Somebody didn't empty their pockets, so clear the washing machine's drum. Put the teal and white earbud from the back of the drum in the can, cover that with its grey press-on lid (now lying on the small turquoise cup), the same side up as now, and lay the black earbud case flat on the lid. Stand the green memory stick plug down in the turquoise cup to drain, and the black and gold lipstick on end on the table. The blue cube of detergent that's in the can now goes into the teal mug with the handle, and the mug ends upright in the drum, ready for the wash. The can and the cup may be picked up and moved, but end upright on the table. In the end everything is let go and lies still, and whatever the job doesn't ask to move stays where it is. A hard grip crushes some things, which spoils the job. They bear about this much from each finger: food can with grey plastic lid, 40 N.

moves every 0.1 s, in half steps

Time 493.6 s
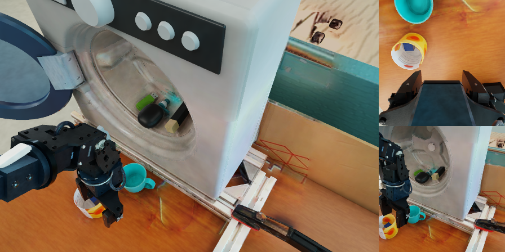C554 R460613289482598489429495570053

R498502502512506501473
R492504501526510502473
R494504502534514499484
R494506498534516499500
R492508501536516497500
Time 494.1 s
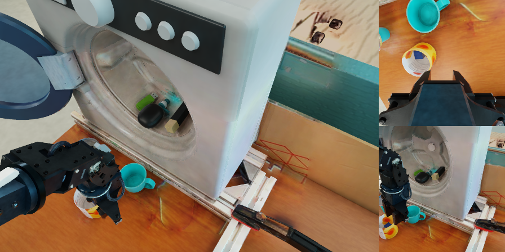C554 R460614291483598509434482573027

R492508501536518495500
R492508501534516493500
R492508499534516493500
R488508501534514493500
R486510501533512491500
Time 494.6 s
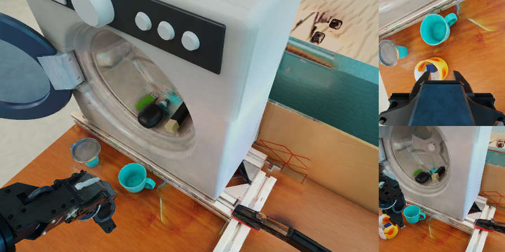C554 R459615294494590543443461573027

R488512501533512487500
R490514499531512486500
R488518497527510482500
R488524495520508478500
R486522495514504475500
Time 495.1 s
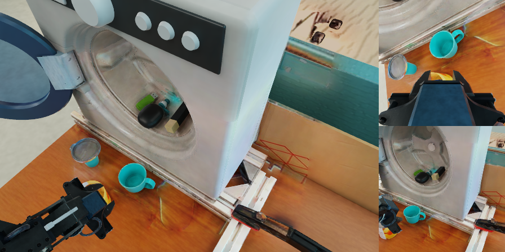C554 R459617297514574565441453566027

R488520497508500471500
R490520495499498466500
R489520493495496464500
R492514497495494466500
R492508501494496470500
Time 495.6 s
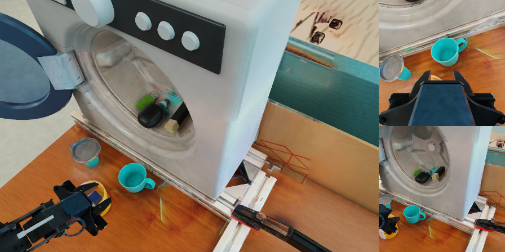C554 R457620298534566567429471564027

R494504502494498476500
R496506500494496472500
R498504502493498466500
R496506500491498467500
R496504500494498470500
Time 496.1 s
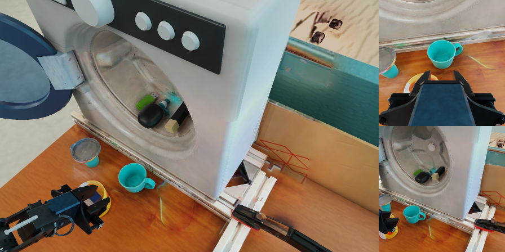C554 R457621299549560564423495564027

R498502496497498482500
R500500496500500494500
R504498496
R504498496
R504498496
R504496496
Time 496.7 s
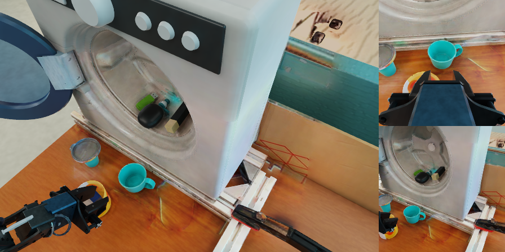C554 R456622299551558563422499563027

R502498498
hold
hold
hold
R502506502
R506514504502502500500
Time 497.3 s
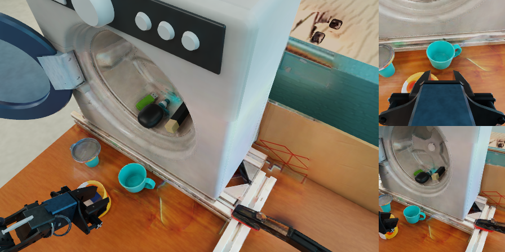C554 R457622299552558563423499564027

R504520504
R500520504
R500516506
R500510506
R501510508
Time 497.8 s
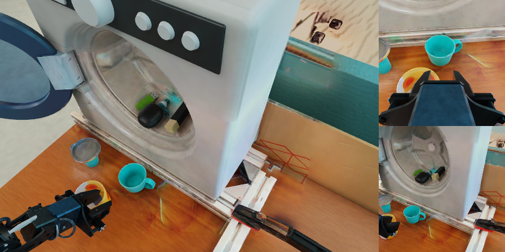C554 R457626299552558563423500564027

R501512508
R500514506
R500508506500500502474
R500504504500500502474
R496502506502498502487
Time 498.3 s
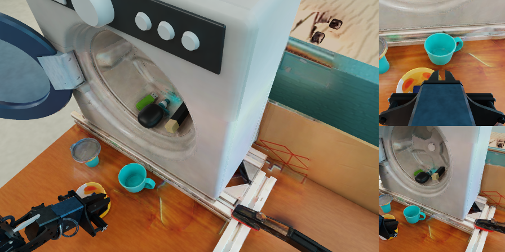C554 R457628299552558563423500564005

R498502504
R498502504
R498502504
hold
hold
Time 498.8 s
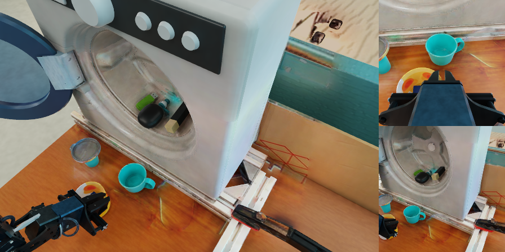C554 R457628300552557564423499564005

hold
hold
R504484494496500500497
R509468487494498500497
R524454496494494494497
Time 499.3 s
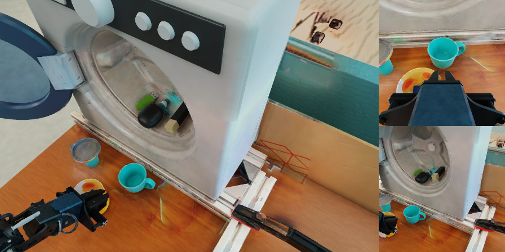C554 R457624301550558564421502561005

R533446510497490490497
R549448514497490482497
R554450524496488474497
R548462520492488471497
R537470513490488469497
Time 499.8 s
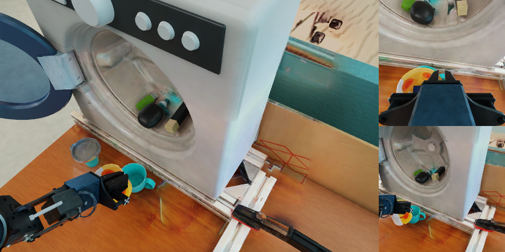C554 R469614304555552565417523551005

R523482510485486467497
R517490509483486467497
R513490509483486467497
R513488509485488467497
R509488511485486467497
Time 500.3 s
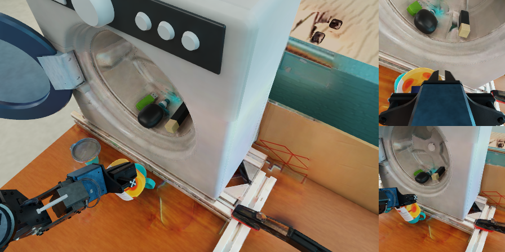C554 R472610307559545567421550536005

R509490511485486467497
R509492509485488467497
R509494507483490467497
R503498510483488467497
R497500512483486467497
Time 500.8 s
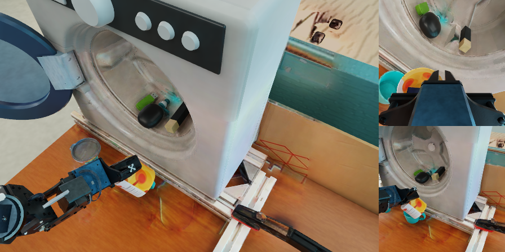C554 R474609310563537568436574520005

R495504510481488465497
R497504510483490465497
R497506510483490467497
R499504510481490467497
R497504508481490467497
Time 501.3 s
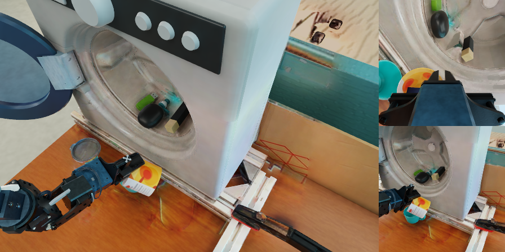C554 R475610312568529568458591504005

R497504508481490467497
R494508506479492467497
R496508504479496467497
R494506504479496467497
R492506505479496467497
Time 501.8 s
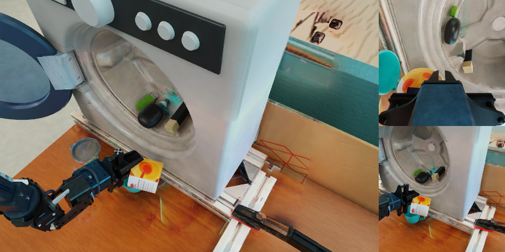C554 R474612314570521568485598485005

R492506505479496467497
R490508507477496468497
R490508507477498468497
R490508507479498467497
R488510507479498467497
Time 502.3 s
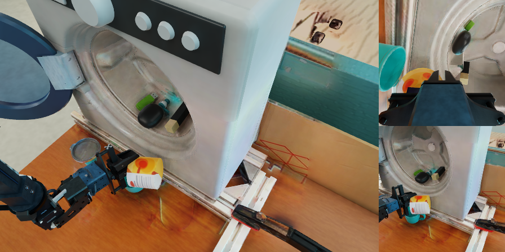C554 R472614316572515568512594467005

R488510507477498468497
R488510507477498468497
R488508507478498470497
R488508503476500470497
R486506501477500468497
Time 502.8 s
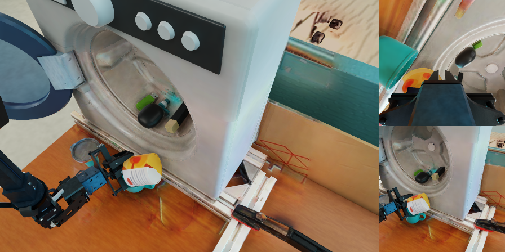C554 R469617318573510568536578450005

R490502499486500479497
R492502499486500481497
R492502499480500473497
R490504499480500471497
R490504497482500475497
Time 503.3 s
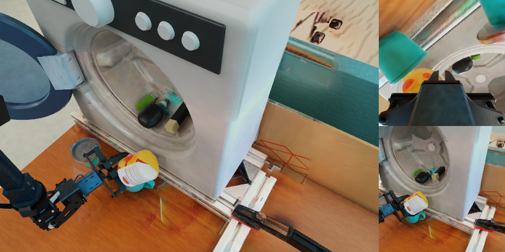C554 R467619319573506568551562440005

R494500498489500485497
R498496498498502494497
R500496498
R500496498
R500496498
R500496496
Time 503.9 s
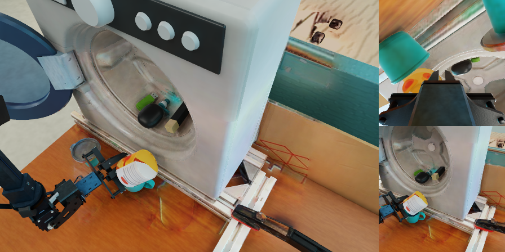C554 R467619318574505568553558438005

hold
hold
hold
hold
R506496494505500512497
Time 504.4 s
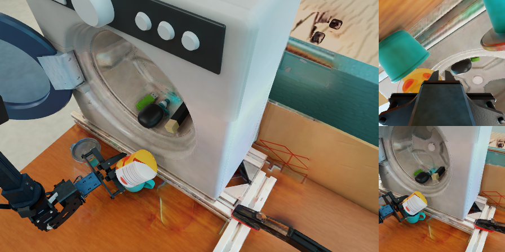C554 R466619318574504567553558438005

R511492489512500525497
R513492489517498533497
R511492487519498533497
R511494485519500535497
R509494487519500535497
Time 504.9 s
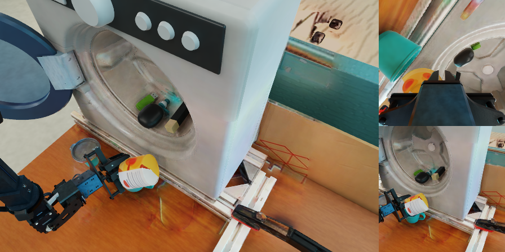C554 R468616316572510569536579450005

R509494489521500535497
R511494489521500533497
R509494487521500533497
R509492487521502535497
R509494487519500535497
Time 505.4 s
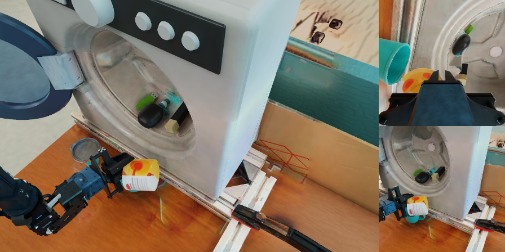C554 R470614315569516571511594468005

R511494485519498535497
R517498481517496535497
R518500479517494535497
R522502474515496535497
R524504472513498537497
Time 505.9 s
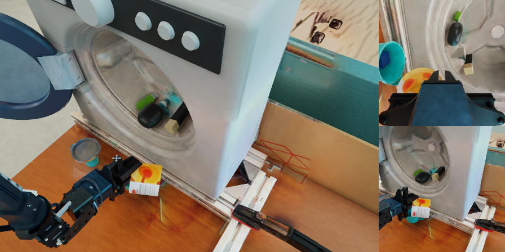C554 R474612311560522577484598485005

R524504472513500537497
R524504472513500537497
R522506476513500539497
R526508476511502539497
R531506484513504537497
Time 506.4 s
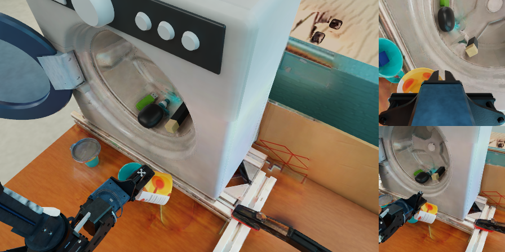C554 R480613307551529581454589497005

R537504489513504537497
R535506487511502537497
R537508479509504537497
R539510481507504538497
R539510483505504536497
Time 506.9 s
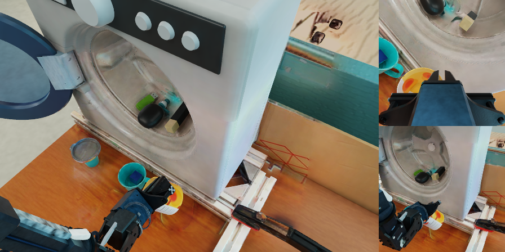C554 R487616303540538583426567504005

R535516483503506538497
R531524482501506540497
R529526484501506540497
R529522486501508540497
R529522486499508540497
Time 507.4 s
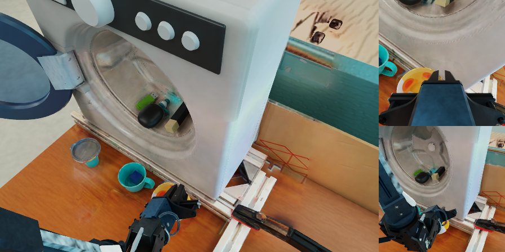C554 R494619300529545584409539511005

R529522486497506538497
R516526497495504537497
R500526506495504535497
R494518504496502522497
R494514504495502514497
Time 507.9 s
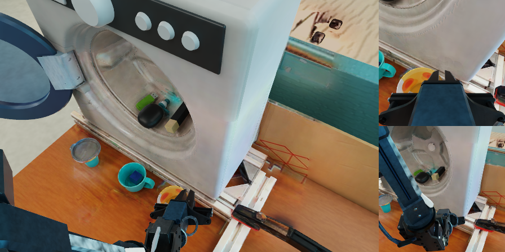C554 R496623300521552583402515515005

R490516507495504514497
R489516509495504514497
R490516507495504514497
R496512502497504510497
R496512502498502506497
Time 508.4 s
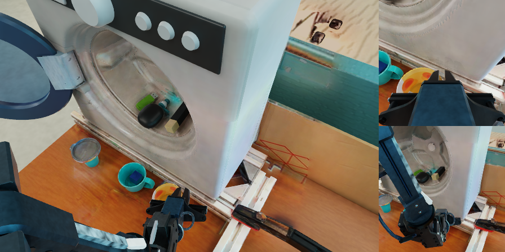C554 R494626302517555582401507516005

R494512504500502506497
R494510506
R498506502498502504519
R500502500500500502519
R502502500500500502514
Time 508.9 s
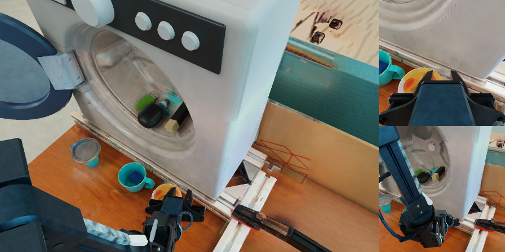C554 R493627302516556581401504517021

hold
hold
hold
hold
hold
hold
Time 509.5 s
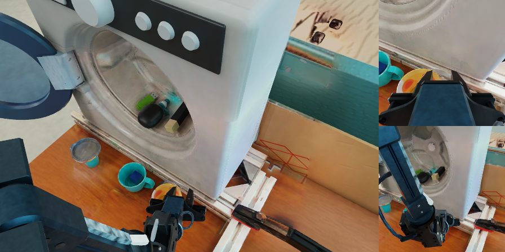C554 R493627303516556581402504517022

hold
hold
R496482494497510492500
R489466489495518486500
R481448493497522484508
R474436500503524484508
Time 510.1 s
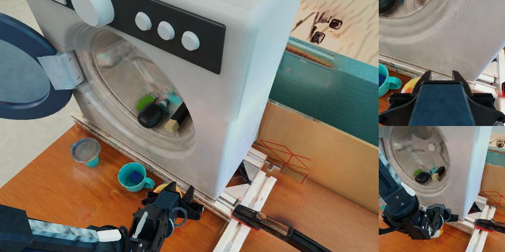C554 R494620302532554578406511532027

R467430513511524489505
R461428519516522497500
R469430537520512494500
R478434550521506492500
R486460553513502487500
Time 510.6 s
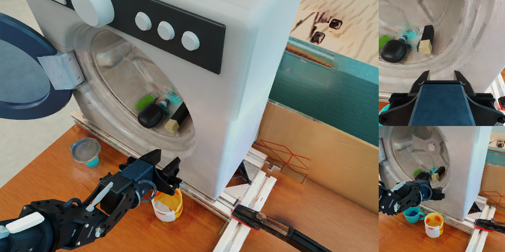C554 R488603310548540578413510548030

R492480549507500481500
R493492541505498484500
R494498533501498488500
R498498524499500488500
R500496520499502488500
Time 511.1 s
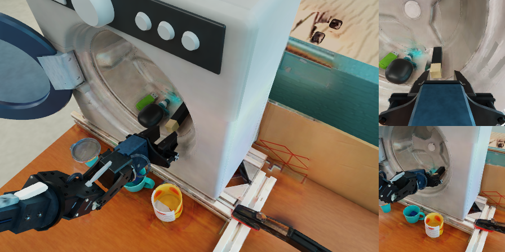C554 R488600319553530580415519549030

R499496516499502490500
R497496516499502492500
R499496514499502492500
R499496516499500490500
R499498512499500492500
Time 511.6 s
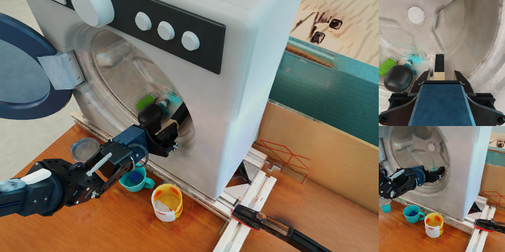C554 R488599322555526579417524550030

R498500506
hold
hold
hold
hold
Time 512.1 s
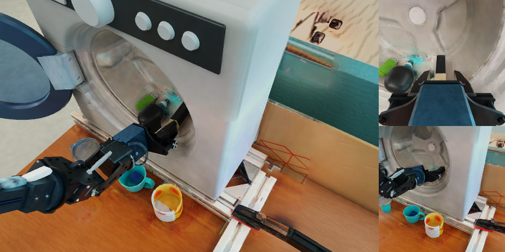C554 R488599323556526579417525550030

R508502505500502498500
R517506509502504500500
R519508513
R515510517
R515508517
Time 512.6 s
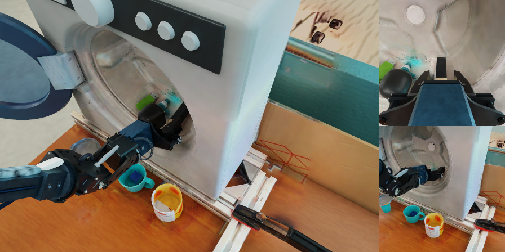C554 R490600326557525578418526551030

R513508515
R509504509500498500477
R504500502500498500477
R502498500502500500488
R502500500500500502492
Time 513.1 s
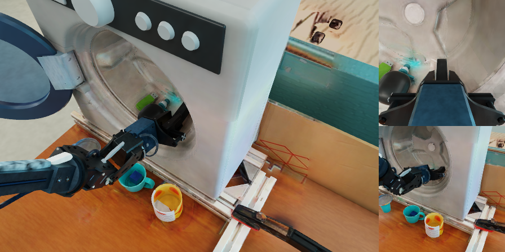C554 R491601328556525579418526551016

R502500500500500502492
R500502498500500500492
R493492488498496504490
R484484477497492510490
R481486467495494518490
R479482463496496522490
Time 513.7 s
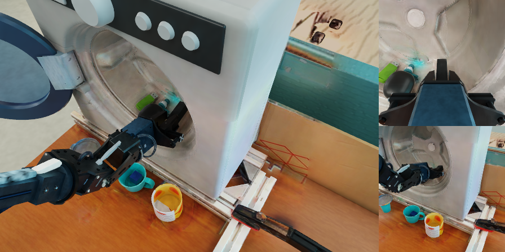C554 R489598326552529580415521548016

R479492458492498531490
R478496454493502535490
R480498451490506533490
R478500452489506533490
R488498455486508529490
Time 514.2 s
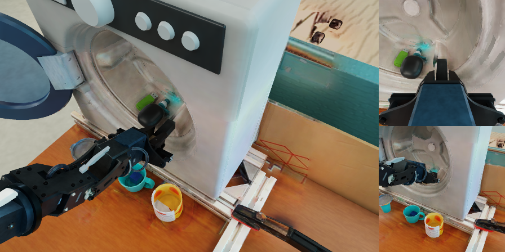C554 R484597315541551576413497549016

R499496460484508523490
R505506460478510522490
R509516457474512522490
R511520461471512520490
R511522463470512522490
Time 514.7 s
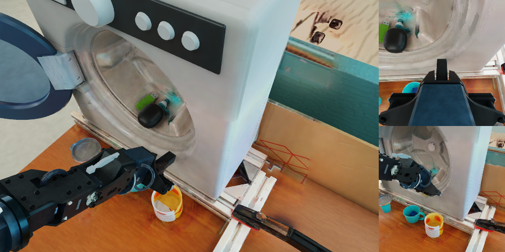C554 R484602304534575557419492558016

R509522465470510522490
R511520465470512522490
R511516465471512520490
R509516465472512522490
R510516467472512522490
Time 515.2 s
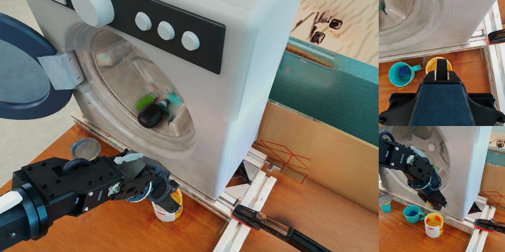C554 R487606295522591534427493568016

R510516469472512522490
R510522471470512524490
R510526473472512524490
R512534473472508524490
R512538471472506526490
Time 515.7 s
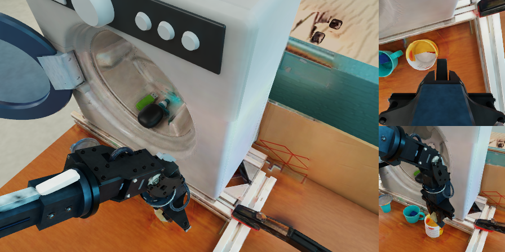C554 R489613287505599509435496576016

R512540473472506528490
R510538475474506528490
R507524483483504517490
R505520486487502515490
R505518486485502517490
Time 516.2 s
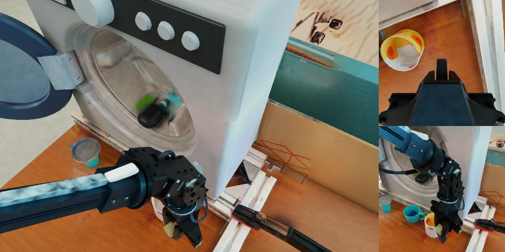C554 R491620283489599494440498580016

R507518485487504515490
R505516488489502513490
R503512488491500511490
R503512492491500511490
R501512490491500511490
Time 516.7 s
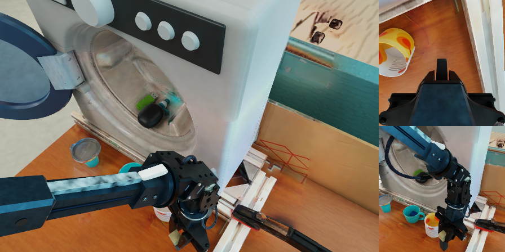C554 R492624280478596486444499583016

R503512490493502511490
R501508490493502511490
R500504494496500506490
R498500496
hold
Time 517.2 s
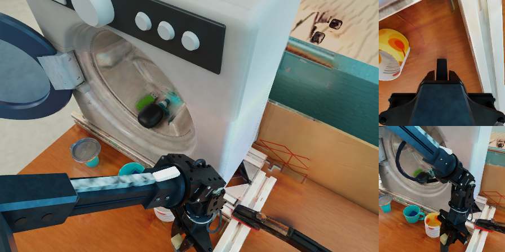C554 R493625279474595483445500584016

hold
R496506496
R494512496
R492514497
R494512496
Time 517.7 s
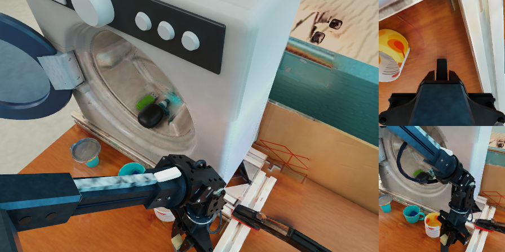C554 R493626279473595483445499583016

R494514500
R494518500
R494514500
R492508499498498502517
R494504498498500502517
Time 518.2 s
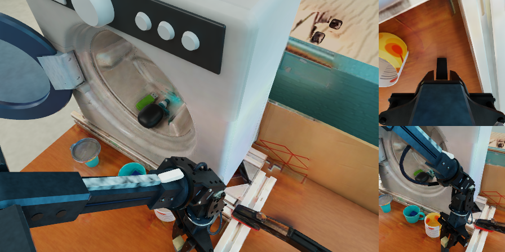C554 R493628279474595483445500583024

R496504498500500502514
R496504498
R494504498
R494502498
hold
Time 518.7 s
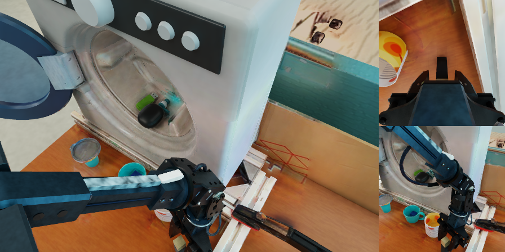C554 R493628279473595483445500583032

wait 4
R504474506500500496500
R511444511501498492500
R499442510503496492500
R487446511505492488500
R484456523511486481500
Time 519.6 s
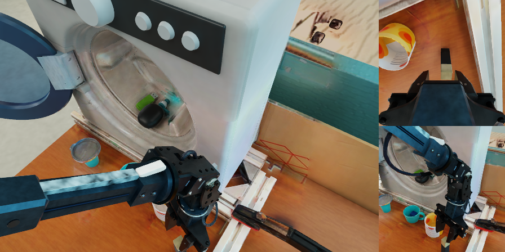C554 R491620281478596485441500581032

R487464533516482475500
R483470535518482473500
R481470538520482474500
R479470540522480474500
R479470540522482476500
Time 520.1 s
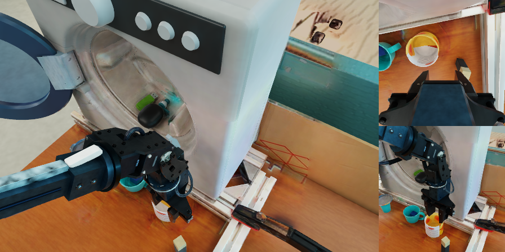C554 R487613290501600499428501570032

R477470540524482478500
R477470540524482478500
R477468542526482478500
R475468544527482480500
R478466554527484482500
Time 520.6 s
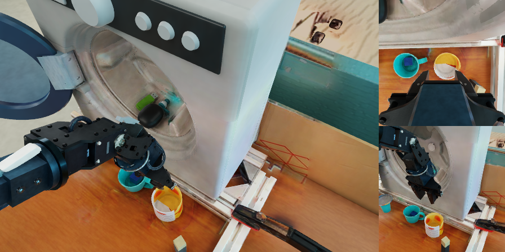C554 R482606302517596523418501557032

R483466564529484484500
R490474549521490488500
R490484553517492491500
R489490569519490490500
R489492569519490492500
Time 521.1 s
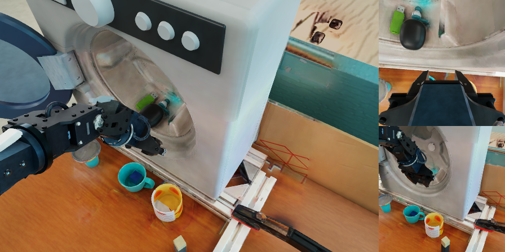C554 R479602315523588541413500549032

R491496567516494495500
R496494575518496495500
R495492571518496495500
R503498564512500497495
R509502560506504500495
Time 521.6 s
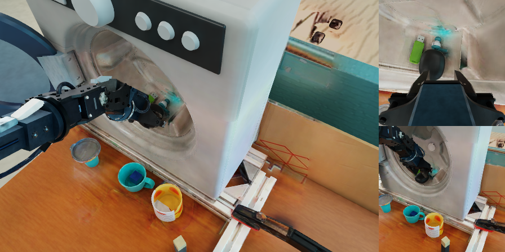C554 R479602331525583551412498547030

R510502555504504500500
R507500544504504500500
R509500535502506498500
R510502527500506498500
R510502523
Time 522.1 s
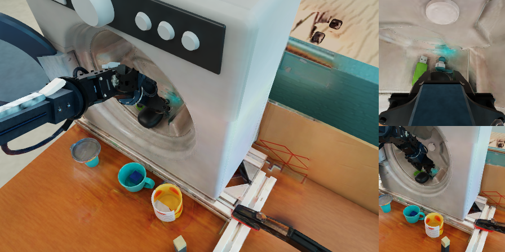C554 R481604339527582551413498549028

R508500519500504500500
R507500515498506500500
R509500513498506500500
R507500515498506500500
R505498514
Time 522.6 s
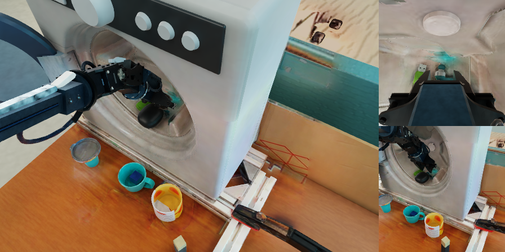C554 R483605343528583549415498552028

R503496510
R502496506
R500496504
R500496502
R500494502
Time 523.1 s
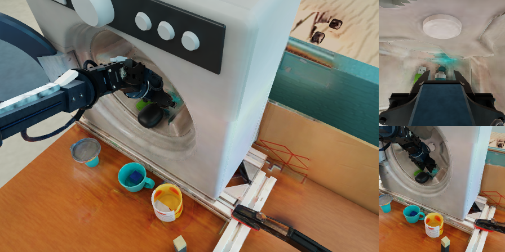C554 R483606343528583549415498552028

R502494502
R500496502
hold
hold
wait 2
R506506502498500500500
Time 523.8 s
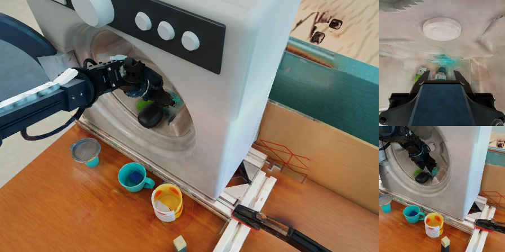C554 R483605344529583549415498553028

R514516503494502502500
R514526505492502505500
R510530505492500505500
R506528506492500507500
R506526506494502506500
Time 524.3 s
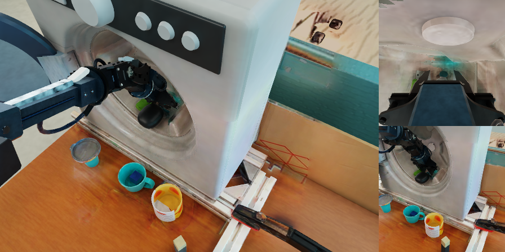C554 R484610346526586544415499553028

R508516503
R504508500
R500504498498500502495
R500500500500500500495
R502502498500500500493
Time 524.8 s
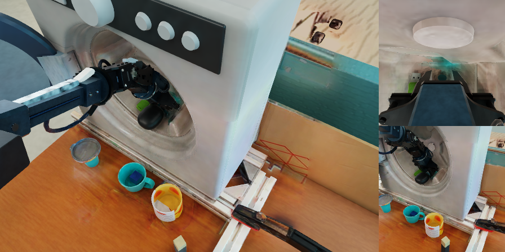C554 R485612346526586543415499553023

R502502498500500502493
R500500500500500502493
R502502498500500500493
R502502500500500500493
R500502500500500500495
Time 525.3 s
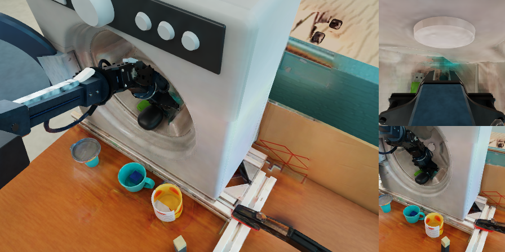C554 R484612346526587543415499553016

R502500500500500500495
R502480500502500500506
R500456504504498500500
R497456484
R492460471500500500500
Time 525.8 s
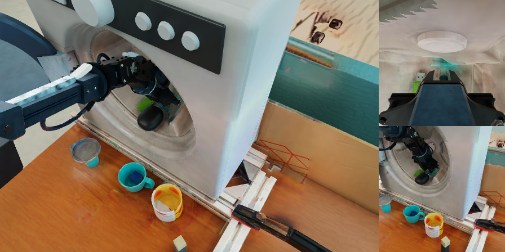C554 R485607345525586544415498552016

R486464449502498500500
R481472435504496500500
R488484455
R491490457
R489502439
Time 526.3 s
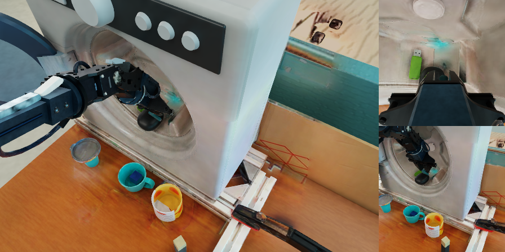C554 R481602333525586545414498551016

R491506436
R499508440498504502500
R501518434492508505500
R503520440492508505500
R508526441490508507500
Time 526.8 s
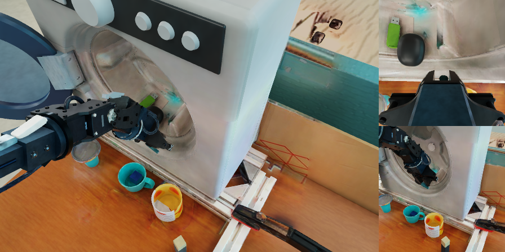C554 R482605318524589540416498555016

R507534437487510509500
R509534441487512507500
R508538451490508505500
R509542461492506505500
R507542465494504504500
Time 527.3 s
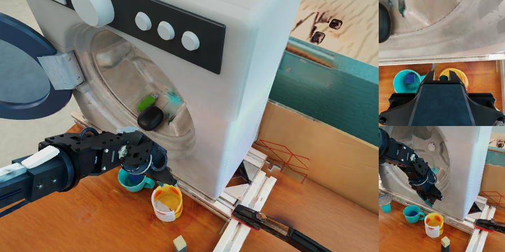C554 R485613306523592531420499560016

R506534473496504504500
R504530480
R503528486
R503522488
R501520488
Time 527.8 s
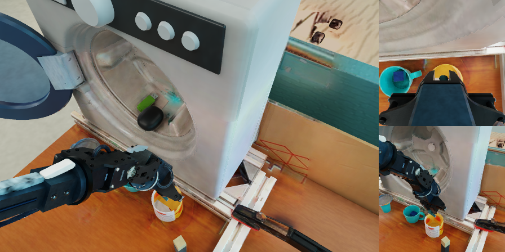C554 R486619302522593530421499561016

R501518490
R499518490
R501516490
R501514490
R499510492
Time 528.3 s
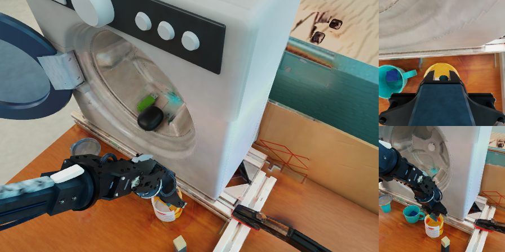C554 R487622301522593530421499561016

R498506496
R496504498
R498504496
R498504498
R496504496
hold
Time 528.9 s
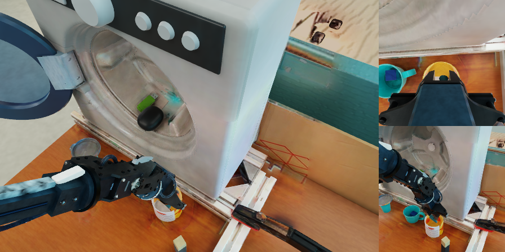C554 R487622300521593530421499561016

hold
hold
hold
R500510502
R498518502
R498516500
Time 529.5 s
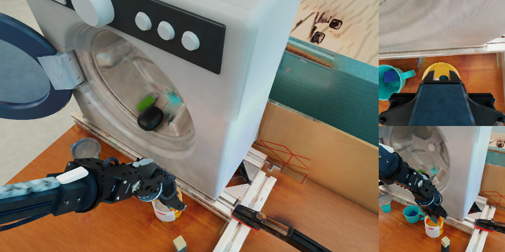C554 R487624300522593530421498561016

R498514500
R498514502
R498516500
R498512498
R498512498
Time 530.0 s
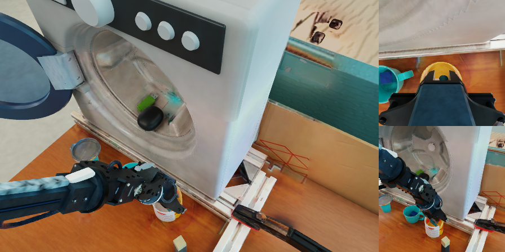C554 R487627300521593530422498563016

R498514500
R498512500
R498508500498498500514
R498504500498498500508
hold
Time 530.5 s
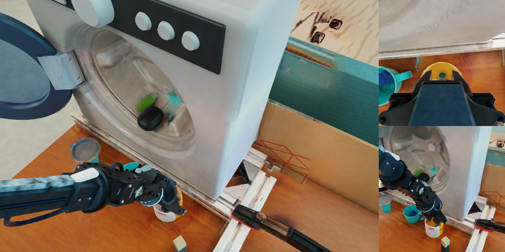C554 R487629300522593530422498563024

hold
hold
hold
hold
hold
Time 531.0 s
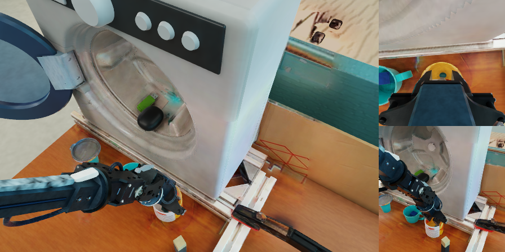C554 R487629301522593530422498563024

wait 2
R500476504502498498500
R503452512506498498500
R491452509512504497495
R480462504520510496495
R468474504530512498495
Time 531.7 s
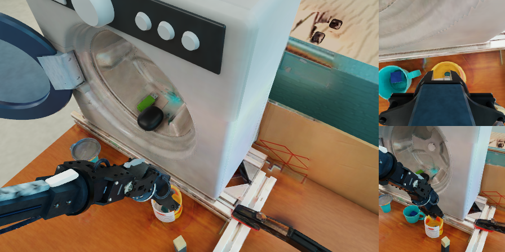C554 R484623301524590536424494565019

R460484503534512499500
R458488507536512501500
R456490507536510503500
R456490505537510507500
R454490506537508511500
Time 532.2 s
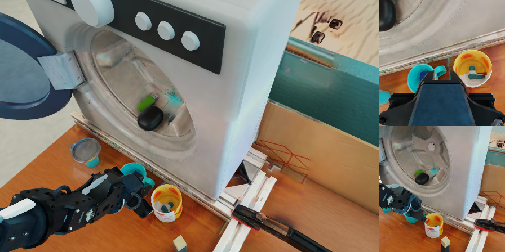C554 R474620304527576560433470568017

R456490505535502511500
R456490505535502513500
R456496505531502516500
R454502504525500518500
R456506507524500522500
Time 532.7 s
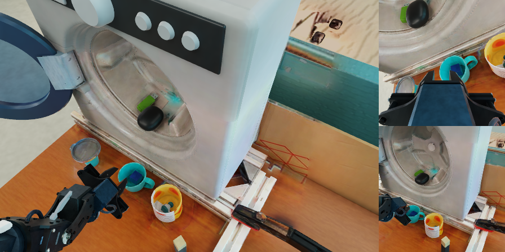C554 R463617307518557580438443554017

R461508509524502526500
R467510511524502528500
R469514510522502528500
R469512518520500529500
R470510526522500528500
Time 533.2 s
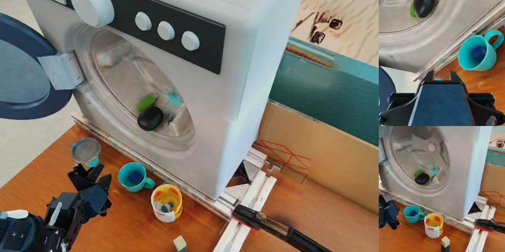C554 R454620311508541591458419541017

R472508524522500530500
R471514518518498531500
R473510518520498531500
R475510518518498529500
R485508513511498517500
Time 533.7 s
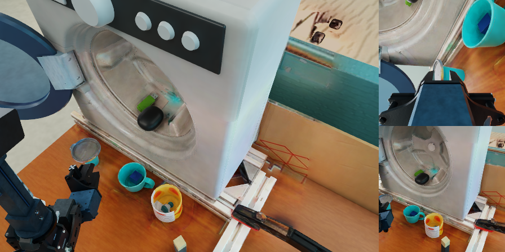C554 R448623314499528596481406527017

R487506513511498513500
R487502515513498517500
R485504513511498517500
R491502511509500511500
R489500511511498511500
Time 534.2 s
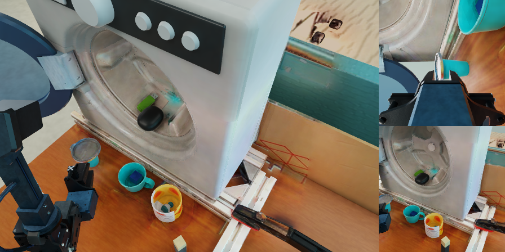C554 R444624315494521598493402520017

R489500511513498515500
R491502513513500515500
R495502508507500508500
R498498506
R500496506
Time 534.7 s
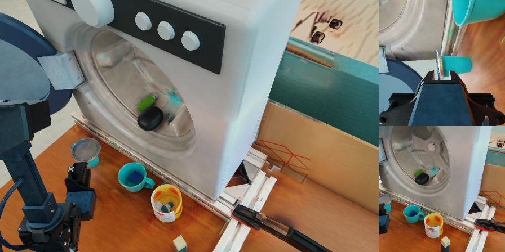C554 R442625316492514599501401515017

R502496506
R502496506
R502496506
R500496506
R500498504
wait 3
R503500508
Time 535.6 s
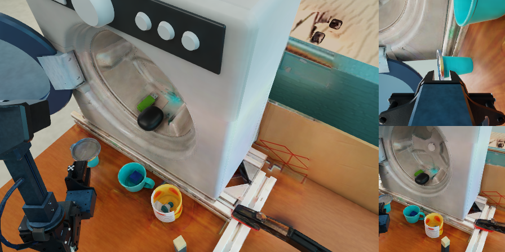C554 R442624317492513599501401513017

R505504516500502498500
R504502520
R502502520500502498500
R503502512500502500483
R502502504500502500483
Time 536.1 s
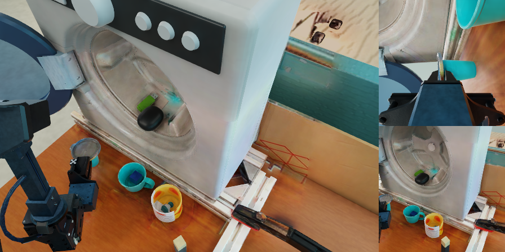C554 R442625321492512599501401512005

R502504498498502498494
hold
hold
hold
R507492491496508498497
R511482483492512499497
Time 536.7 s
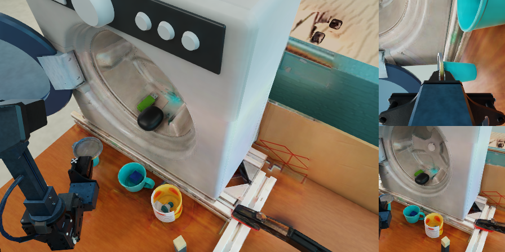C554 R443624321496512599500401512004

R528478474492520501497
R546482466490528503497
R557490459488534503497
R561492453488536503497
R564496451488538503497
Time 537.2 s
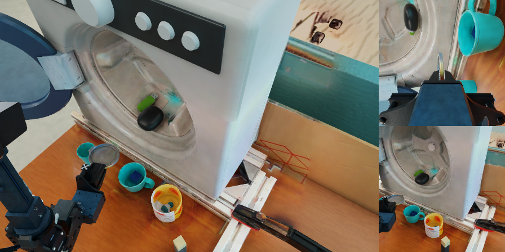C554 R455620313519519596506402518004

R562498451488538503498
R561500453488538503498
R559500455488536503498
R557500456488536501498
R555500458488536501498
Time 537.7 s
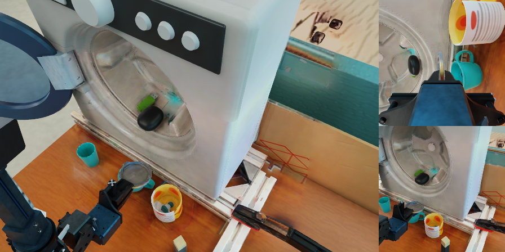C554 R470620304547528584515404524004

R534502471492522501498
R530502476494518502498
R530502476494520502498
R530500476494520502498
R523502480496516500498
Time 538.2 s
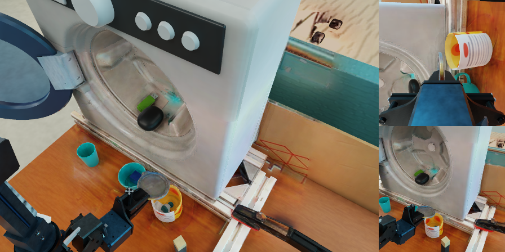C554 R477620299559532574521405524004

R521500484496514500498
R517500489496510500498
R517500489498510500498
R517500489498512500498
R517500489498512500498
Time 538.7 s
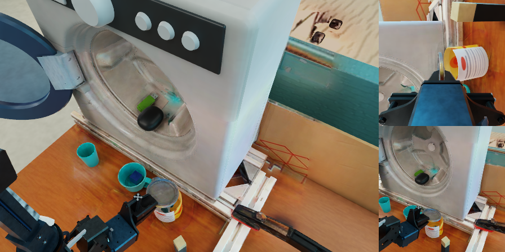C554 R481620296565534568525406523004

R513500491498508500498
R510500495
R506500498
R502498498
hold
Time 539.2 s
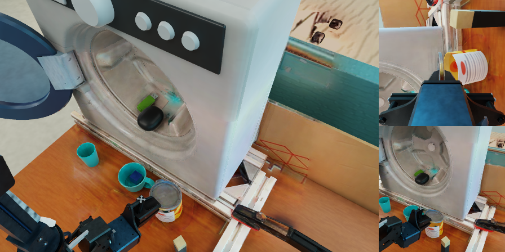C554 R482620295567534566526406523004

hold
hold
hold
R500506502
R500514504500498502498
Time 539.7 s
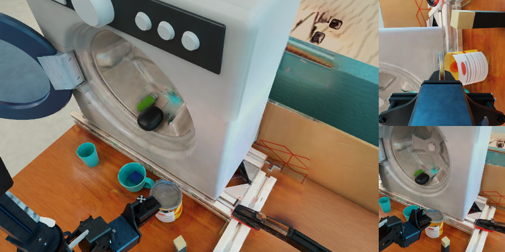C554 R482620295567534565525406523004

R498516506500498504498
R500512506
R498504506502498502514
R496502504502498502507
R496500504
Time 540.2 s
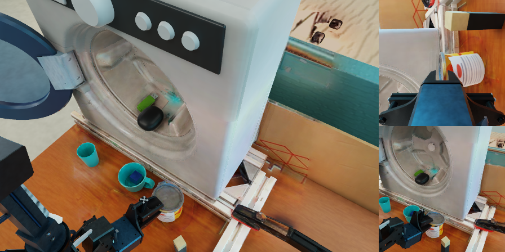C554 R483622295568536564526407524011

R498500504
R498500504
R496500504
hold
R494500496
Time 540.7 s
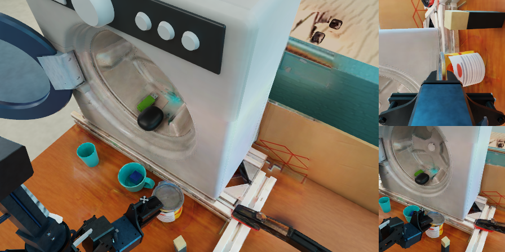C554 R483622296568535565527406523010

R491502491498498500500
R489504487
R489502485496500500500
R491504487
R491502487
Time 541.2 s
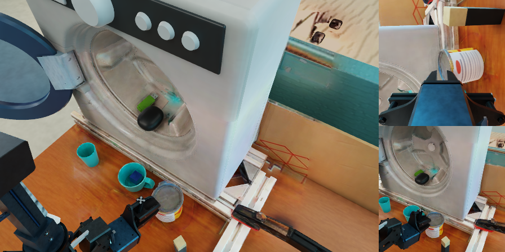C554 R481622296566535566526406523010

R491500483
R491502485
R495502488
R499502490
R499502490
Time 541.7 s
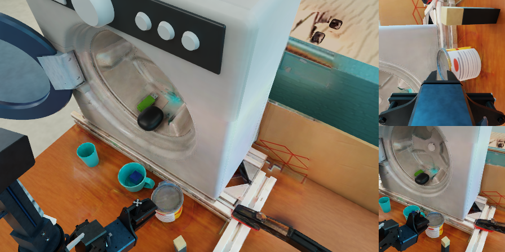C554 R480622295566535566526406523010

R499500490
R499500490
R500500494
hold
hold
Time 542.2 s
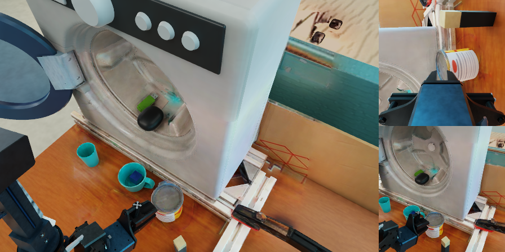C554 R480622294567536565527407524010

hold
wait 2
R496484500496498498521
R492466503494496494521
R491452519495490488535
R490454531495486486524
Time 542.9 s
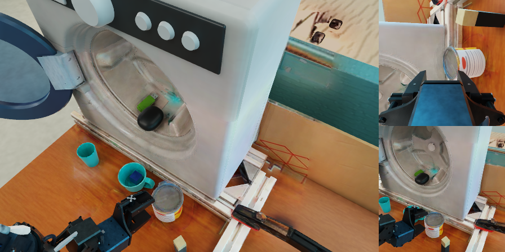C554 R479617294566537565522407531045

R491466535490482481514
R493476537486480477500
R493480539482480475500
R493478537482480475500
R491480537482478475500
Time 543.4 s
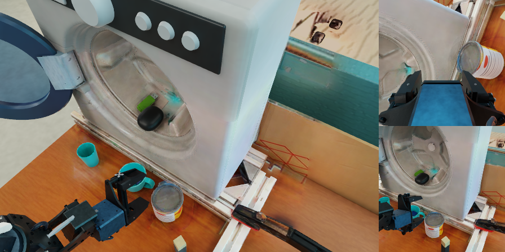C554 R477613300563536569498412547053

R491478537482478475500
R491480537480478475500
R491478537482478475500
R491478537482480475500
R491480537482480475500
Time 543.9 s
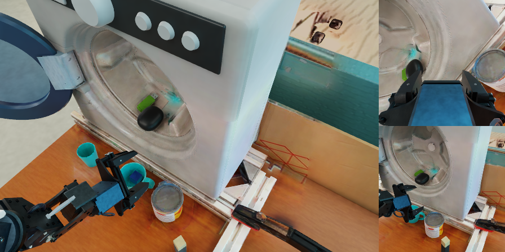C554 R475609308557537574467428561053

R491478539482478475500
R493480537482478475500
R495488539480480475500
R495498539476482476500
R497500542476484474500
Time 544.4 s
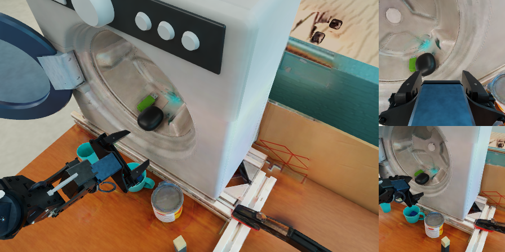C554 R473606316553538576442451565053

R497500544476486472500
R500498546478486472500
R500496546480488473500
R500498532487492483500
R500498528491494487500
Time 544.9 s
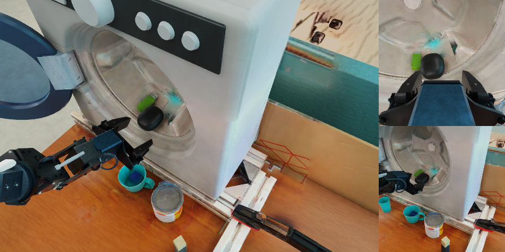C554 R474606324555540574428477566053

R502498528489492483500
R500498530489492485500
R500498524491496489500
R502496522493496488500
R500496522493494488500
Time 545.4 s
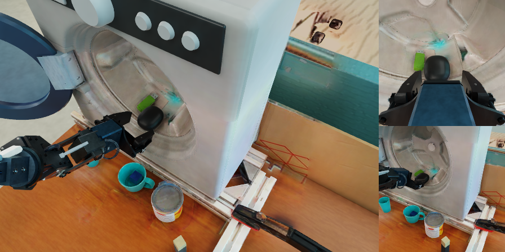C554 R474606328556541572424491564053

R502494522493496488500
R502496522493496488500
R501496518497496492500
R501496510
R500494506
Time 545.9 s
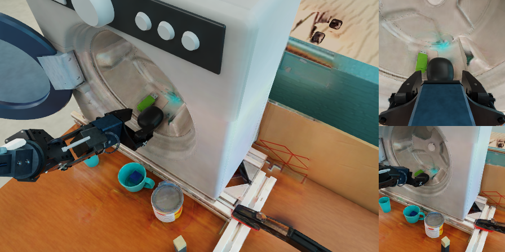C554 R474607331556541572422498563053

R501494508
R501494508
R501494508
R500496506
R500498504
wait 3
R508504505500502500500
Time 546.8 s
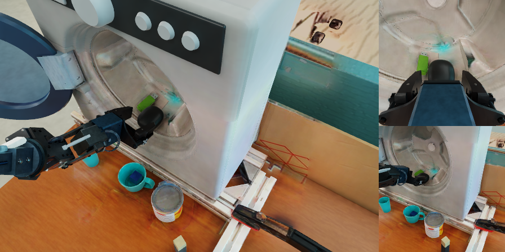C554 R474606331556541572422498563053

R519508511502504502500
R521512514
R519514515
R517514515
R515512515
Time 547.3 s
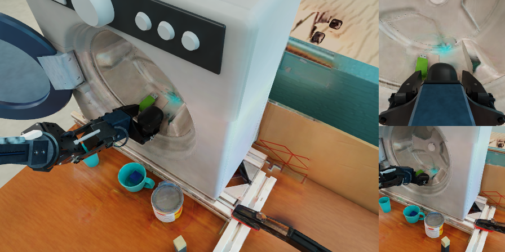C554 R477609335557540572422498562053

R511508509
R504504504
R502502500500502502478
R502502500500502502478
R502500500500502502486
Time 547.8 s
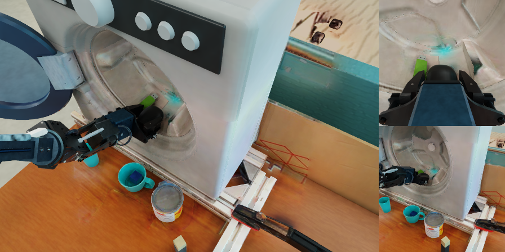C554 R478609336557540572422498563044

R502500500500502502487
R500500500500500502487
R502500500500500500488
R493490487500494502490
R486478473502490504490
R480480453500486506490
R479478437500484504490
R484494425498488504490
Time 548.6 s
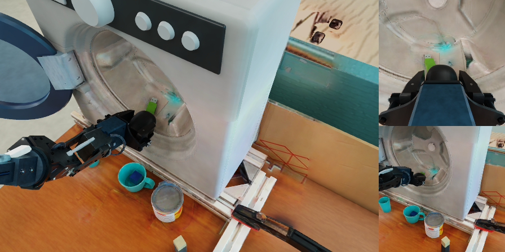C554 R475606328549541577417495555044

R488504421496490504490
R491510435492492505490
R505518439490500503490
R517526434490504503490
R516524443490504503490
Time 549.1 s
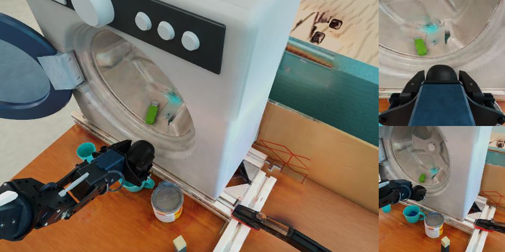C554 R476609313546546576416496554044

R524528452490510503490
R529532458490512503490
R531534458488512501490
R525530464488510501490
R514518479494506500490
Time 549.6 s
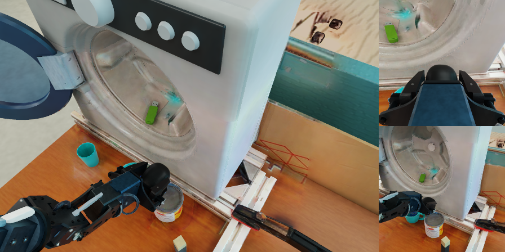C554 R483614305552551569421499561044

R511514481496504502490
R511514481496506502490
R510514479496506502490
R507512481496504502490
R507512481496504502490
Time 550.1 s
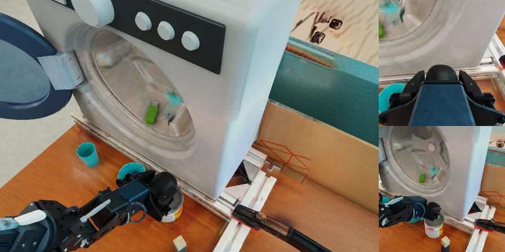C554 R486616302554553565423499564044

R507512483496504502490
R507512483496504502490
R507510485496504500490
R501508490
R497504492
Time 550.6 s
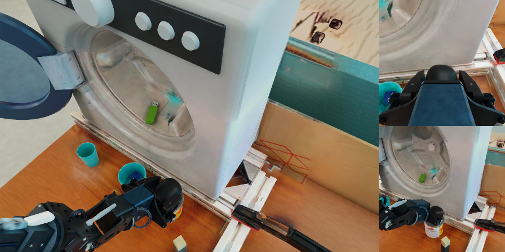C554 R487618300555555563425500566044

R497504492
R498502494
R496502494
R496502494
R498502496
hold
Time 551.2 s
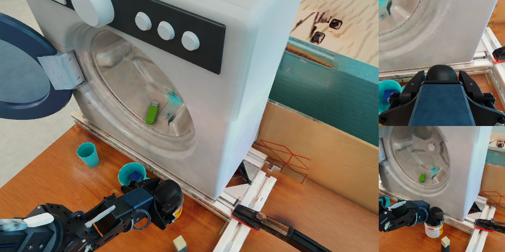C554 R487618299555556562425500566044

hold
hold
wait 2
R498504502
R496510506500498500490
R494514504
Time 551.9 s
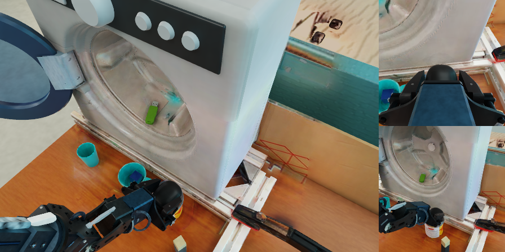C554 R487619299556555562425501566044

R498514504500498500490
R500514506
R498510506
R498504504502498500514
R500500504502500500511
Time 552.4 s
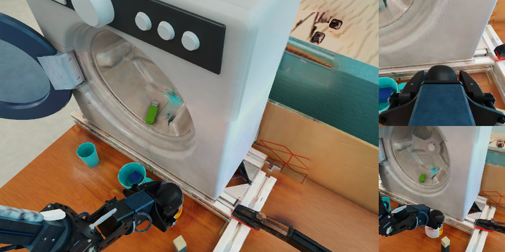C554 R488621299556555562425502566045

R498500502500500502508
hold
hold
hold
hold
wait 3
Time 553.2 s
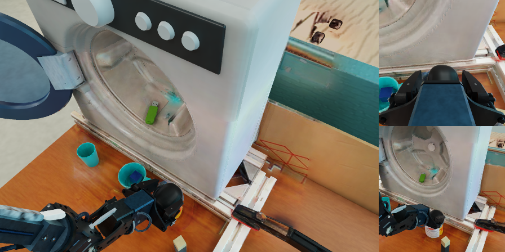C554 R487622300556555563425501566053

hold
R494482494
R487464491498498500500
R481444515510492497488
R475438536518486497488
R466448551520484500492
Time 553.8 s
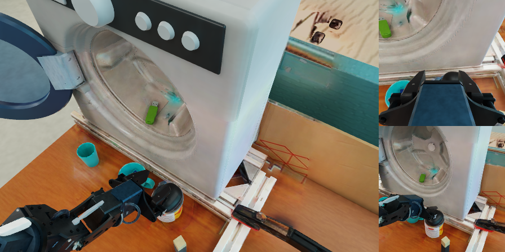C554 R482613303550553568421496561042

R462458555520484504500
R468466553518486505500
R474476558516490503500
R477480568516492501500
R482480558516492499500
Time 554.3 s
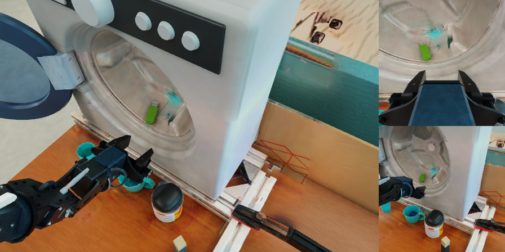C554 R474606317541544580415487551041

R494492553514496497488
R500496554513496493488
R500498554512496493493
R501498540510496493500
R503498534510498495500
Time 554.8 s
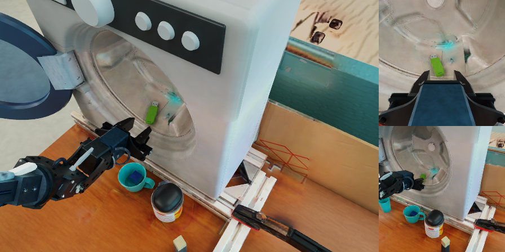C554 R474606327540536584414485548029

R504498530510498495500
R504498526508498495500
R504498522508500495500
R504496522508500495500
R504498520508500495500
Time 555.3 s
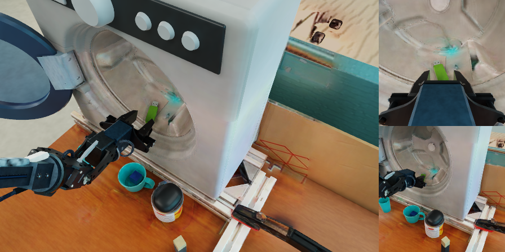C554 R475607332541531586413484547029

R505496518508500495500
R503498518506498496500
R503496512
R502496506
R502494504
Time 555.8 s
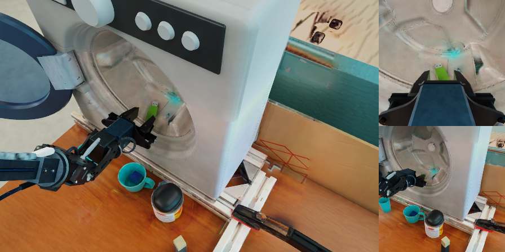C554 R475607334541529587413485546029

R502492506
R502494504
R502494504
R502496504
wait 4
R510504503500502500500
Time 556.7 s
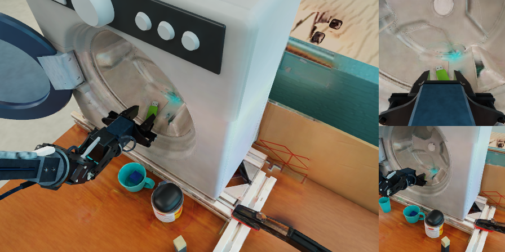C554 R475606335541528587412485546029

R519510507500504500500
R519514513
R517516515
R513516515
R513514513
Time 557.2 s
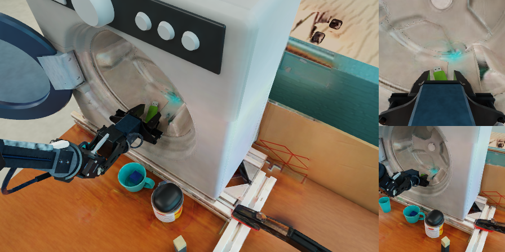C554 R478609339541527587412485546029

R511508507
R506502502
R504502498498502502478
R504502498498502502478
R504502498500502502489
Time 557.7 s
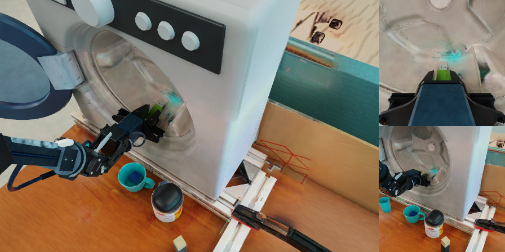C554 R479610340541527587412485546017

R502502498500500500491
R502502500498500500491
R500502500498500500491
R493486487498496502490
R484474473494492506490
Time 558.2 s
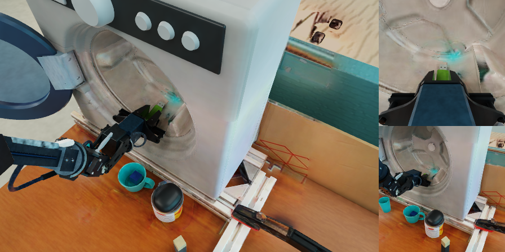C554 R478609339540528587412484545017

R473474468487488509490
R467474464485486511490
R455482463477482514490
R447486464471478512490
R447484466471478510490
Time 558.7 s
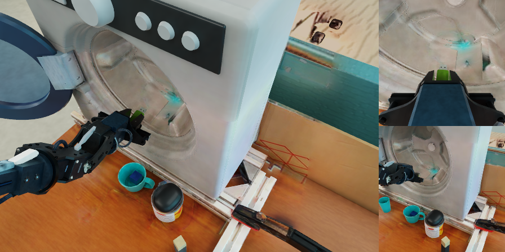C554 R470604331524548584409482537017

R452482470473480510490
R454488475471480510490
R457492483471482510490
R461508491467486509490
R464516499465488509490
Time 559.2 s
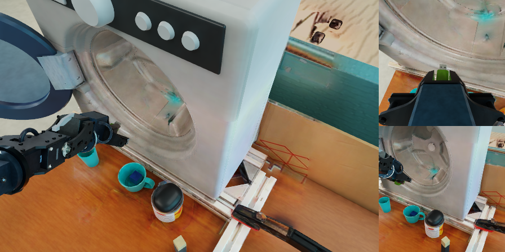C554 R459605325508572568406482529017

R464518501461490509490
R462514501460492507490
R462514501460492503490
R462512501460492501490
R466512501462492501490
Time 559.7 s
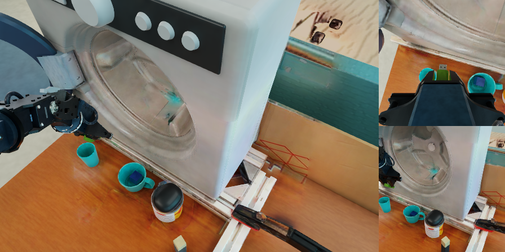C554 R451608324500592540405488529017

R468514500462492499490
R468518504460496501490
R471520508462496503490
R480514506476498502490
R484514505480496502490
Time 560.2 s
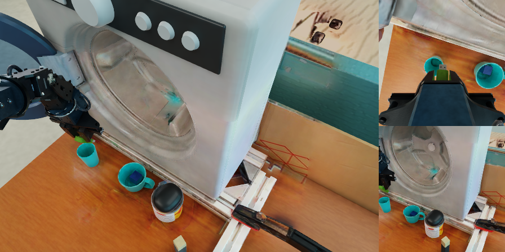C554 R446612325499599513404496529017

R484514505478494502490
R484514505478494504490
R484510503482496503490
R484510503484494503490
R484512503482494503490
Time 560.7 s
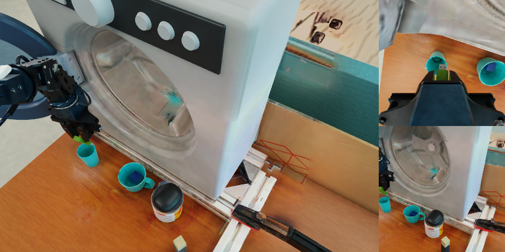C554 R444615326499600497404500528017

R484512503482496505490
R486508503486496505490
R488502501494496502490
R492500499
R492500497
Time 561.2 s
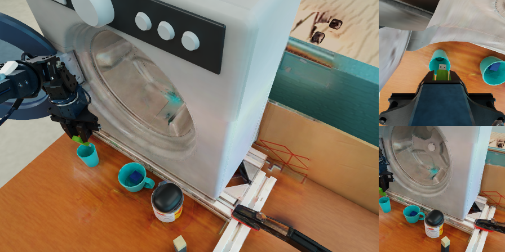C554 R443616327497600490404500527017

R492500499
R494500498
R496500498
R496500498
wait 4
R500516498
R500530496
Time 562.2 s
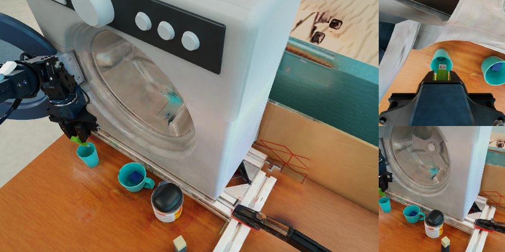C554 R442617327497599490404499526017

R502526496
R500528496
R500528498
R500528498
R500522498
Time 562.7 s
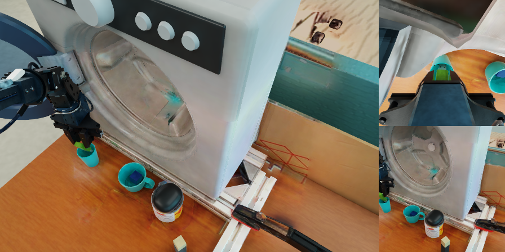C554 R442622327497599490403499526017

R500520498
R500520496
R500522498500502500490
R500520498
R500514498
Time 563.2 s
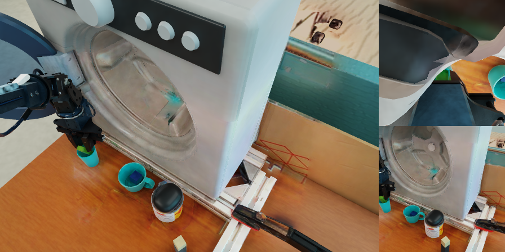C554 R442625327497599490403499526017

R500510498500502500514
R500506498502502500512
R500506500502502500509
R500506498
R500504498
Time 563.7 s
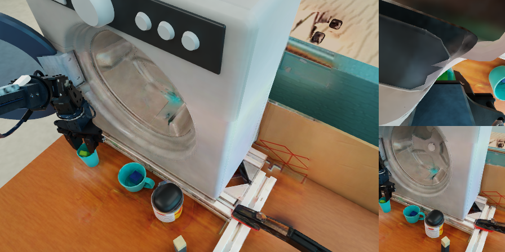C554 R442626327497599490404499526028

hold
hold
hold
hold
hold
R512478495504498496500
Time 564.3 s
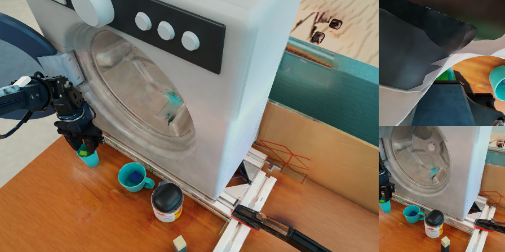C554 R442627327497599490404499526028

R525454492505498492500
R537458483515494491495
R545462483527490488495
R550486472529486484500
R554498466529486482500
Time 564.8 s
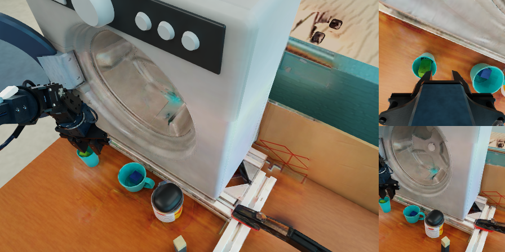C554 R449621322505600508402504520023

R534500475515490489500
R529506480513494489500
R531512484517492487500
R530514478515494487500
R523508484509498491500
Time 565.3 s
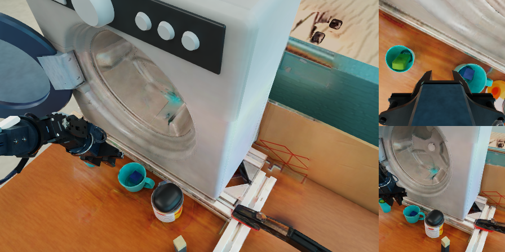C554 R455624317513597521401511513023

R517506489508498493500
R517506491508498495500
R517506491508496495500
R515506491506498496500
R515504493506498498500
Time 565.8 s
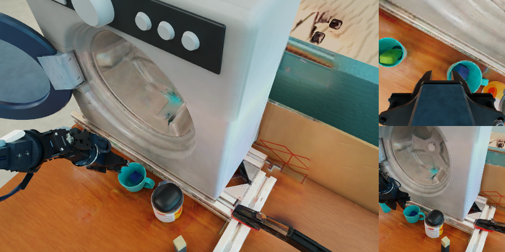C554 R458626315515595528401512512023

R515504493506498498500
R515504493506498496500
R510502495
R506498498
R504496502
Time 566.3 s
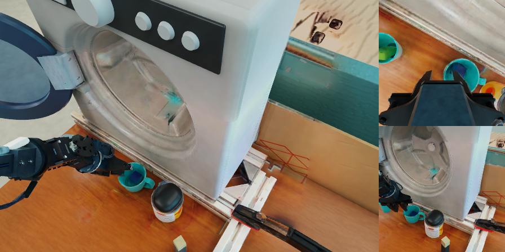C554 R460627314516594530401513510023

R504496502
R504496502
R506496502
R504498500
hold
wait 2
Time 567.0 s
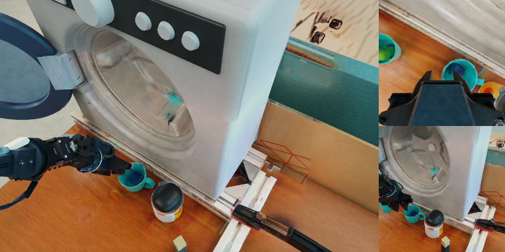C554 R460627314516594531402514511023

hold
R502514498498500500500
R504528496494500500500
R504532496
R504530498
R504528498
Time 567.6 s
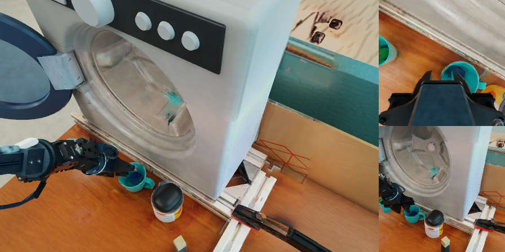C554 R461630315517593531402514511023

R502526498
R502516498498500502477
R500508496498500502477
R500504498498500500490
R498504500498498500494
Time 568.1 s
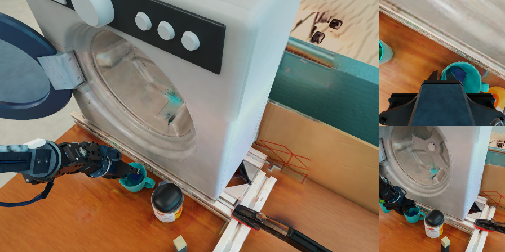C554 R462633315517594531402514511007

R498502498498500500494
R498504498498500500494
R494480496498498498494
R489456493500496498494
R490428497
R490410507506498498494
R491400509508498499494
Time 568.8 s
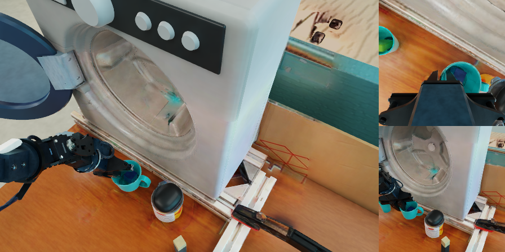C554 R461621311517595527402515510007

R492396507508498501494
R501408510508494501494
R509424515506488502494
R514454527506478500494
R519478537508472495494
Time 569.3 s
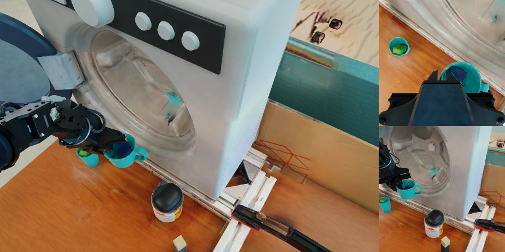C554 R461605314513594531401515498007

R519486539508468493494
R519482539511466491494
R521486538509470491494
R523488540507472491494
R530494550508480495494
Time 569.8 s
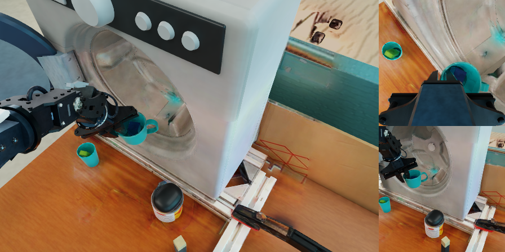C554 R466603324509591540408523468007

R532500550506490498494
R529500542506494500494
R516496527506496500494
R514496523
R514498525
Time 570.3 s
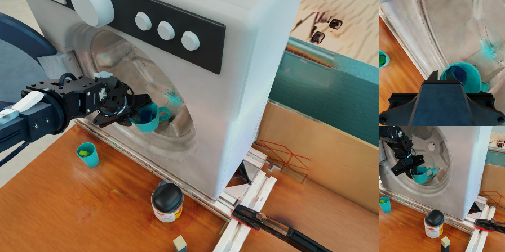C554 R470604330507591542410524464007

R514498527
R512498521504498502494
R510496521
R512494519
R512494519
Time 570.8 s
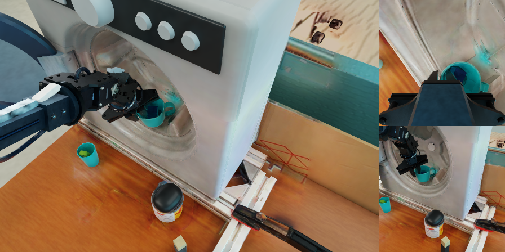C554 R473605334506590542410523463007

R512494519
R507496513
R505494510
R503490508
R501492508
R503492508
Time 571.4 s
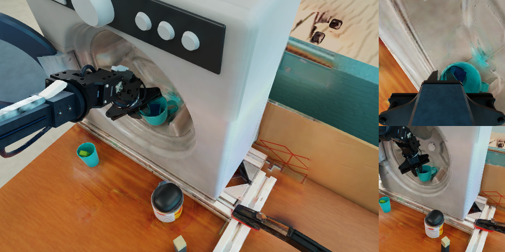C554 R474605336506590543410523463007

R502492506
R500494504
hold
hold
R500504500500500502494
R502510496500500504494
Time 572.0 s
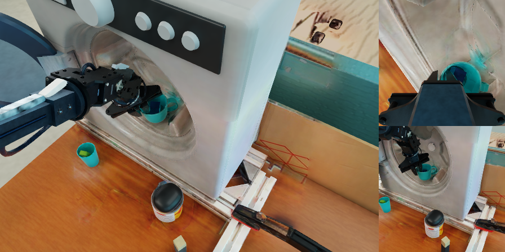C554 R474605336505590544410523463007

R502514494500500504494
R501516492498500504494
R502514494500500506494
R504516496500500506494
R504514494498500504514
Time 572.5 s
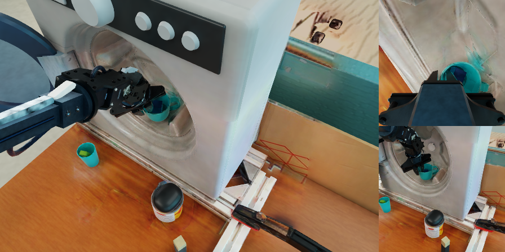C554 R475605337502588547409522464008

R499512492498500502510
R498508494498500500507
R498510494
R498508494
R498508494
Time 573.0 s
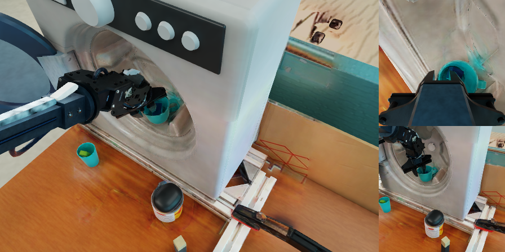C554 R475606337502588547409521464017

R498508494
R498504498
hold
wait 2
R494470500
R486442503504498500500
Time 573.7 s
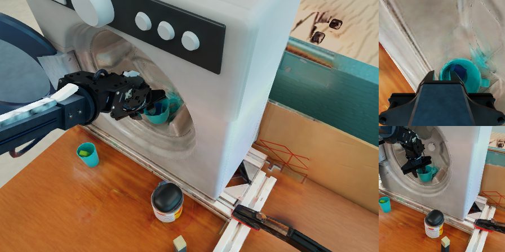C554 R475607336501589545409519464017

R483444489500504502537
R484454477498512504537
R479468467499518508524
R477476462499522512506
R476484454499526514500
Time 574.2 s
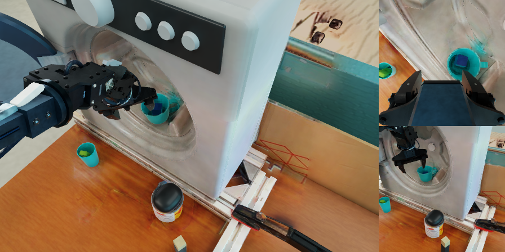C554 R471598330501589545403512480053

R477488456499528512500
R484492469499516508500
R484494475498512506500
R486496473499516508500
R486494471499514508500
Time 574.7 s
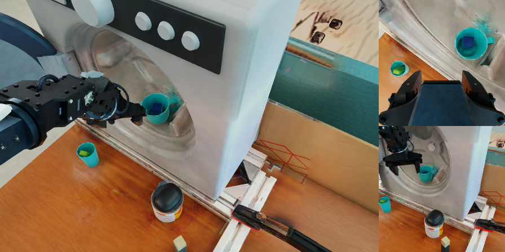C554 R467596322502589545400504497053

R488492479500512506500
R490496481498510504500
R491496483498508504500
R491494483500508504500
R491496483500508504500
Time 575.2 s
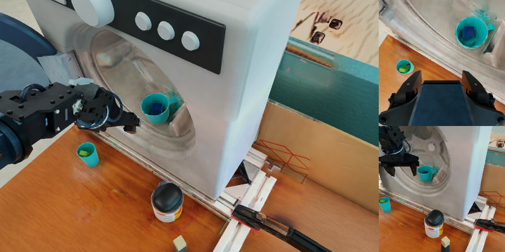C554 R466595319502589546400499506053

R491496483498508504500
R493496490
R498496494
hold
hold
hold
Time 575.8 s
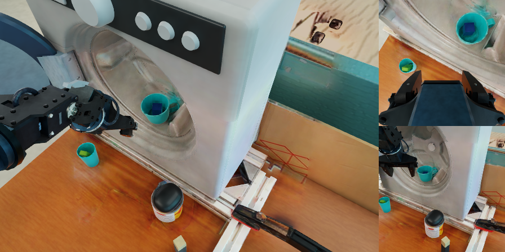C554 R465595317502589546400498509053

hold
hold
hold
hold
hold
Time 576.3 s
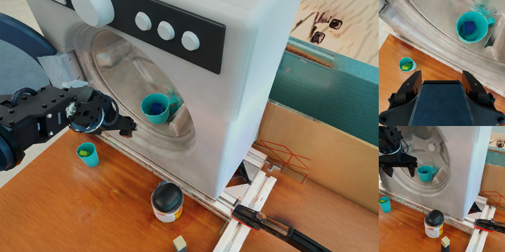C554 R465595317502589545400498509053

hold
hold
hold
hold
hold
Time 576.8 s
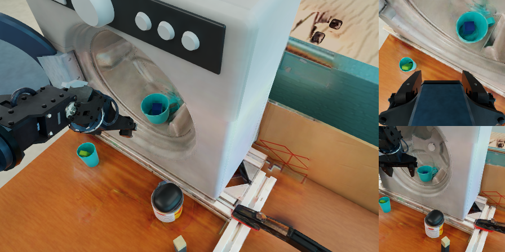C554 R465595317502589545400498509053

hold
hold
hold
hold
hold
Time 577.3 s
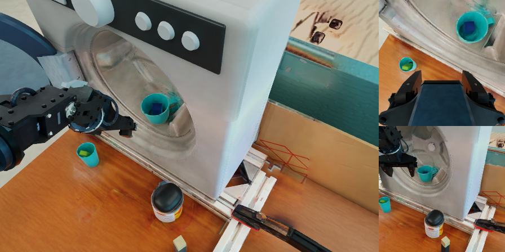C554 R465595317502589545400498509053

done
